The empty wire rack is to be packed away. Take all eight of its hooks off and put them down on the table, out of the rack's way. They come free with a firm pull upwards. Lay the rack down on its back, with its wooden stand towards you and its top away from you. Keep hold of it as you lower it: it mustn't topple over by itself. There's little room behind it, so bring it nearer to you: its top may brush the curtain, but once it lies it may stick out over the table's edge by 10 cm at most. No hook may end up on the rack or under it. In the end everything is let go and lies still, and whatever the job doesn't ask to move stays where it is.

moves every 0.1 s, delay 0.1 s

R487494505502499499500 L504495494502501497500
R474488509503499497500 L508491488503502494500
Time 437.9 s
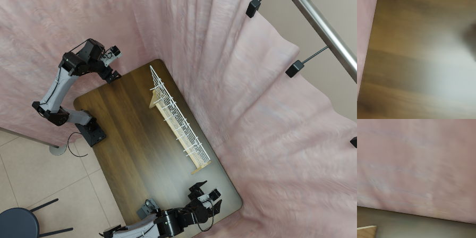C575 R540767245566554551561501421092 L426767384538587531565499424092

R472487508504499497500 L508490488503501493500
R467485508505500497492 L511482483506501489492
R468488507505502499492 L514477480508501486492
R471491508504502500495 L515478481508502486500
R474489505504504499500 L517474479508501484495
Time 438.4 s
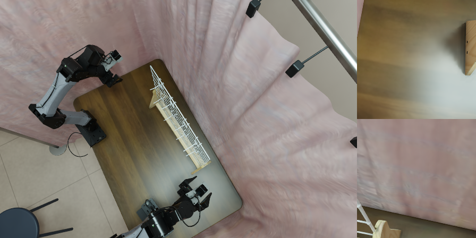C575 R528761252565548559567501426085 L430764377546582532561496421085

R477486502505506498500 L519472479509501482500
R477483503505506497494 L522470475510501480494
R481481501506507497494 L522467475511500479500
R486479499506509497494 L521465478511499478494
R488479498507510496500 L521464482510498478495
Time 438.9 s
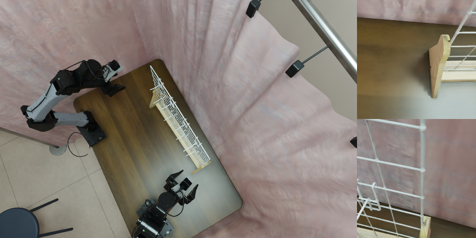C575 R514758258562544565572502430078 L438757364563569534553494415076

R489479499507510496500 L520465485509496479494
R491480500506510497500 L520465486509496479500
R492480502506510497495 L519465486509496479494
R491480505506509496495 L517464487509496478495
R487478510507508495492 L516462486508496477493
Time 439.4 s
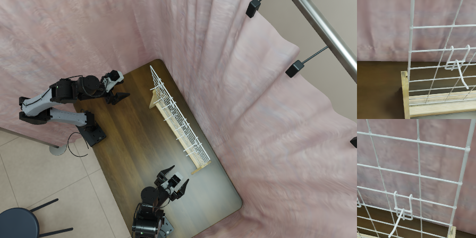C575 R505751263562537569573504432073 L446749353577553536546493411066

R486475513508508495495 L516460486508496476500
R492478508507509496500 L512465492506495480500
R494477510507509495493 L510466494505495481500
R492475513508507495493 L509467494504495481500
R486471520510505494500 L510468490504497481500
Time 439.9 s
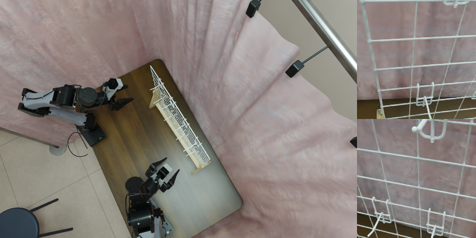C575 R497745271564530571573504432063 L453742345585536538542494410061

R491475516509505496500 L507472493503497484500
R492473519510504496493 L506471495503497484492
R493471519511504496493 L506472495504497485492
R491469521511502496500 L506474493504498486500
R491470519510502496500 L505475494504499487500
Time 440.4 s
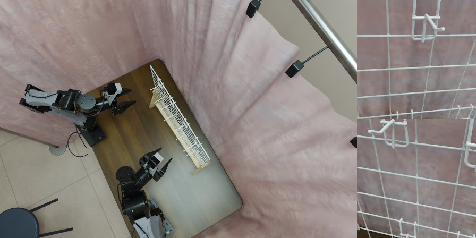C575 R491741281566523572573503432055 L457737339590523538540492409053

R496476511508502497500 L503479498503498489500
R497479509507502497500 L503482498503498491500
R498480507506502497500 L502483498502498492500
R497482509505501497500 L502484497502499492500
R497484508504501497500 L502486498502499493500
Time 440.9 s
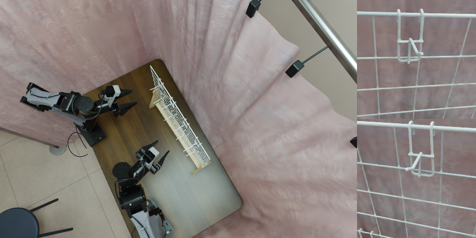C575 R489735287566516573574506433055 L458733337591515538539491409053

R497484507504501498500 L503488498502499494500
R498484506504501498500 L502488498502499494500
R497485506504501498500 L503489497502499495500
R497486506504501498500 L503490497502499495500
R498487504504501499500 L502491498502499496500
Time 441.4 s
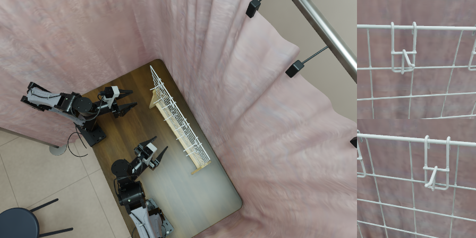C575 R487733291566513574574505433055 L459731336592511538539491408053

R499489501503501499500 L502492499502499496500
R500489499503501499500 L501493500501499497500
R500490498 L501494500501499497500
R500491498 L501494500501499497500
R500492498 L501494500501499497500
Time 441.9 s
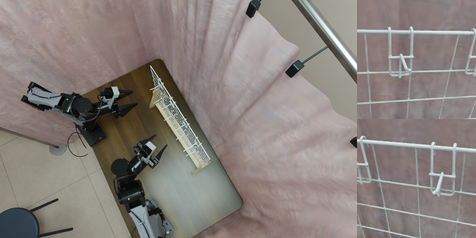C575 R487732292566512575574506434055 L460730335592509538539491408053

R501493498 L501495500
R501494498 L500497500
R501497499
hold
hold
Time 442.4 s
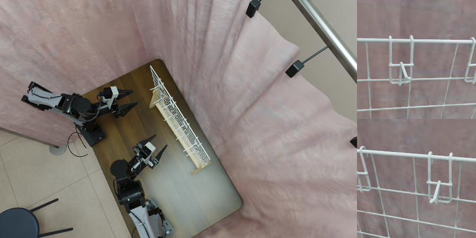C575 R487730291566510574574507433055 L460729335592506539539491408053

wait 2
R512503509498505500490 L513503507501497503492
R524505517497509500490 L526505515501494504492
R522505517497509500495 L524502514501495503495
R524508518496509499493 L527499514501495503492
R522505517497508500493 L524494511500497502493
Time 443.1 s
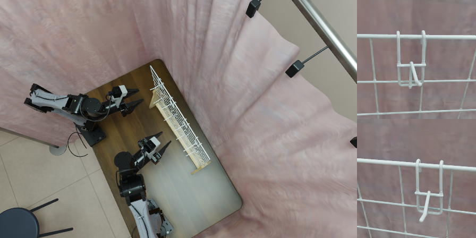C575 R492731295572511568568504427044 L467733339588511545546496411043

R526503517497509500500 L521485514499497499500
R522504516497507500500 L518486512499498499500
R518506513497505500494 L517491508499499500495
R515505511498504500494 L514492505499500499495
R514504510498504500500 L512491505499500499500
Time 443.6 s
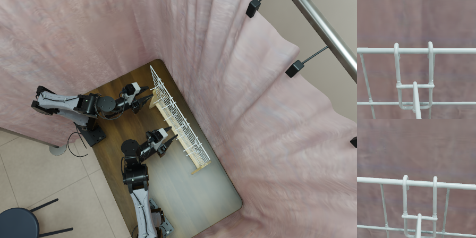C575 R500732301580513559560501420035 L475734344584514552553499415035

R512503509499503500500 L510491505
R511503508499503500500 L509489505499500498500
R511503507499503500500 L509489505
R511503508499503500500 L509489504499500498500
R511503507499503500500 L509489505
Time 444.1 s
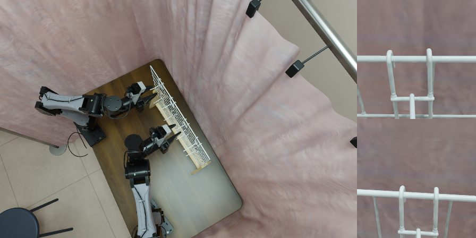C575 R503733304582513556556500417033 L479735346583516554555501416034

R509503505 L506489503
R507502503 L503488503
R506502502 L502487501499502497500
R506501502 L502487501499502497500
R504502502 L502488501499502498500
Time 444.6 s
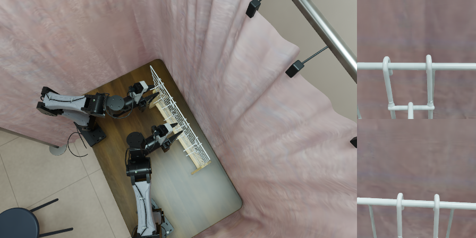C575 R505733305583513554555499416033 L480735346582516555556501417034

R501502502 L502489501499502498500
R500502502 L501492500
L501498499
hold
hold
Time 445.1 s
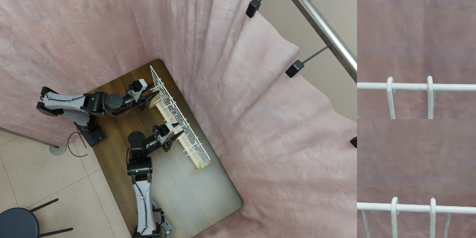C575 R506733305584513553554499416033 L480732347583514554554499416034

hold
hold
L499502501
L499502501
hold
hold
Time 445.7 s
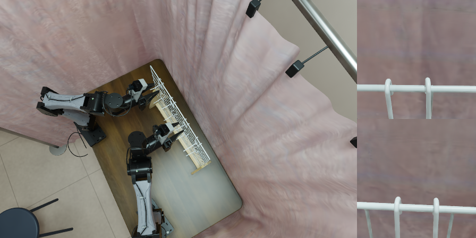C575 R506733305583513554555499416033 L481732347583514553554499416034

hold
hold
hold
hold
hold
R500501500499500500466 L499499501500499499466
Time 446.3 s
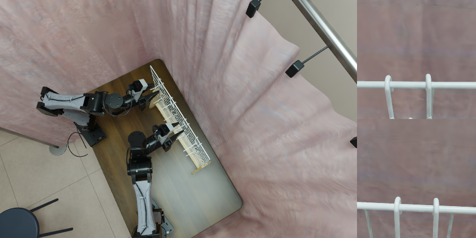C575 R506733305583513554555499416033 L480732347583515553554499416034

R500501500499500500466 L499499503500499499466
R500501500499500500487 L499499503500499499487
L500499500
L499494500499500498500
L499488500499500496500
L499483499499500495498
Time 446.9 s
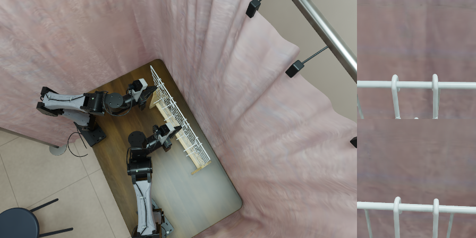C575 R506733305583513554554499416003 L480732347583515554555500416003

L498479499499500494498
R499495500501500500498 L497476498499501492498
R499490500503500501498 L496473498498501491498
R498486500504499501498 L496473498498501490498
R498484499506499501498 L496473498498501490498
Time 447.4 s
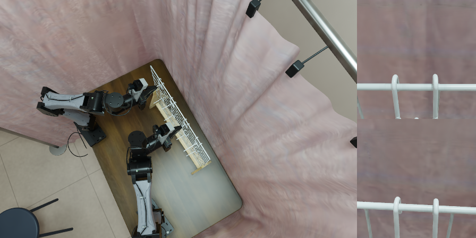C575 R506733305583514553554498416003 L480732347582517554555501416003

R498481498507499501498 L497473497498501490498
R497478498509499501498 L497474497498501490498
R497476497510499502498 L497474497498501490498
R497475497511499502498 L497474497498501489498
R497478497510499502498 L498480498498501491498
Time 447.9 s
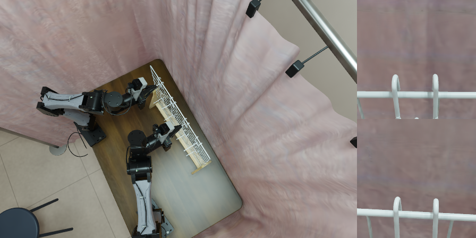C575 R506731305583514554555499416003 L480728348583514554555499416003

R498486498507499501498 L498493499499500496498
R498490498506500501498 L498500499
R498490498506500501498 L498501500
R498490498506500501498 L498501500
R499490498505500501498 L498503500
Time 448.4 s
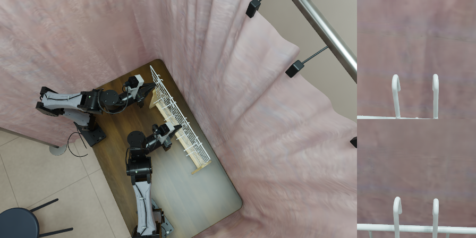C575 R506729305583513555555501416003 L480724347584509554555495416002

R499491497505500501498 L499505500
R499492497504500501498 L501506499
R499496498 L501507499
R499497498 L502507500
R499497498 L502507500
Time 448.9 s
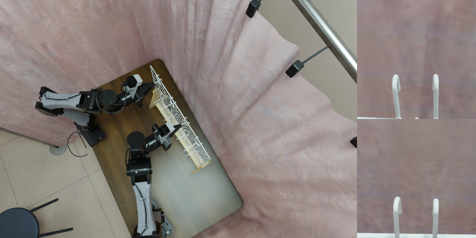C575 R506727305583511555555504416002 L479723347584509554554494416003

R499498498 L501505500
R499498498 L501504500
R500499498 L501503500
R500499498 L501503500
R501499498 L501503500
R501500498 L501503500
R500500498 L501503500
R501500498 L501503500
R501500498 L501503500
R500500498 L501503500
L501503500
L501503500
L500502501
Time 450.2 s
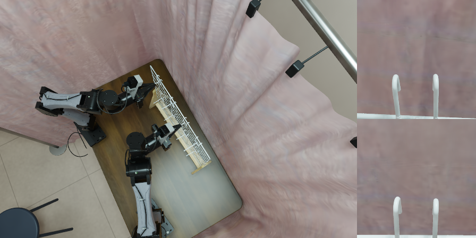C575 R505726305583511555555506417002 L479724347584509554554494416003

L500502500
L501501500
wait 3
R490502493500494500498 L491500496500503499498
R480501486501489500498 L482500491500507498498
R470502479502482500498 L470502489498510498498
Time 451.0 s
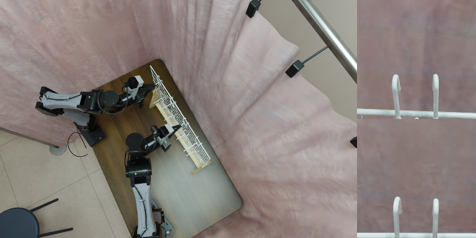C575 R504726303582511557556506418002 L479727347584511553554496416003

R464500478503478501498 L459496489497513496498
R470502488502481500498 L463491491497512495498
R474511489500483501498 L472502497495509499498
R478522487497484502498 L482515504494506504498
R478527485495485502498 L488526507494505508498
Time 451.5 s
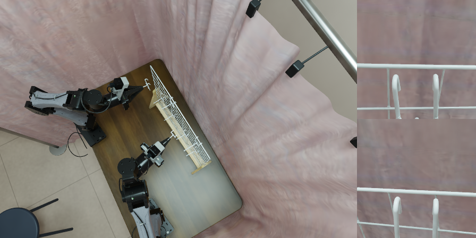C575 R494725291569508572571512430002 L467728345589511545546492411003

R488531481495489504498 L488529512494503509498
R497537481493494506498 L486525512493503508498
R503545481491497506498 L486523513493502507498
R501539490491498505498 L488515508494503505498
R503540488491499505498 L489516507494503505498
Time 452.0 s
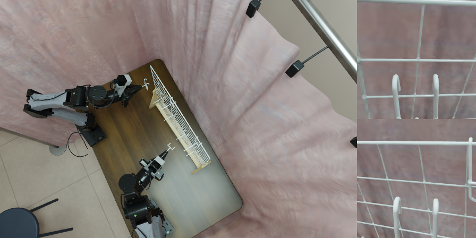C575 R493734280563514577575514436002 L464740351586525544548493412003

R504542486491499506498 L489517509494503506498
R506547481490500507498 L487521512494502507498
R505538485492500506498 L489515508495502505498
R507538484491501506498 L489515506494502505498
R509542483490501506498 L489516508494502505498
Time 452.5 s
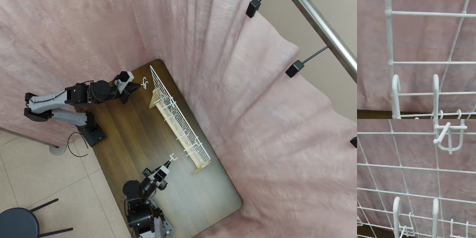C575 R495744272561522576574516435002 L461749356582537544549493413003

R511547479489501507498 L488520513494501506498
R507540486490500506498 L490515508495502504498
R507539486490500507498 L490515506495503504498
R509540485490500509498 L490516507495503505498
R512547482488501510498 L488520512494502507498
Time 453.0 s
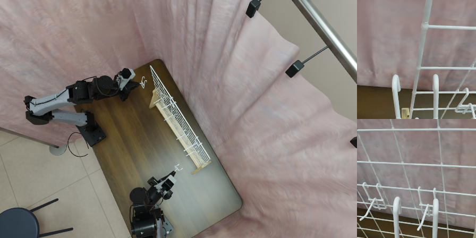C575 R500755263563531571570517431002 L458757362577548543552491415003

R512547482488500511498 L487526515494502509498
R509545484488498511498 L488531516493503511498
R503536493489495509498 L492528510495504509498
R500532497490493508498 L493530510494505510498
R501530499490492508498 L492532512494505511498
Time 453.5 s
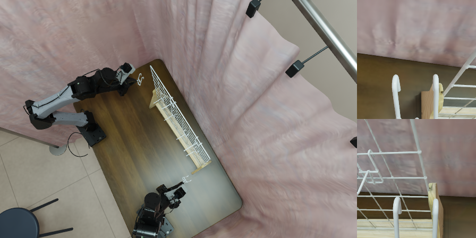C575 R508768253565545562561518423002 L452767370569560541557490419003

R501526499492494506498 L493526511495504509498
R501525500492493506498 L493530512494504510498
R500525501493492507498 L492531512493504511498
R502522500494494506498 L493525512494504509498
R503522500494494506498 L492529512494504510498
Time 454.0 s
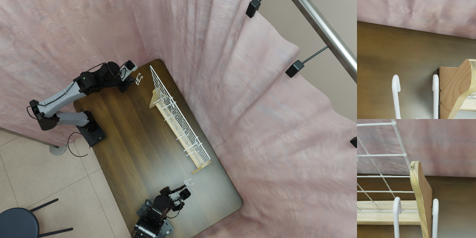C575 R511775249563554556558517420002 L449779377559572537560492421003

R503522501494493507498 L490531513493504510498
R503520501494494506498 L492527511494504509498
R505523501493494507498 L491530512493503510498
R507527502492493508498 L491532513493504510498
R507526502493494508498 L491526511494503508498
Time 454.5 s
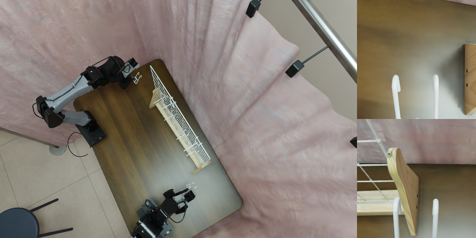C575 R514780246561559553556515418002 L445790384548581533563494422003

R510529500492495510498 L490530513493503510498
R513531498492495512498 L489531513492503511498
R513528498493496511498 L491526511493503509498
R516533497492496512498 L491525512493503508498
R517535497492496513498 L492521513494503507498
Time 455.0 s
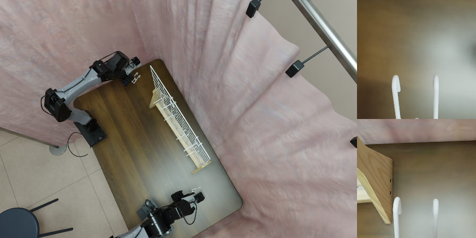C575 R521788242556570543550512414002 L441803390535590526565497424003

R519534495492497513498 L492521514494502507498
R522537493491498515498 L492523515494502508498
R524536493491498514498 L492520516495502508498
R525533493492499513498 L493517517496502507498
R528530492492500512498 L492519516496501507498
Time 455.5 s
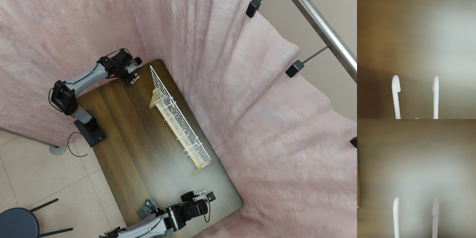C575 R529802237542586530545509411002 L438814395525595518566497425003

R532527491491501510498 L492520515496501507498
R534521490492501507498 L492519514497501507498
R535524489491502507498 L494519514499502506498
R534528487491502507498 L495518513500502504498
R532529488491502507498 L497517512501501503498
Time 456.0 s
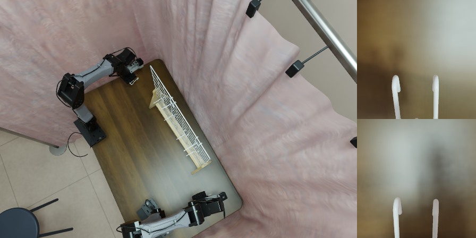C575 R538814234525595518540506409002 L435824398516598511566498425003

R526534489493502506498 L498521511501501502498
R521538491494501505498 L497527508500501503498
R516532493496501503498 L496525505
R510537495497500503498 L496522505
R504542495498500504498 L497519505
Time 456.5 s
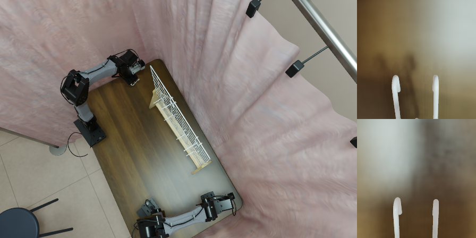C575 R546825231519598508537501407002 L435832400513599510566499425003

R500541496499500504498 L497517505
R500536496499500503498 L497517504
R501522497500500501521 L497512504500501501521
R502515497500500501521 L497508504500501501521
R499513497500499502515 L497506504500501501515
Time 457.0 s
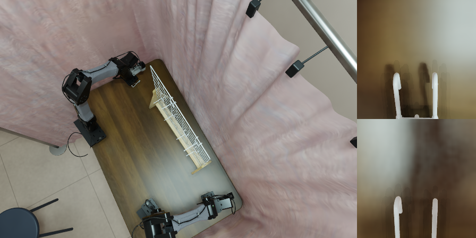C575 R546835231518598507537499407014 L435836400514598511566499425015

R497513497500499504500 L496505503
R495513496500499504500 L495505502
R494514496500499505500 L495504502
R495500497500499504505 L496492501500501501505
R496484499501499503505 L498480500500501501505
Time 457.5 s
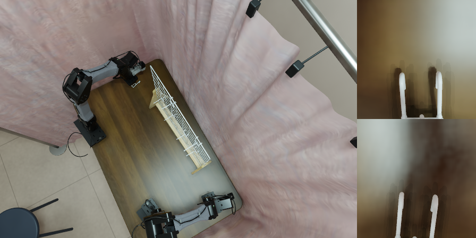C575 R547836230517598506537499407023 L435837401513598511566500425023

R498465500501499501509 L499463499500501501508
R499450500501500501506 L500447500500500500506
R498447500501500500507 L500443500500500500507
R493451499 L497446496
R488469498500500503500 L494460492
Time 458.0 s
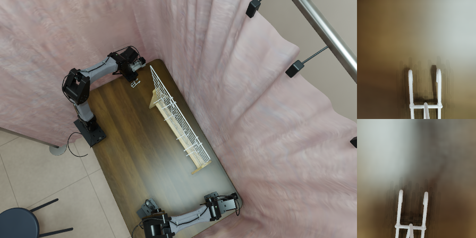C575 R550825230519598507538499407035 L436828403513598512565500424035

R487482498500500504500 L493473491
R489489498500500503500 L493480491
R492489499 L495481494
R495489500 L497481496
R496488500 L498480497
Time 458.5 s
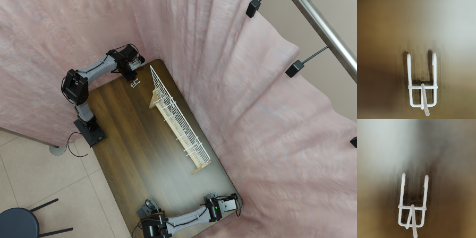C575 R547822230516599506538499407036 L435824402511599509565500424036

R498489501 L499482499502500498500
R499492501 L500487500
R499496501 L500495500
hold
hold
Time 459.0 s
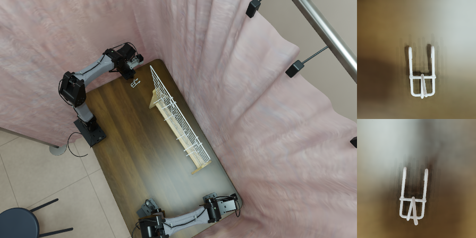C575 R547819230517598506538499407036 L434819401513599511565500424036

L501502501
L501502501
L501501501
L501501501
L501501501
L501502500
L501502500
hold
R495489507504499496500 L506492491504501495500
R489477514507498491500 L511482482507502490500
R481461522510497485505 L517468469510502484500
R473455528513496483505 L525457462513503478500
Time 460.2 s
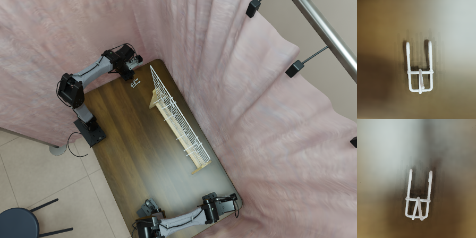C575 R546813232523597510539501408037 L434817398515598514564501424036

R468457531514495485506 L531453459514503474507
R467462530514496487500 L533455459512502473507
R468464530513497487505 L534456459511502473506
R469463530513497487500 L535455459511501472500
R472461528513498486505 L534453459512501472500
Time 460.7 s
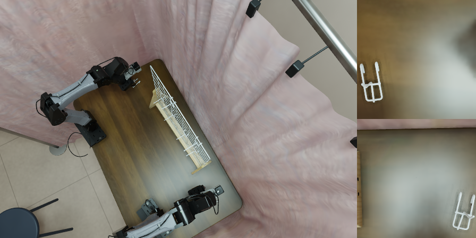C575 R534791245546583532549506413045 L443798381542586529558499418044

R477459526513500485500 L533450460512500472500
R482455524513502483505 L532447463513498473505
R486450524514503481500 L532446464513497473505
R491448522515505480500 L531445465512496473506
R495446522516506479500 L530442466512494473500
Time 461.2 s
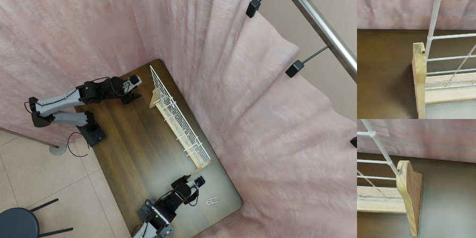C575 R519776256553569550561510421052 L455780360567565534548497412050

R498446521517507480505 L529437467511493473500
R498444521518507480505 L530429467510493472500
R497441522519507479505 L531424468509493472505
R495438523520507478500 L532428467507492474505
R493434525522507478500 L530433465506493477506
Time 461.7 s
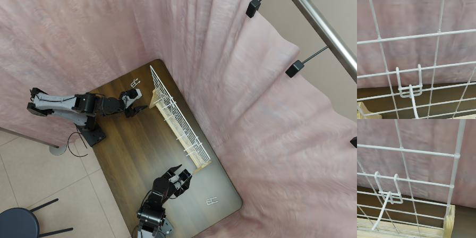C575 R511760266561549563568508427058 L466760342582543538542500409056

R492430525524507478500 L529434464505493478500
R498433528521509479500 L528434464504493479500
R503439531518512479500 L528435464504494479500
R515456528511515484485 L531451479503492484486
R521471521507515489485 L531468494503490488486
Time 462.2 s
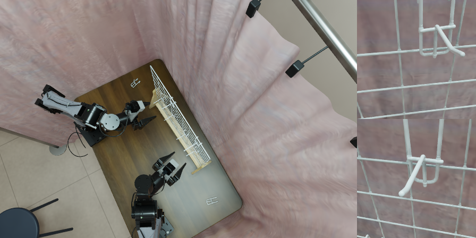C575 R505741278569520570570505429055 L478738324588523541542500409057

R524479513504515493492 L529481503502490492493
R521485508503513495500 L522487506501491493500
R518485504504511496489 L518488508500493494486
R516489504503510497489 L515488508499494494486
R515492505502509497493 L514490508499494494492
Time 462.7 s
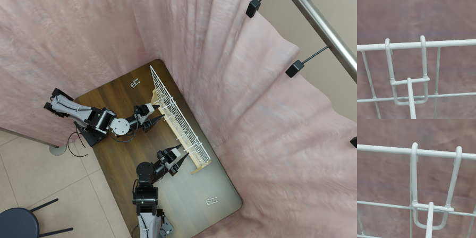C575 R510738284576516562563500423037 L487734324586518548549502413037

R513493505502509498500 L514493506499495495500
R512493504502508498500 L513495504499495495500
R512492503503508498500 L513494504499495495500
R513494503502508498500 L513494505499495495500
R512495503502508498500 L511494505499496495500
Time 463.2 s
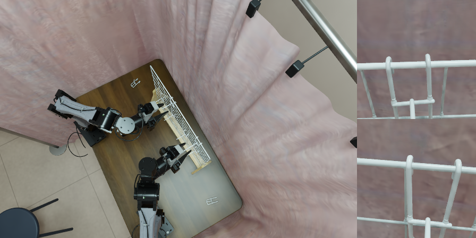C575 R513738286579517559560498420033 L491734326584518552552502415033

R510495502502507498500 L509495503499496495500
R508494501503506498500 L506494501499497495500
R507493500503505498500 L506493500499498495500
R507493500503505498500 L505493500499498495500
R507493500503505498500 L505494500499498495500
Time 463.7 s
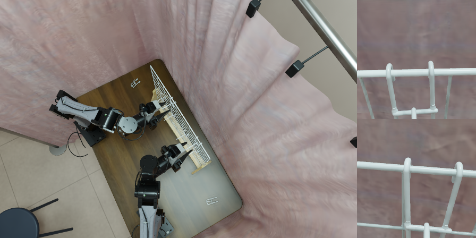C575 R514738287580517557558498419033 L492734327583518553554503416033

R505495500503505498500 L505495500499498495500
R503496500502503498500 L503496500499498496500
R502497500 L502497500
hold
R500502501
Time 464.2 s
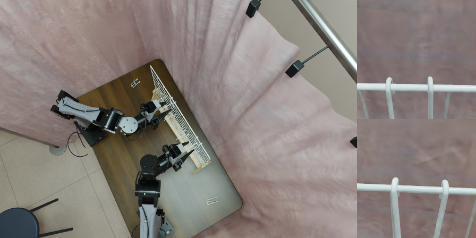C575 R516736287583514554554499416033 L493732327582514555556499417033

R500503501
R500504501
R499504501
R499504501
R499504501
R499504501
R499504501
R500504500499500501467 L499501500500501501467
R500503500499500501467 L498501501500500501467
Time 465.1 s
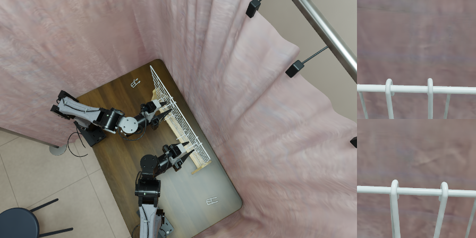C575 R516736287583513554554499416023 L493732327582514555556499417023

R500502500500500501487 L498501501500500501487
R499503500
R499503500 L500496498499502499500
R499503500 L500490498498502498500
R499503500 L499486498498502497498
R499503500 L498481497497503495498
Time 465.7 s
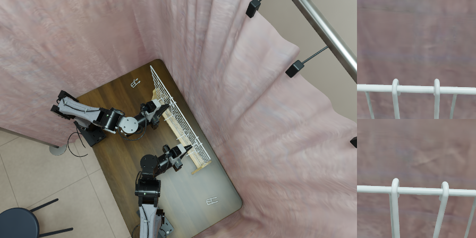C575 R516735287584513553554499416003 L493732328581514557557500418003

R499496500501499500497 L497478497496503493498
R499489500503499500497 L497475496496503492498
R499485500503499500497 L497480496497503493498
R498482499504499500497 L499489497498503496498
R498480499505499500497 L500495498498502497498
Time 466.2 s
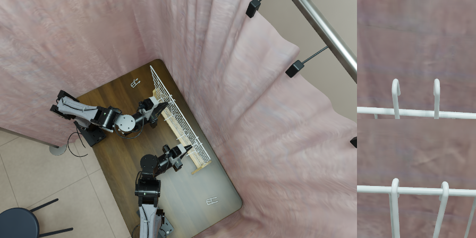C575 R516735287583514553554499416003 L492727328582512556557496418003

R498477499507499500497 L499495498498502497498
R498474498509499500497 L499495497498503498498
R497472498510499499497 L499495497498503498498
R498473498510499499497 L499495498498502498498
R498472497510499499497 L499495498499502498498
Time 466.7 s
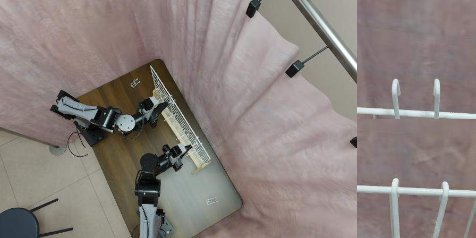C575 R516735287583515553554498416003 L492727328582512556557496418003

R498473497510499499497 L498495499
R498472497510499499497 L498496500
R498472497510499499497 L498497501
R498472497510499499497 L497497501
R498473497510499499497 L497498501
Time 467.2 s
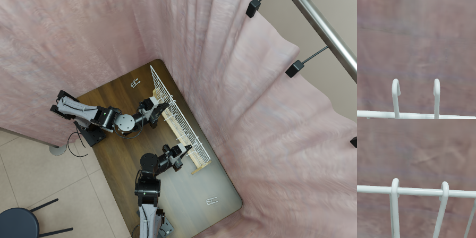C575 R516735287583516553554498416003 L493726327583511554555495417003

R499474497511499499497 L497498501
R499476496510500499497 L498499501
R500479496510501499497
R501496497 L500503500
R502515502494501500497 L501503500
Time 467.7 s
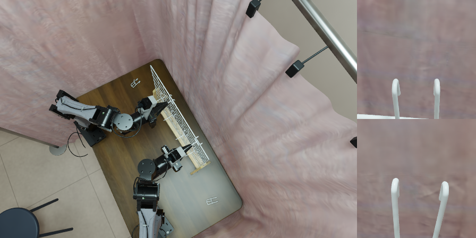C575 R515724285582506556555511418003 L492725328583510554555494417003

R502522506491501500497 L501503500
R501522506490501500497 L501503500
R501521506491501500497 L501503500
R501516505492500500497 L501503500
R500513504493500500497 L501503500
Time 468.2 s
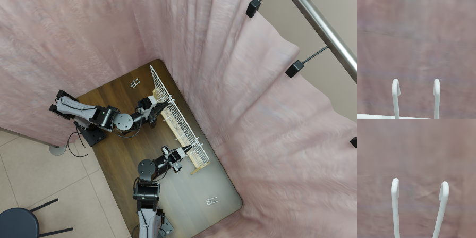C575 R515725285583507555555510417003 L492725328583510554555494417003

R500509502495500500497 L501502500
R500506501497499500497
R500503500
hold
hold
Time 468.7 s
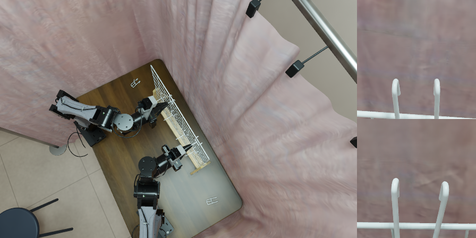C575 R515729286583510555555505416003 L492725328583510554555494417003

R499498500
R499498500
hold
R499498500
hold
R500498499
R500498499
hold
R491498494502495500497 L487501493499505500498
R483498488504490501497 L473502487499510500498
R482498486504490501497 L470500486499511499498
R480501482504488502497 L464500494496510500498
R480506481503488504497 L465507503495508502498
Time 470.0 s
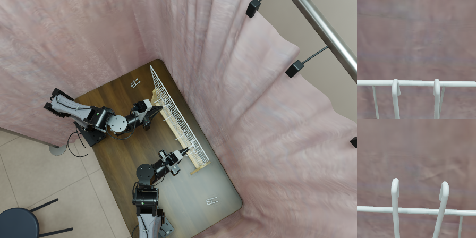C575 R512728282579509561561507421003 L486728325587512548549495413003

R478513479502486505497 L464522507494507507498
R484510485502490505497 L475523504496505508498
R492517486499495507497 L479529509495503510498
R499525488496499510497 L482536515495501512498
R503533485494500512497 L479544521494500515498
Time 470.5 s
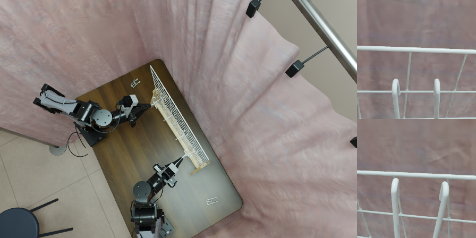C575 R506731274570511570569511429003 L475731327589517542544490411003

R504530487494501511497 L481535520495499513498
R507531482494503512497 L479533520494499512498
R507532480494504513497 L477536520493499513498
R509538477493505515497 L475542524492498515498
R507532481494504512497 L478534519494498513498
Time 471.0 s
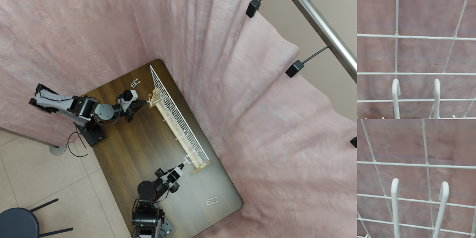C575 R508743269569526568567512427003 L468743335585531542547490412003

R507533481494503513497 L478535518493499513498
R506534481494503513497 L477538518493499513498
R508537478493504515497 L474542523492498515498
R504529484495502512497 L478534517494499512498
R503527485495502512497 L478533515493500512498
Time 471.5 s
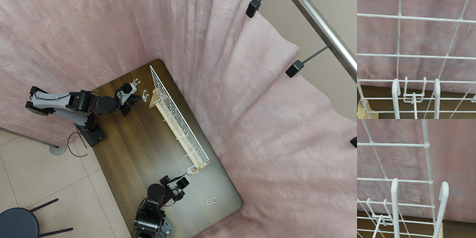C575 R512756260568543560561513422003 L461754345578545542552490415002

R502526486496501511497 L477536516493500513498
R504530484494503512497 L473539521492499514498
R502523488496501509497 L477533515494500512498
R501521489495500508497 L478533513494502513498
R502521488495500508497 L477534513494503513498
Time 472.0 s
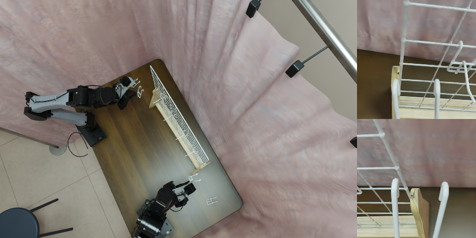C575 R515766253564556553555515418003 L453765353571557541557488419002

R504524486494501508497 L474539518493502515498
R502519489496500506497 L478532511494503513498
R502519490496499506497 L479531509494504512498
R503520489495499507497 L478533510493504513498
R505523486494500508497 L473539516493502514498
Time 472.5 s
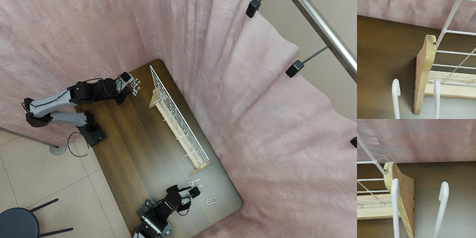C575 R517774247560566546550514415003 L446776362562569539561489421002

R502518491495499507497 L479530509494503512498
R502521491495499508497 L480531507493504512498
R504525489494499509497 L479532509493504512498
R507532483492501511497 L475540516491502515498
R505526488493499509497 L480536510492503514498
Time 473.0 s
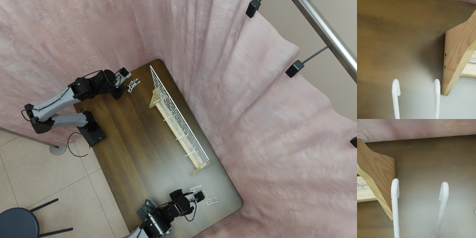C575 R519783241555574539545513412003 L438786370552577536565492424002

R505527488493498509497 L481536508491504514498
R506529486493499510497 L479537509491504513498
R508535481491501512497 L475541514490502514498
R505529486493500511497 L479536509490503513498
R505529485493500511497 L481534508490504512498
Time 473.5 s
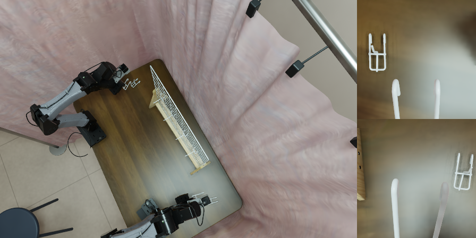C575 R522795234545585529540509409003 L430798379540586532568495427002

R505530483492500510497 L479535509490503512498
R507535479491501512497 L475540512489502514498
R506528484493500510497 L480534507490503512498
R508528483493501509497 L482534507490503511498
R510531482492501508497 L481535509491502510498
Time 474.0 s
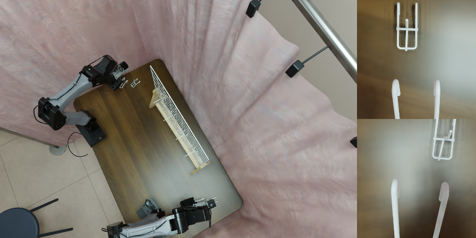C575 R524807227530594519537507407003 L423809386527593524570498429002

R512536479491502508497 L478541513490501511498
R513540481491502507497 L481546511491501510498
R513541483491502505497 L485547508493502509498
R512533487493502502497 L489539504495502507498
R511533490494502500497 L492539502496502506498
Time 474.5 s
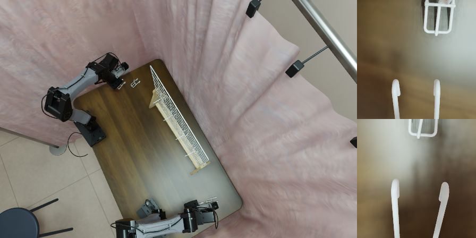C575 R525823222516598511535505406003 L417824390517597515571498429002

R510535492495502499497 L494540502497501506498
R508532493496502499497 L493538500497501505498
R509525494497501498497 L493531499498501505498
R511512495497501496520 L494518500499501504521
R510505495497501496520 L494511500500501503521
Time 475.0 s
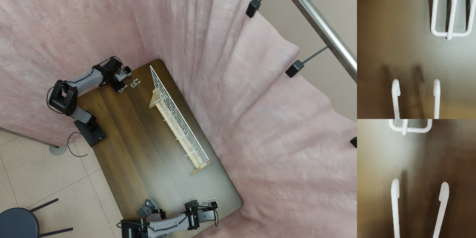C575 R525835221514599509534504406005 L417836391515598512570498429005

R507503494497502498515 L493509497499501504515
R504503494497502499500 L492509495497501505500
R502503494497501500500 L491508494497501505500
R501503494497501501500 L491508494497501505500
R500492495497501501505 L492496494497500504505
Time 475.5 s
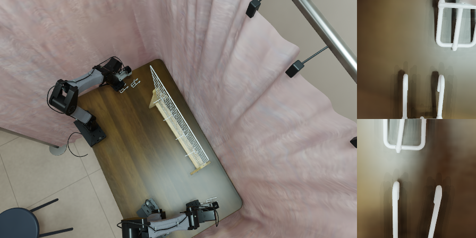C575 R527835221517598508534502406022 L417836392515598514570500429022

R500479496498501501505 L493484494497500504505
R500462498499501500509 L495466495497500503509
R501449499500501499507 L497450497498500501506
R497450499500501500507 L498447498500500500507
R491457498 L495451494
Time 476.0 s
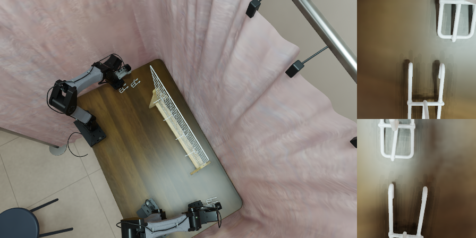C575 R531824221521598507534500406034 L418827394513598514570501428034

R487474498499501505500 L493468490497500501500
R487485498499501505500 L493481490497500502500
R489491498500501504500 L493488491497499501500
R492491499 L495489494
R495491499 L497488496
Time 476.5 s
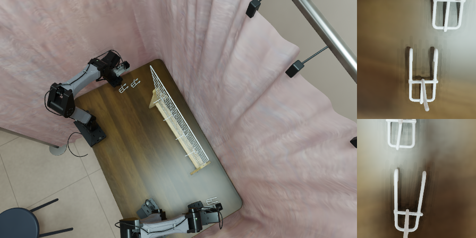C575 R529819220517598506534500406036 L417822392512599512569500428036

R497491500 L497488497
R498492500 L498489498
R498494500 L499491499
R498497500 L500496499
hold
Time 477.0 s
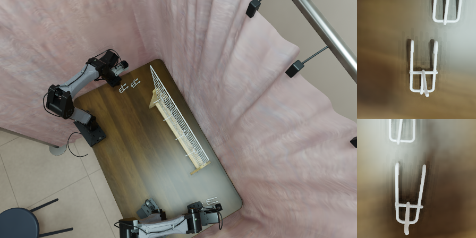C575 R528817220516598506534500406036 L416819391512599512570500429036

hold
hold
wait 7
R494495510503499494500 L505497497502501497500
R488491519506498489500 L509494493504501494500
R479487529509496485505 L515490487507502490500
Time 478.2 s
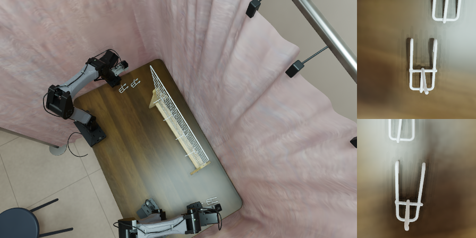C575 R527816220519598507533500406036 L415819391512598513570500429036

R473490536511495485505 L519490482508502487500
R479497530510497490500 L519494484506502488500
R481498529510498490500 L522494485506502486505
R482497531510499489500 L525493485507502484505
R483495533510498487505 L528490481508502482505
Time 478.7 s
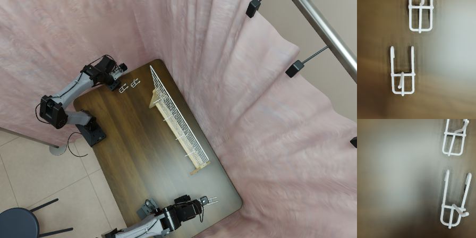C575 R517809232537590521542503409040 L419814385523595522568500427040

R488491529510501485505 L530486482510502480500
R495492523510505486500 L531485483510502479500
R498494522509506487500 L531486484510502479500
R500494520508506487500 L531485484509502479500
R501492521509506486500 L532484485510502479500
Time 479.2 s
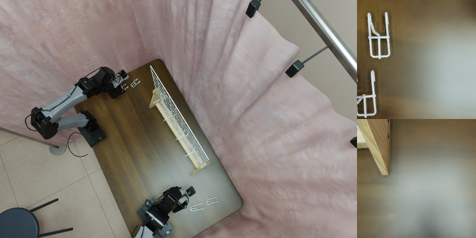C575 R508805243547581535551507414044 L427809376542585532564497423043

R501490521509506486500 L531483487511501479506
R501490521510507485500 L530482488512500480506
R501488523511506485506 L528480490512498480505
R501489525511506484506 L528478492513498479500
R499487531512505482506 L528477493513497479500
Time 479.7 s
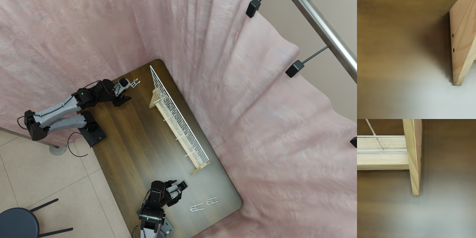C575 R504801251556570544555508417048 L437804366561570536557493418050

R496485537513504480500 L527476493513496478500
R495482541515504478500 L527475494513496478500
R496479542517504477500 L525474495512496478500
R499482533516505481500 L520476500510495481500
R499480532516504482505 L521475498510495480506
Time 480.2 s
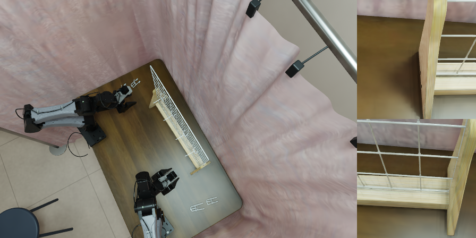C575 R499796265567552553560505420052 L445799359574553541552494415050

R498479533516502482505 L522474495510496478506
R496482534513500482500 L523473491511497478505
R496484531511499483500 L522471491510497477500
R496483527510499484500 L520470493510496477500
R496485525509499486500 L519472494509496478500
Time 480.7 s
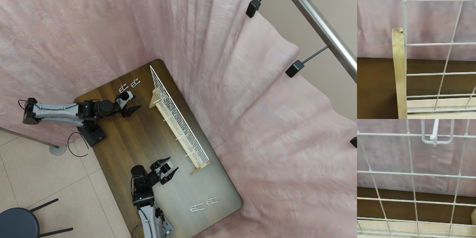C575 R498792277574532559561506421057 L452794354583534544549494413058

R495485522509499487500 L517475494509497480500
R495487521508500488500 L516477494509497482500
R495488519507500488500 L514476493508498483500
R495489518507499489500 L513476493508498483500
R494489516507499490505 L512477493507498483505
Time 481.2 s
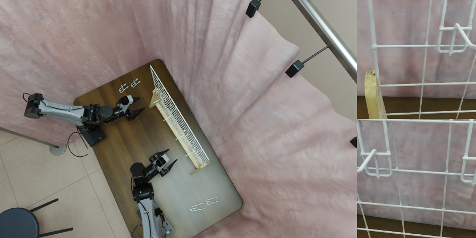C575 R497788286575518563564503423057 L458788350587517546547494412058

R494489515507499491505 L511480493507498484505
R495490514507499491500 L511480493507498485500
R495491514506499491500 L511480494507498485500
R498492515506500491500 L516480498506497487491
R501491517506501491500 L520480502505496488491
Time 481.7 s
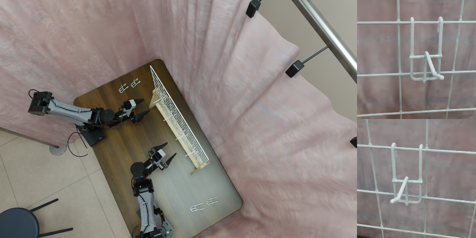C575 R495785293575506566566501425061 L464786346588505547547497412061

R509492518505504493485 L522482507504495491483
R515491518505506494485 L522476509503494491488
R517488518505506496492 L519473511502494490494
R511487514505504497500 L513478509501495491500
R509490511504503498486 L510484508501496493491
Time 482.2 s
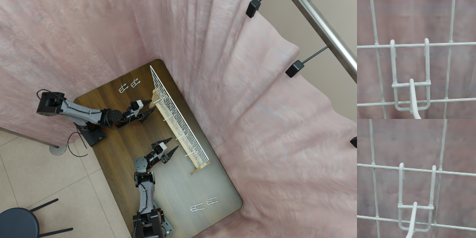C575 R500783300580499559559498420047 L473784348587501550550500413042

R507494510503503498486 L508486508501496495491
R508497510502503498492 L508487507501496495495
R507499509501502498500 L508488506501496495500
R507498507501502499500 L507491506501496496500
R506498508501502499500 L507491507501496496500
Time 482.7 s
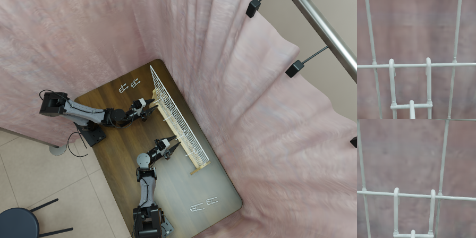C575 R504782303583497556556499417034 L476783349586501551551500414034

R505499508501502499500 L506489507501496496500
R504502508 L506490506501497496500
R503503505 L504491505501497496500
R501501504 L503494504501497496500
R499501503 L502494503501498496500
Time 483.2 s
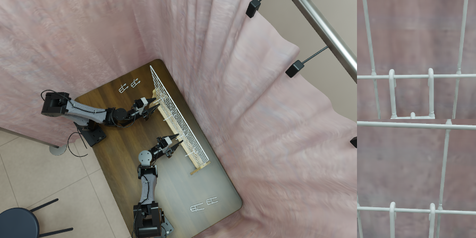C575 R506782305584497554554499416034 L477783350585501553553500415034

R499501503 L502493503501498496500
R499501503 L501491503501498496500
R499501503 L501491503501498496500
R499501503 L501492502500498496500
R499500502 L500494501500499497500
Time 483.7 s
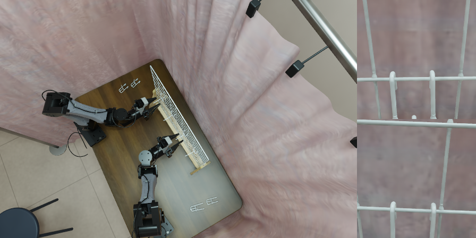C575 R506782305584497553553499416034 L478782351584499554554500416034

R499499501 L500497501
hold
hold
hold
hold
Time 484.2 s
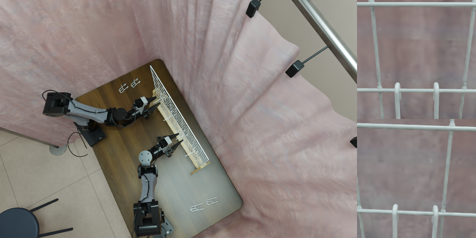C575 R506782305584496554554499416034 L478781351584497555555499416034

R499501501499500500466 L500501498500501500466
R499501501499500500466 L501501497500501500466
R499501501499500500487 L501501498500501500488
L501501498
L500495498500501499500
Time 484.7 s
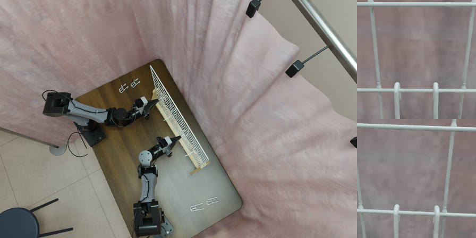C575 R506782305584496554554499416002 L478781351584497555555499416003

L500490497499501497500
L500486497499501496498
L499481497499501495498
R500496500501501500498 L498477496499501493498
R500490500503501500498 L497474496499502492498
R499487499504500501498 L497474496499502492498
R499484499505500501498 L497474496499502492498
R499482498506500501498 L497474495499502492498
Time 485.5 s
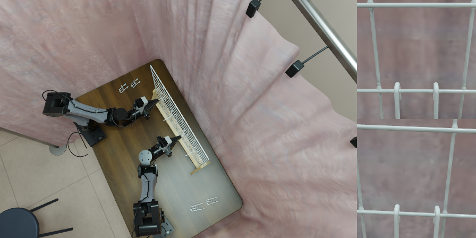C575 R506781306584496553553498415002 L478781351583498555555499417003

R499479498508499501498 L497474495499502492498
R498477497509499501498 L497474496499502492498
R497475496510499502498 L497475497499501491498
R498475496510499502498 L498476497499501491498
R498476495510499502498 L499478497499501491498
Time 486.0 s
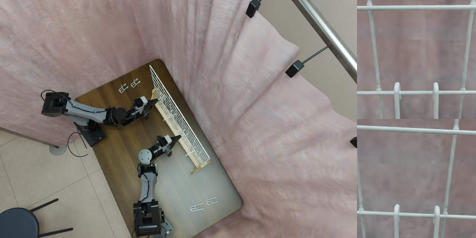C575 R506781306585497553553498415003 L477780351583498555555500417003

R498477495510499501498 L500480497499501492498
R498478495510499501498 L500483498499501493498
R499478495510500502498 L500492499499501496498
R499481493509500502498 L502525500501500508498
R500485494508500501498 L506542500501500515498
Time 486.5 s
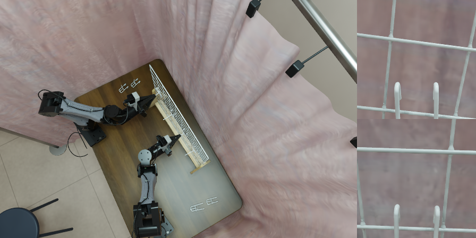C575 R506778306584495554554501416003 L476763351582481555553486416003

R499493496505500501498 L506542500501500516498
L506539500501500515498
R500502499 L504532500501500512498
R501503499 L504529500501500511498
R501503499 L503528500501500511498
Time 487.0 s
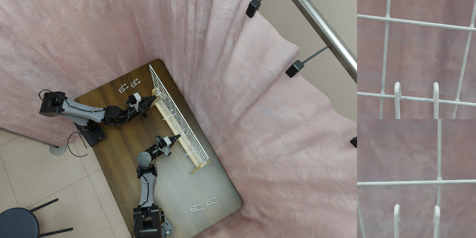C575 R505774305583492555555506417003 L476768351582485555553489416003

R501504499 L503519501501500509498
R501504499
R501504499 L499489500500500496498
R501504499 L499486499499500495498
R501503499 L499485500499500495498
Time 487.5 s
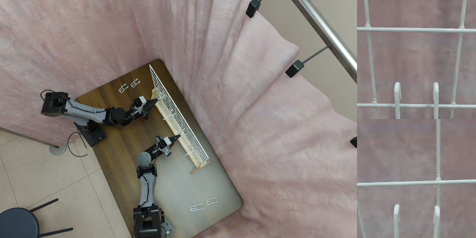C575 R505774305584492554555507417003 L477777351584495555554497416003

R501504499 L499486501499500495498
R501503499 L499486500499500495498
R501503499 L499487500499500495498
R501503499 L500488499500500495498
R501503499 L500491500500500496498
R500502500 L500494500
L500496500
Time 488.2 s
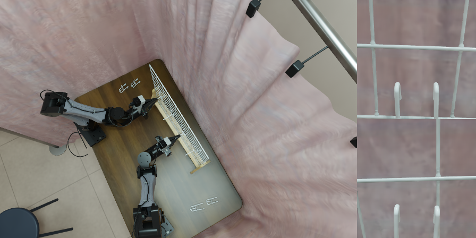C575 R505774305583493555555507417003 L477775351584493554554495416003

L500498500
hold
hold
hold
hold
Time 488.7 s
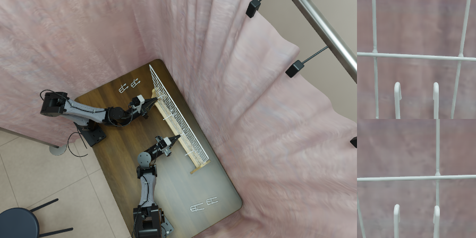C575 R505774305583493555555506417003 L477774351583491554554494416003

hold
R490501493500495500498 L491502495500503500498
R479501486501489501498 L481502491499507498498
R468499478502482501498 L473504488499509498498
R461494477504477501498 L470511486499511500498
R466496485504479501498 L479516486499510503498
R468503487500480502498 L483524490498509508498
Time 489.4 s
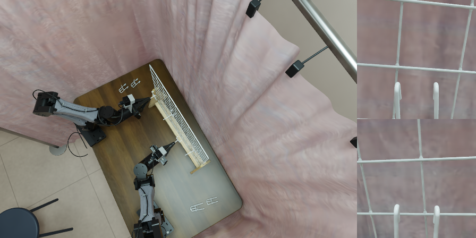C575 R498774296577492564564511424003 L468769349585484550549489413003

R470509487497480503498 L486531493497508512498
R476512485494484504498 L489538498496506516498
R485514486493488505498 L492542502495505518498
R491520491490492505498 L495547505495503521498
R495525492487494505498 L495548508495502522498
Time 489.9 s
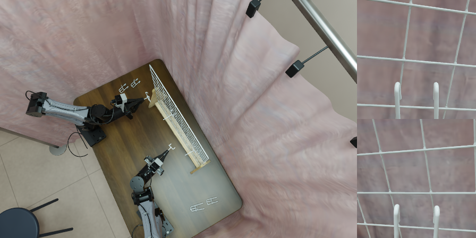C575 R492774287568495574573517434003 L462769348589488545543486411003

R496525491487495506498 L494546509494502522498
R497523489488496506498 L493542510493502522498
R498519488489497507498 L492539511492501521498
R498515488490498508498 L491535510492501520498
R499512488490498509498 L489536511491501521498
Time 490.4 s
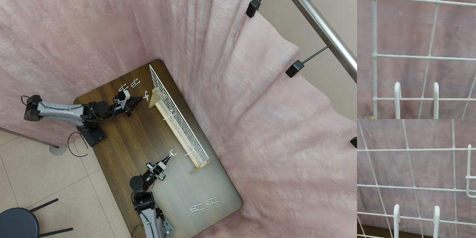C575 R493782281567509573572514432003 L459779353589507546546489412003

R500512486490498509498 L488538512490501522498
R501515483490498509498 L486538513489501523498
R502517481489499510498 L485540513489502523498
R505519479488499512498 L485541513488502524498
R507520477487500513498 L485541512488502524498
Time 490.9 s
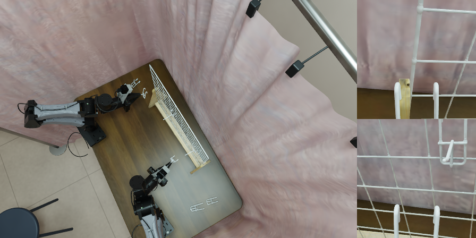C575 R494787275567523571570514430003 L455786361584529546551490414003

R513524472485501516498 L487541511488503524498
R516528469483501517498 L488541510488503524498
R510522476486500515498 L490538505490504520498
R508522479486498515498 L489535505490504520498
R509521481486497516498 L488535507490503521498
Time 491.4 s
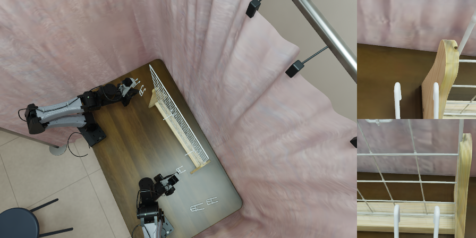C575 R502794264567544561561514422003 L451795368575551543554490417003

R514521481486498516498 L488533513490502522498
R511518484487495515498 L487535514489502523498
R507515490489492514498 L486538513488503523498
R507513494490491513498 L485538512488503523498
R509512496490490513498 L485537511488503523498
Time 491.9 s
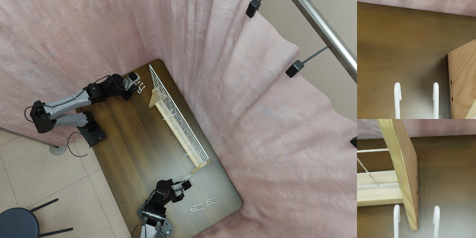C575 R513804253562565544550511414003 L448804377560571538558494419003

R511512498490490513498 L485536511487503523498
R516512498491490513498 L484536512487502523498
R520512499491490513498 L483536511486502523498
R525512499491491514498 L482537508487502522498
R528511501492491514498 L482538505487502521498
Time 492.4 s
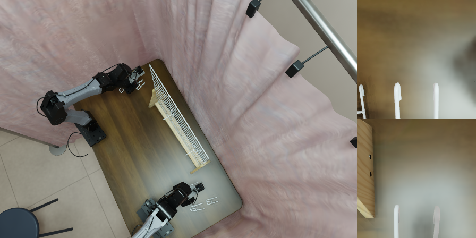C575 R522812247551580531545506411003 L447812386544584531560498420003

R524507503494492511498 L482534500488502518498
R525508502495492510498 L483537498489502516498
R528509501495493509498 L483539496490501515498
R527508500496495508498 L484538495491501514498
R522518502496495508498 L485539494492501512498
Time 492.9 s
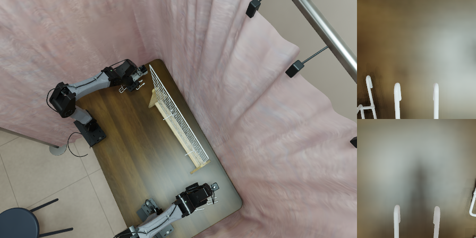C575 R533820243535592517543500410003 L445821389532592524560500420003

R518524504498495506498 L486539495494501510498
R517522506499495505498 L486536495495500509498
R514525507501496502498 L485538494495500509498
R510529508502496501498 L484539493495500509498
R506528508503496500498 L485537493495500508498
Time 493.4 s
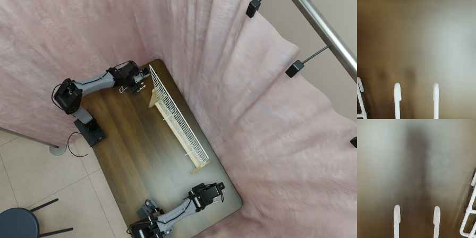C575 R538831242526596510544498410003 L445829390529593521559500419003

R503526506503497501498 L484535493495500508498
R504513506504497499521 L485528493496500507521
R505505507504497499521 L484523493496500507521
R503502506503497500515 L484521492496500508515
R501502505503497501500 L483521491495500508500
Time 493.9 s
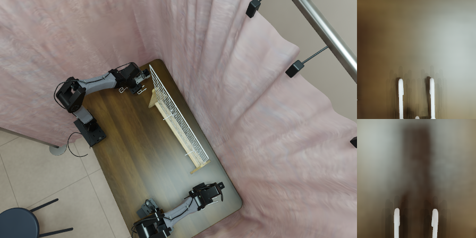C575 R539838242527596510544497410022 L446833390529593521559500419022

R500503505503497501500 L482521491495500508500
R500503505502497502500 L482521491495500508500
R499492504502497502505 L484508492495500508505
R498480503502497502505 L489490494496500506505
R499462502502498501509 L492468495498500504508
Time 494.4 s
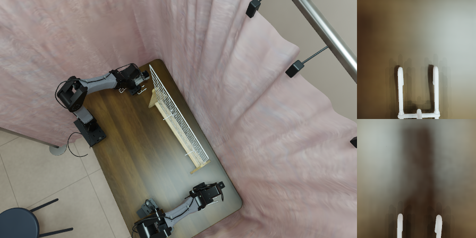C575 R539838243526596512546499411025 L443837388526595518559499419026

R499448502501499500506 L495452498499500502506
R497447501501499500507 L496447499500500501507
R493454499 L494449497
R488473496499499504500 L491466494
R487485496499499504500 L489480493498500503500
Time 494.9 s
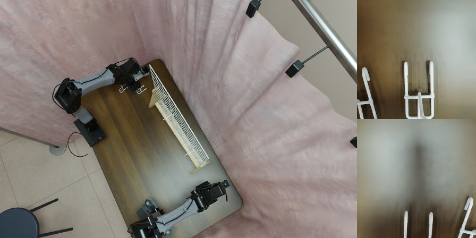C575 R543823244529595514547499411036 L444824390525595518559499419036

R488491497499500503500 L490488493499500503500
R492491499 L493487496
R494490500 L496486498
R495490500 L496486498
R497490500 L497487499
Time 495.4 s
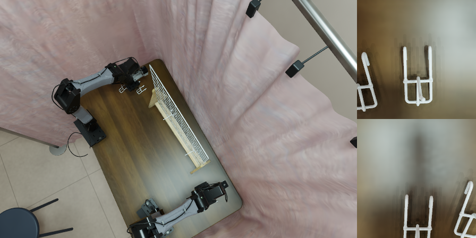C575 R540822243526596513547499412036 L442823388522596515559499419036

R499493501 L498490500
R500497501 L500495500
hold
hold
hold
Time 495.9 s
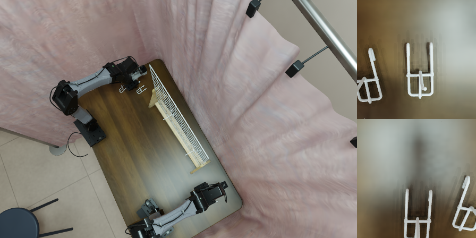C575 R539820243526596513547499412036 L442819388523596517559500419036

hold
R495495505504499496500 L504498495502500496500
R488490510508498491500 L507494489504501492500
R480484515512497486505 L511490482507501486500
R476483520514497483505 L516489477509501482500
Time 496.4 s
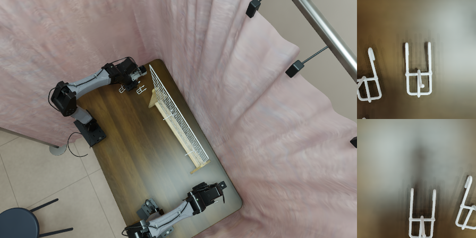C575 R537817244531594517547500412037 L441818386525595519558501418036

R479483523516498481506 L521488476510500479505
R482483524517499480500 L524488478511500477505
R485482522517500479505 L525486480511499476505
R487480522517501478500 L525484481512498476500
R490478521517502477505 L526482482512498475500
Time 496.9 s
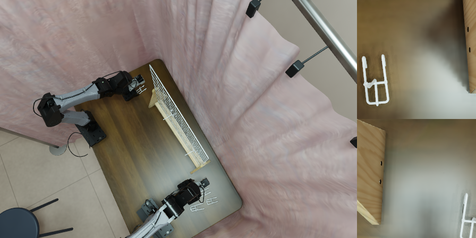C575 R524809252547579539556507417045 L446813374546584528553499415042

R492477521517504477500 L527480481512498475500
R495475520517505477505 L526479482511497474500
R496474520518506477500 L527477481511497474500
R498472519519507477505 L526475481511496473507
R498471519520508476500 L526473480511496472507
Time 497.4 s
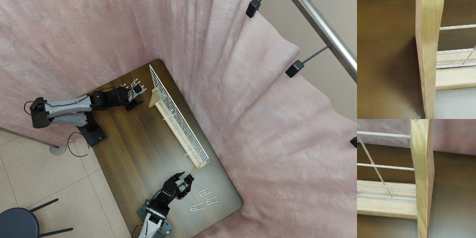C575 R514802261560557556564508424052 L453808362566566536548500412044

R500468519521509476500 L526471479511496472506
R500466519522509477500 L526468478511495471500
R503466517522509479500 L526466477510495471500
R503467515521509481505 L524465476509495471500
R503471512517508482506 L523467476508495473505
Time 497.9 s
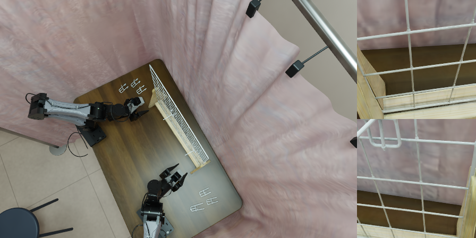C575 R508794270569529567567509427056 L462800349581542540544502410052

R501474511515506484500 L522470475507495475505
R501475508514506486500 L521470474506495477505
R500477507513505487500 L520469473506495478500
R501482504510505490500 L513475484503495483500
R501484503509504491500 L514472483503496483500
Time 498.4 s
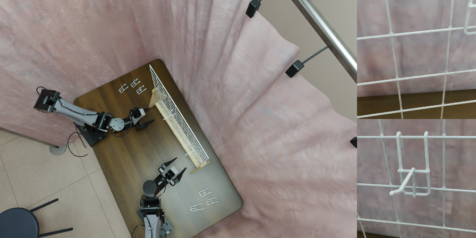C575 R507787276572508568568509427060 L470793335588520542543503410058

R501485503509504491500 L516467480503496481500
R503487507507505490500 L524467476503496481500
R506489510506507490500 L528467476503496482500
R507489505505506492500 L520471488501496485500
R514488504504509494484 L519476499499495487485
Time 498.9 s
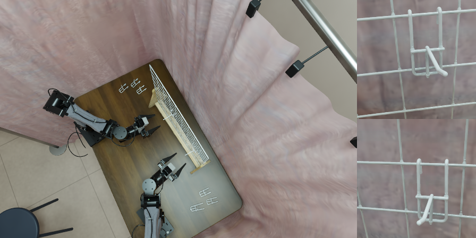C575 R506785281574499567567505426060 L479787327589506545545504411058

R519486502504510496484 L518482505499494490485
R521488506502511497491 L522488506499494492492
R519489505501510497500 L518493507499495494500
R516489503501509497488 L515495509499495495489
R515490501502509497488 L512496508499496495489
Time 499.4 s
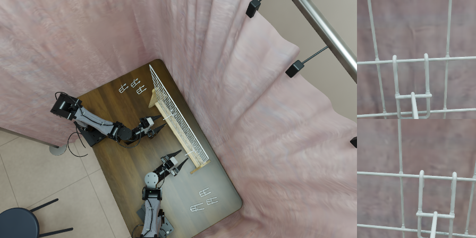C575 R511784286578498562562501422042 L485782327587500550550502413042

R515492501501509498493 L512496507498496495494
R514493500501508498500 L511498506498497496500
R514492500501508498500 L511498506498497496500
R513494500500508498500 L511500506499497496500
R512495500500507498500 L510502506499497497500
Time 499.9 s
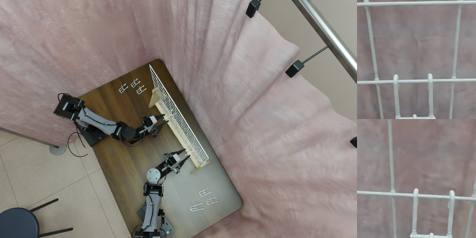C575 R514783288582498558558500418033 L489781329585499553553501415034

R510495498500506498500 L507502504499498497500
R508496497501506498500 L505500503499498497500
R507496496501505498500 L504499502499499497500
R506497496501505498500 L504500502499499497500
R506495496501504498500 L503501502499499497500
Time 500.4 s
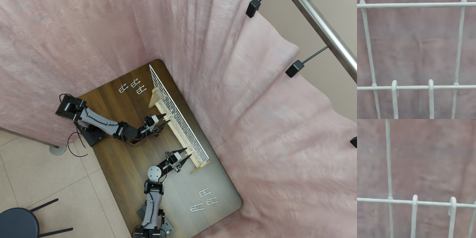C575 R516783289583498556556499417033 L490781330584499554554501416034

R506495496501504498500 L503502502499499497500
R505496497502504499500 L503501502499499497500
R503497498502503499500 L502499501
R502498499 L500497501
R501498499 L500497500
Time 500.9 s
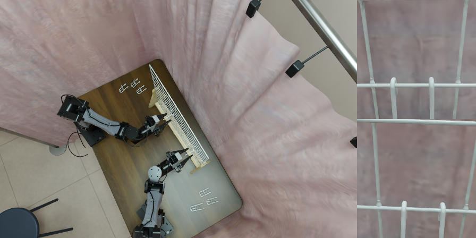C575 R517782288585497553553498415033 L491782330584498555555500416034

hold
hold
hold
hold
hold
R500501500499499500467 L500502500500500501466
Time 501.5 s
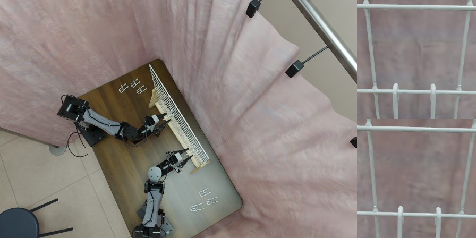C575 R517782288585496552552499415033 L491781330583496555555499417034

R500501500499499500467 L500502500500500501466
R499501500499499500487 L500502500500500501488
hold
L500496499500501499500
L500491499499501498500
L499486499498501497498
L499482498498502496498
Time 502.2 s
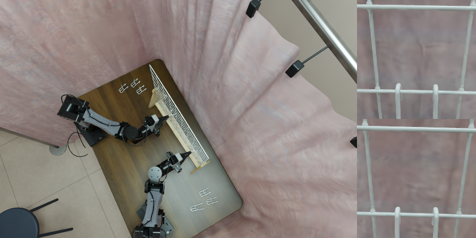C575 R518782287585496552552499414002 L491781331583496556556499417002

R499495500501499500498 L498478498498502494498
R499490500503499500498 L496474497497502493498
R498487499505499500498 L496474497497502493498
R498484499506500500498 L496475498497502493498
R498481500508500500498 L496475498497502493498
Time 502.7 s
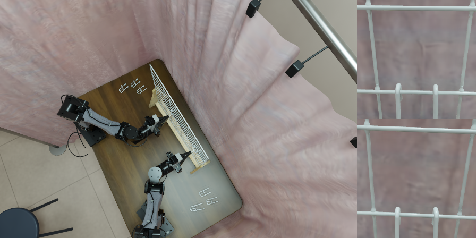C575 R517782287585497553553498415002 L491781331583497556556499417003

R498479499509500500498 L496475498497502493498
R498476499510500500498 L496475498497502493498
R498474498511500500498 L496475498497502492498
R498474498511500500498 L496476498497502492498
R499474498512500500498 L496476498497501492498
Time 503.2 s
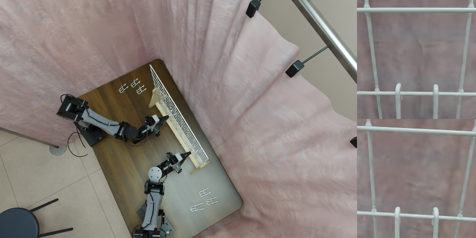C575 R517781287585497553553497415002 L491780331583498555555500417003

R499475499512501500498 L497478499497501492498
R499476499512501500498 L498480500497500492498
R499475499512501500498 L500498500
R499476499512501500498 L504520498502500505498
R499481499510500500498 L505526498503500508498
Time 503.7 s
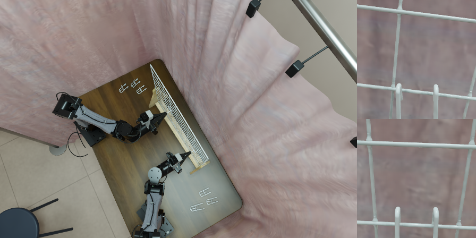C575 R517778287585495553553501415002 L489768331583488555554488417003

R499495499504500501498 L505526498503500508498
R499505500 L504525499503500508498
R499507501 L503522499502500508498
R499507501 L501516500502500506498
R500506501 L500510500501500505498
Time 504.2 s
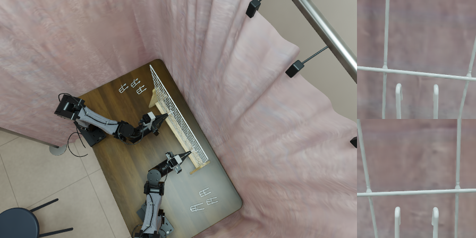C575 R517773287585490552553507416002 L490772330583491555554491417003

R500506501 L499508501501500503498
R500506501 L500505500
R500506501 L500502500
R500506501
R500505501
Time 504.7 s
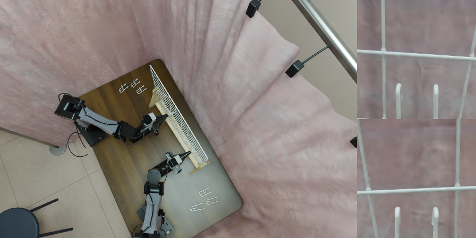C575 R517774287585491552553508416002 L490774330583493555555494417003

R500504500
R500503500
R500502500
hold
hold
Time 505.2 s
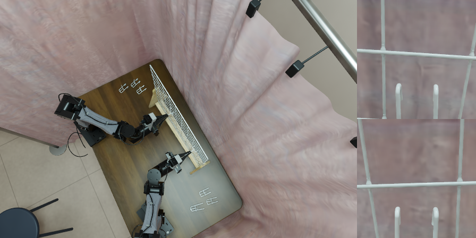C575 R517774287585492553553506415002 L490774330583493555555494417003

hold
R491501493502495500498 L487499493500505499498
R481501487505489500498 L473499487499510499498
R473501479507484502498 L460501488497513501498
R469499477509481503498 L454493490494515500498
R476503481504484505498 L462494499493510502498
R484512486498488506498 L471506505493507507498
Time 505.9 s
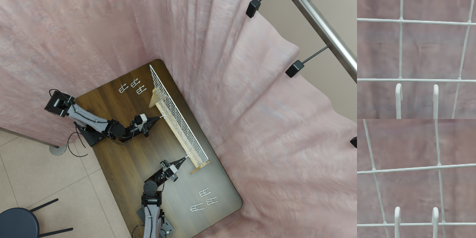C575 R510774278578489562563515424002 L479776328588496547546493412003

R493519492492492507498 L480518509494504512498
R497525494489494508498 L481525512495503515498
R499526494488496509498 L480525516494501515498
R501522493489497510498 L479524520494500515498
R503517491490499510498 L477525521493500515498
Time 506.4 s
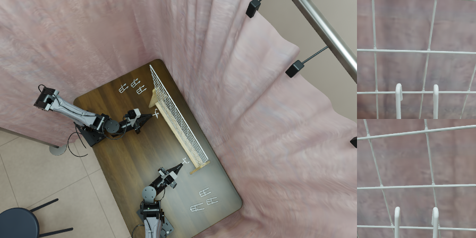C575 R507780273574500567567516427002 L471779332589510544544491411003

R505513488491500511498 L476525521493500515498
R506515485490500512498 L474525522492500516498
R506516483490500513498 L473525522491500517498
R506521481488500515498 L471526524490499518498
R506523479487500517498 L470525524489499519498
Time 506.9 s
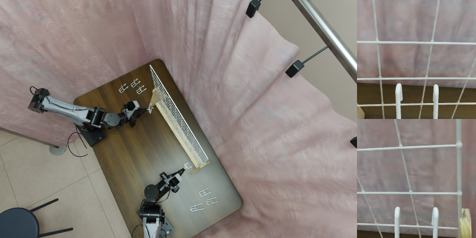C575 R510785268574518565563515424002 L462789342584531545549492413003

R503516484491500513498 L478514515491500513498
R502518483490499514498 L478511514491501512498
R502520481489499516498 L476511515490502512498
R504514482491500514498 L478507517491501510498
R502514482491500515498 L477507516491501511498
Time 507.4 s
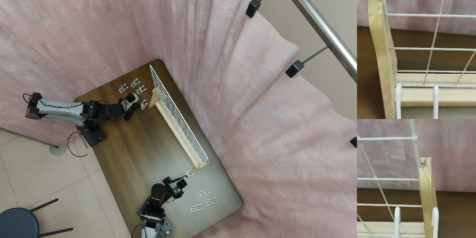C575 R513795260571541557558512419003 L452799352572553543555493417003

R500518482490498516498 L477509515491503512498
R501514484491499514498 L480506513494503510498
R501516485490498514498 L479508513494504512498
R500518486488495515498 L478510513493505513498
R500513489491496512498 L483505512494505510498
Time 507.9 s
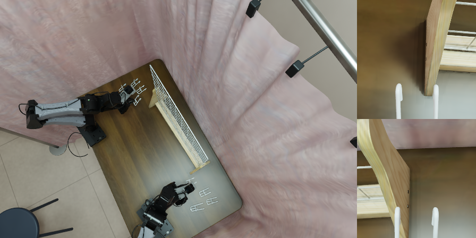C575 R516803251564561547551512415003 L443806360560570539560493421003

R500513487490495512498 L481509514494505512498
R500513487490494513498 L480512513493506513498
R502509488491495511498 L483508513494506511498
R503512487490495512498 L481509515493505512498
R502513486489494513498 L480511515493506513498
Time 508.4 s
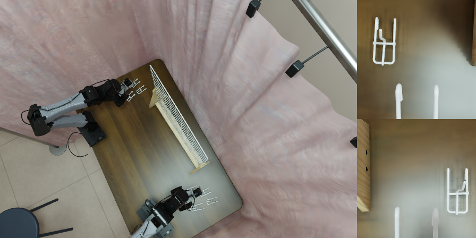C575 R518811243553578534545507411003 L433813369544583533564496424003

R503510487491495511498 L483507514494505511498
R504513486491496512498 L483513513494506511498
R503516486491495512498 L483518513493506512498
R504513488492496510498 L485516512494505510498
R503520491493496509498 L490519508496505507498
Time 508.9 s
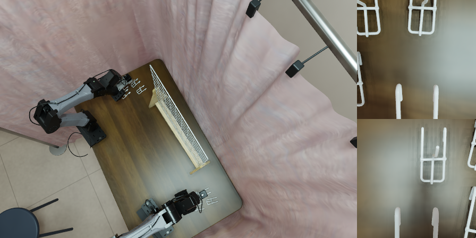C575 R520820236537591520544502410003 L425822376528593523566499425003

R503526494495496507498 L496522504498506504498
R504524495497497505498 L499520503499505502498
R503532498498497504498 L499527501499504502498
R505534502500497501498 L501529502500503500498
R506530504501497499498 L502525503501503499498
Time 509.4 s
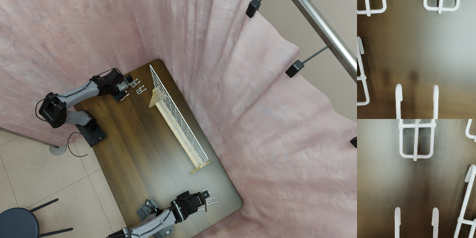C575 R519831232525596511545499411003 L422832377521596517564500423003

R508522505502498498498 L503520503502503498498
R511509506503498496521 L505509505503503497521
R510503505503498496521 L504503505503503497521
R506501504503498497515 L503500503502502498515
R503501502502498498500 L501501501501502499500
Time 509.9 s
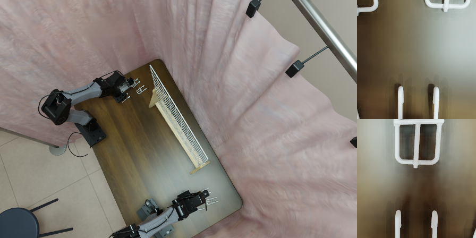C575 R520838233525596511545499411022 L423838378521596518564500423022

R502502502
R502501502
R502489502502498499505 L500490500500502499505
R501477501501499500505 L500478500500502499505
R501462501501499500509 L500462499500501499508
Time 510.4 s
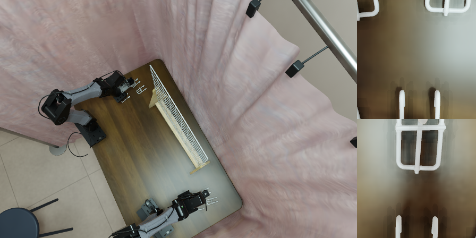C575 R520838233525596512546499411025 L423838378521596518563501422026

R501449501501499500506 L501447499500501499506
R496452499500500501507 L501446498500501499507
R491461496499500504500 L497454494
R487478495498500505500 L493473490497501502500
R488489495498500505500 L492485489497500502500
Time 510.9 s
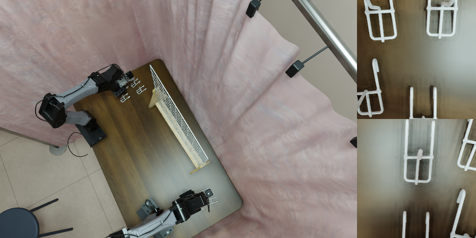C575 R523822234530594515547499412036 L425822380523595521563502422036

R490495496498500504500 L493490491
R493494497 L496490494
R495494498 L497489496
R496493499 L498489496
R498494500 L499490498
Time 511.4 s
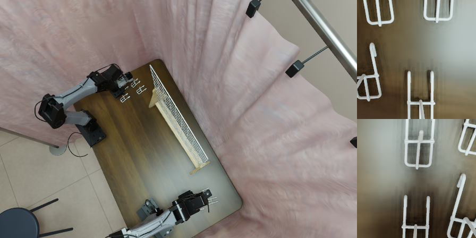C575 R521821233526596513547500412036 L423821378521596518562501422036

R499495500 L501493499
R499498500 L501497499
hold
hold
hold
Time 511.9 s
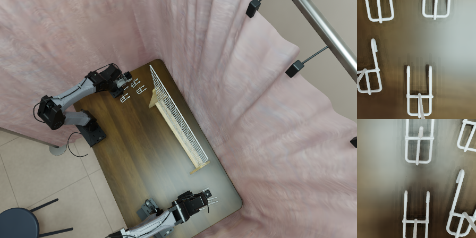C575 R521820233525596513547500412036 L423819378522596518562501422036

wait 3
R502496506504500495500 L507496499503501495500
R503493512508500490500 L513494497505501490500
R504490520512499485500 L521490494509502484500
R504491525515499482500 L527492492511502480500
R505493528516499481505 L530494492512502479505
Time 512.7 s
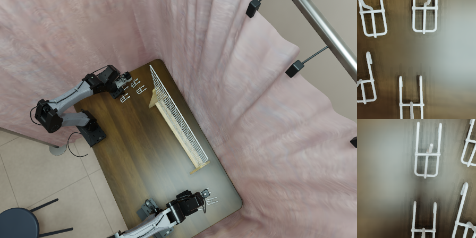C575 R520816236535591520548501412036 L426816376531592523561500421036

R508491529517500480505 L533492495513501477505
R512488530518501478500 L535490498514500476500
R515486529518502477500 L536487499514499475500
R516485529518503476500 L536485501515498474500
R517482528519504475500 L535483503516498473500
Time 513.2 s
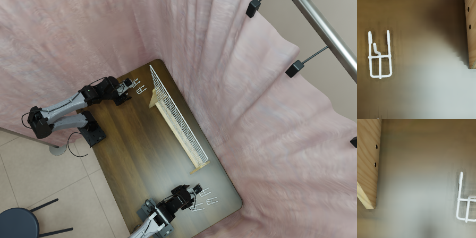C575 R519813247553575540554507416040 L436813370555578531555495416041

R518479528520504475505 L533481505517497473505
R518477528521505474505 L533478507517496473505
R518474527521505475505 L532475507517495473500
R517472526521505475500 L531474508516495473500
R517470523521505476500 L527473508515494474500
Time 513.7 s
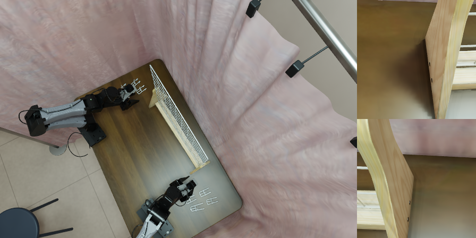C575 R520810257567551554559509420046 L447811365574556537549494413045

R515470521521505477500 L525473508515494475500
R513472518519504479500 L523475507513494476500
R511474516516504481500 L519478507512494478500
R509476510513504484500 L513479508509494482500
R508477508512503485500 L510478508509494483500
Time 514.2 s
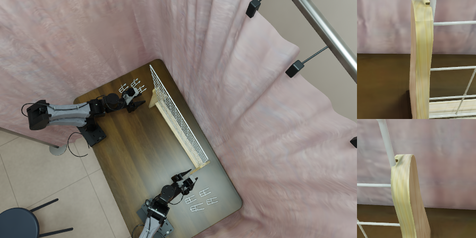C575 R523804266575525561560512421047 L457807364584534542546495412045

R507480505511503487500 L509480507508495484500
R505484505509502488500 L507486505507495486500
R503487504507502490500 L504490505506495488500
R503486503507502490500 L504487505507495488505
R503487503507502490500 L504487505507495488505
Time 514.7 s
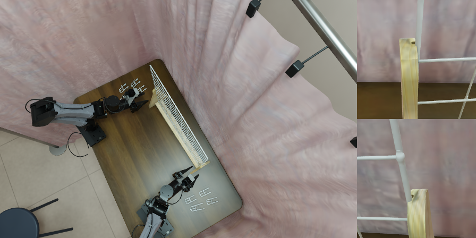C575 R524801268577515562560513421047 L460803364587523544546494411046

R502489503507502490500 L504488504507496488500
R501491501506501491500 L500490504506496490500
R501490498505502493500 L497490505505495492500
R501490496504502494500 L496491505505495493500
R501491496504502495500 L495494505504495495500
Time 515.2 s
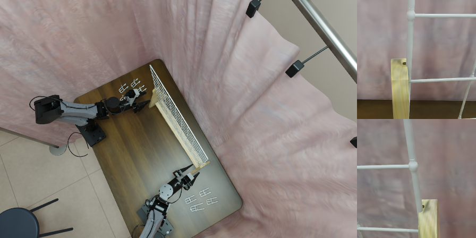C575 R524801270578509562561512422047 L463801363588515544546494411050

R501493496503502495500 L495497506504496496500
R501494496503501495500 L494499506503496497500
R500496497502501496500 L496498505503496498500
R500497498 L498495504502497497500
R501497499 L499493502501498497500
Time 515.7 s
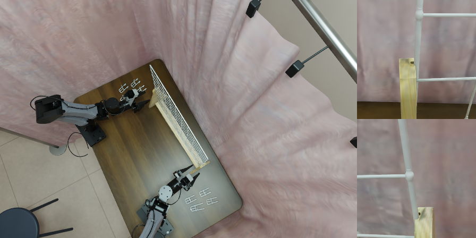C575 R525799269579505561561512421047 L462801364587513547548495413050

L500496500
hold
hold
R500502500
hold
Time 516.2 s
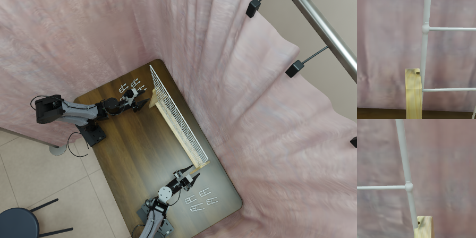C575 R525797269579502561560512421047 L462800365587510549549495413050

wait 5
R505508503496502502500 L508506504499500502500
R510515506492503504500 L516511509499499505500
R515518508490505505500 L524514513498499507500
R516509508493505504500 L528505515499499504500
R516500507496506502500 L524498515499498501500
R515497506497506501500 L520499513499499501500
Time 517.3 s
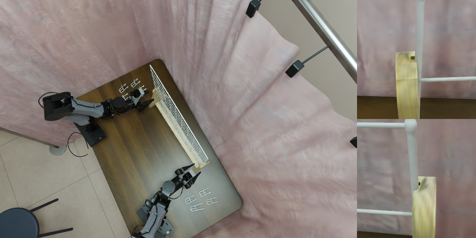C575 R527807272580516558558505419047 L467806367585519549551498414050

R514499505497505501500 L517499511499499501500
R514500504497505501500 L516498511
R513499503498505501500 L514499509499499501500
R510496504499504500500 L511500508
R510494504500504500500 L511499508499500501500
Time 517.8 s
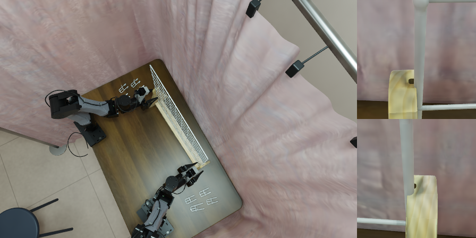C575 R530810273581521554555501417047 L472807370584521550552498414050

R511495504499504500500 L511502508499500502500
R513496504499504500500 L511503509
R512496504499504500500 L511504508499500503500
R510495503 L508503507
R507492502 L507501505
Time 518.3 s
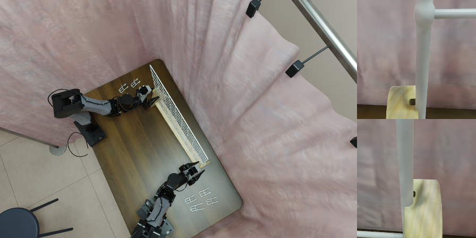C575 R532811274582524552554499416047 L474808371583522551553499415050

R506492501 L505502504
R506492501 L505502504
R506492501 L505502504
R505494501 L505502504
R503498500 L505502503
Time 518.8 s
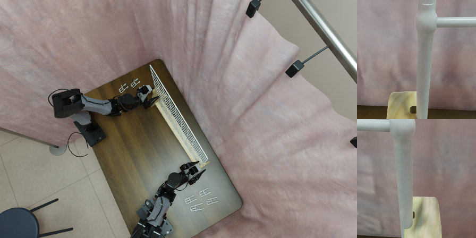C575 R534809275583522551552500415047 L475807372583522552553499415050

L503503501
L502502500
hold
hold
hold
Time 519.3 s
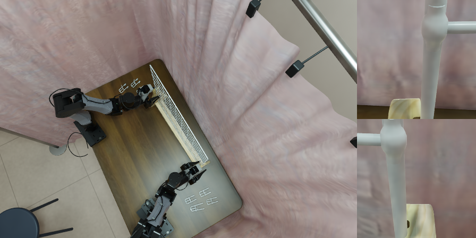C575 R534810275584523550552499414047 L475808373583524551552499415050

hold
hold
R500499500500499500460 L500499500500499500460
R500499500500499500460 L500499500500499500460
R500499501500499500473 L500500500500499500469
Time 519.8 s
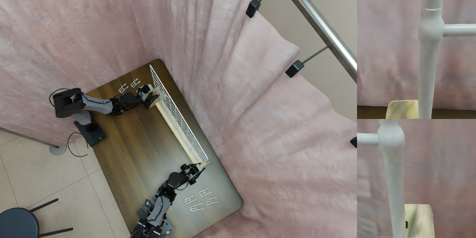C575 R534810275583523550552499414013 L475808373582524551553499415014

R500499500500500500487 L500500498500500500486
R500499500500500500487 L500499498500500500487
R500499500500500500487 L500500499500500500487
R501489501502500499490 L501488500501500497490
R502479502505500498490 L503476501502500494490
R503462504509500495490 L504456502503500489490
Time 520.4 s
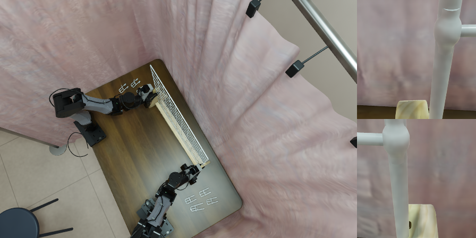C575 R534810275583524550552499414013 L475808373582524551553499415014

R504445505513501493490 L505437502505500484490
R502437505514501493490 L503428501505500484490
R501431504515502494490 L502420500505500483490
R501439504515502494490 L502427500506500484490
R497449502513502497490 L499436499504500487490
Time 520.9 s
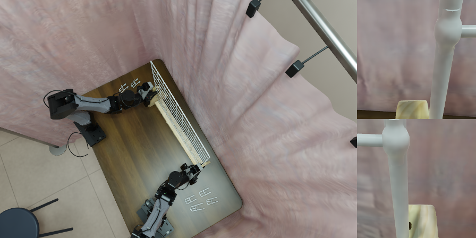C575 R534802275583525550552499415013 L476801373582525551554498416014

R494459500510503501490 L496446498502501491490
R489464498508503505490 L491451497499501495490
R486464497507504506490 L490451496499501497490
R484468496506504508490 L489453494498502498490
R482473495505504509490 L488458494497503499490
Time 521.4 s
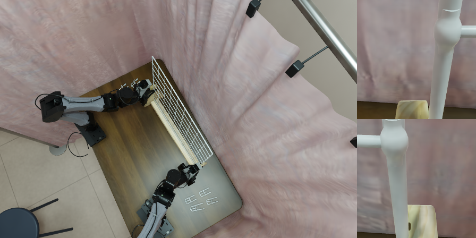C575 R530797273580534549552499415013 L472796372579534551554498416014

R480478493503504511490 L486464492496503501490
R478481492502505512490 L485467491495503503490
R476484490500505513490 L483471490494503505490
R474487489499505513490 L481474489494504506490
R471492488496504514490 L477480488493503508490
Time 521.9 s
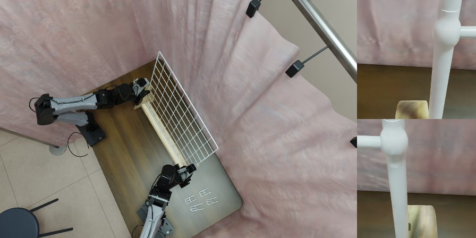C575 R521796270573553543551499414013 L465796370572552545554499416014

R470497487494504516490 L473487488492503511490
R469501486492504517490 L470493487490503513490
R469504484491503517490 L468497487490503515490
R470506482489503517490 L467500486489503516490
R471507481488503518490 L466502485489503517490
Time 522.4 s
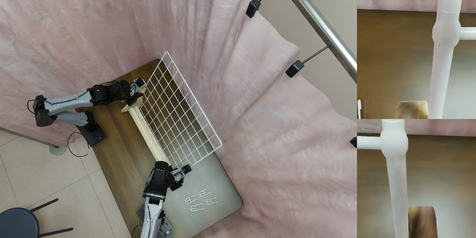C575 R509797265560573533550498413013 L454798366559573536553500415014

R472508479487503518490 L467505485488503518490
R473510477485503518490 L468509484487503520490
R474512476484504519490 L470511484486503521490
R475513477483503520490 L469512484485503522490
R478513479484503521490 L470512485485503523490
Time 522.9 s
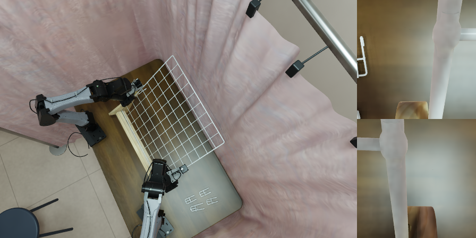C575 R499800261540589522550498413013 L444802362539589524552500415014

R479514480483502522490 L471513484484502523490
R483515481483502522490 L474514485484502524490
R485515482482501523490 L475514485484502524490
R486517484483500524490 L477514486483501525490
R486517485483499525490 L478514486484501525490
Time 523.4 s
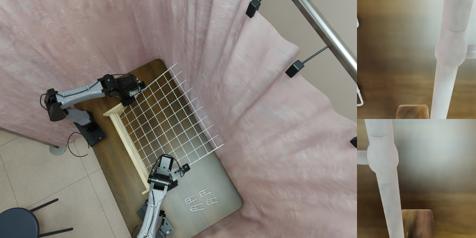C575 R494805259517598507548498412013 L440808360515598509552500414014

R485513485486498520490 L478508487487501520490
R485511487488498518490 L477507486488501518490
R485508488490498516490 L478503487489501515490
R486508489490498515490 L479503487489501515490
R485508490490498515490 L480504487489501515490
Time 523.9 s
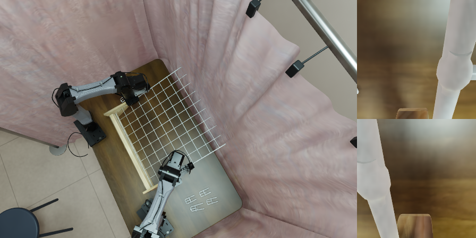C575 R495810260501600498548498412013 L441814361500600501551501414014

R485507491491498515490 L480503487489500514490
R485507492492498515490 L480503486489500514490
R484505491492498514490 L480501486490500513490
R484502491493498512490 L479498485491500512490
R483500490494498510490 L478495485491500511490
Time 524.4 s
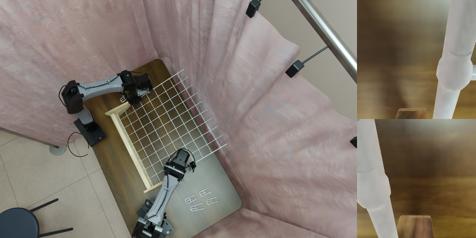C575 R496814260493600494548498412013 L442817362493600497551501414014

R483498490495498510490 L477494484492500510490
R482498490495498510490 L477494484492500510490
R482498490495498510490 L477494484492500510490
R483498490495498509490 L478494485492500510490
R486499491496498508490 L480494486493500508490
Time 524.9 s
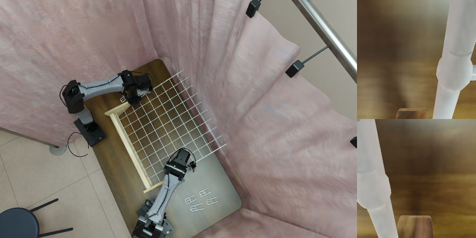C575 R495814260490599493548498412013 L440817361491599496551501414014

R489499492496499506490 L484496487493500507490
R492500493497499504490 L487497489494500505490
R495500495498499502490 L491497491495500503490
R498500496 L495498493496501502490
R500500497 L497498495497501501490
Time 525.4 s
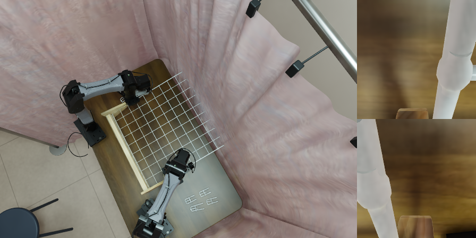C575 R492813258484598490549499413013 L437816359485599492552501414014

R501501498 L498499495
R502501498 L499499496
R502501499 L499499496
R502501499 L499500496
R502501499 L500500497
R502501499 L500500497
R502501499 L500500497
R502501499 L500500497
R502501499 L500500497
R502501499 L500500497
L500500497
L499500497
L499500498
L499500498
L499500498
L500500498
L499500498
R502510500498500502490 L499509498497500503490
R503519501496500504490 L500519498496500505490
R503528501495500507490 L500528499494500508490
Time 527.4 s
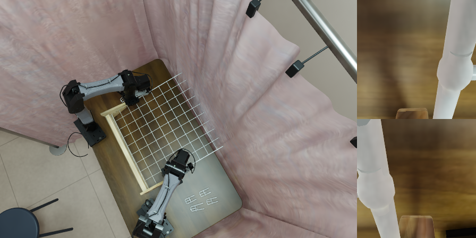C575 R491814257482598489549499413013 L436817358483598491551500414014

R505534503494500509490 L500534499494499510490
R506536505495500509490 L500536500495499509490
R507536505495499508490 L501536499495499509490
R506531504497500505490 L499531499497499506490
R505527503498500503490 L498526499498499504490
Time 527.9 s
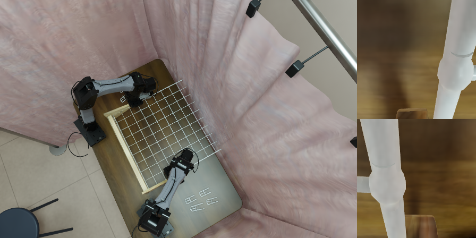C575 R491825258472594482550498413013 L437828359472595484550500413014

R504523502 L496521498
R504521502 L496519498
R504521502 L496520498
R504520501 L496520498
R505521502 L498522499
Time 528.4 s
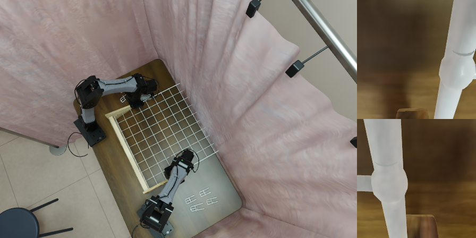C575 R491830257471594481550498414013 L436833358471594482551499414014

R506522503 L499523501
R507523505 L501523502
R509523505 L503524503
R509521506501502498490 L504522505503500498490
R510519507501502497490 L506520506504500498490
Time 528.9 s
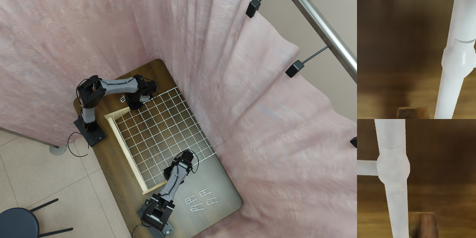C575 R489833256468593479551498414013 L434836357468592478552498414014

R510518508502502497490 L507518507505500497490
R511517508502502497490 L507518507505500497490
R511517508502502497526 L507517507505500497525
R511517508502502497526 L507517507505500497525
R510515508502502497521 L507516509506500498520
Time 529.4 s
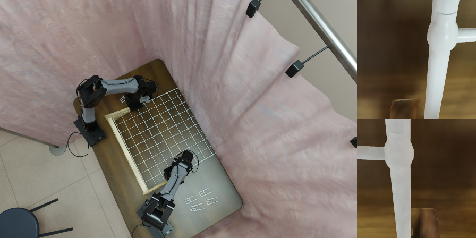C575 R490835256469593479552498414027 L434837354469591474551493414028

R507508509502503498500 L506515519513500499500
R504502507502503499500 L506514521513499499500
R502500504501503500500 L506511521513499499500
R500499502 L506507520513500499500
R503491503504503498500 L506495520513500496500
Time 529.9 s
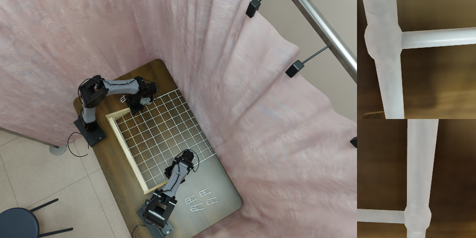C575 R492838258472594480552498415038 L436840354471592472552491415038

R505483505508504496500 L506483520514500493500
R509472508514505493500 L507468519515500488500
R511462510519505490500 L510454520516500483500
R508454509521504489506 L508445518517500480507
R505451506521503489506 L504445516517500480507
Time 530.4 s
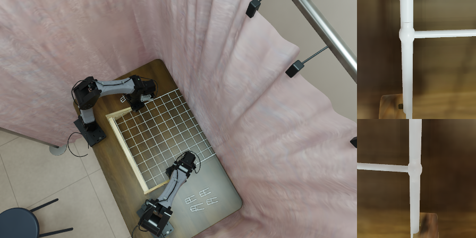C575 R495831260478597494549506413039 L440833357484597481552492415040

R502448503520502490510 L500446514516500481510
R500445500519502490507 L496448512516500482506
R498448500516501491508 L495455511515499485507
R498453500514501493505 L494461510513499488500
R497470499509500496500 L494475511511499493500
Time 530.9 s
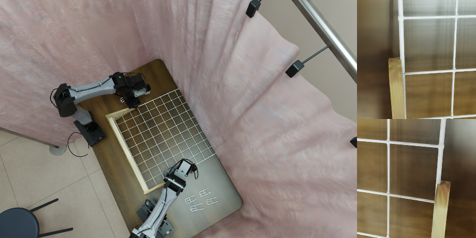C575 R497812262493598520550521416053 L442814358510599494550490414053

R496483498505500499500 L493484511509499497500
R497490498 L493489510508499499500
R497491500 L494490510507499499500
R498491501503500499500 L494490510507499499500
R498490501503500499500 L494490510507499499500
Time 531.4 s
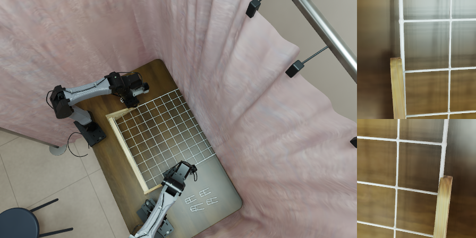C575 R497809261495597523550522416054 L442812358514599497550490414054

R498491502503500499500 L494491509507499499500
R498492502 L496493506505499500500
R498496501 L497497504
L499500502
hold
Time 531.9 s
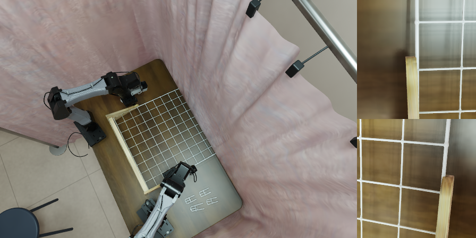C575 R497806261496597525550524416054 L441809360515599503550495414054

hold
hold
hold
hold
hold
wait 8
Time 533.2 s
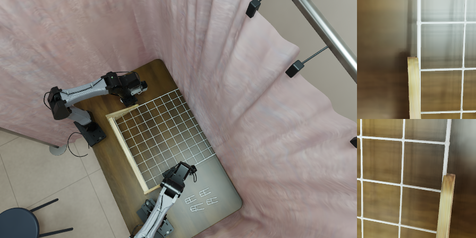C575 R496806261496597525549524416054 L441809361514599504550496414054

done
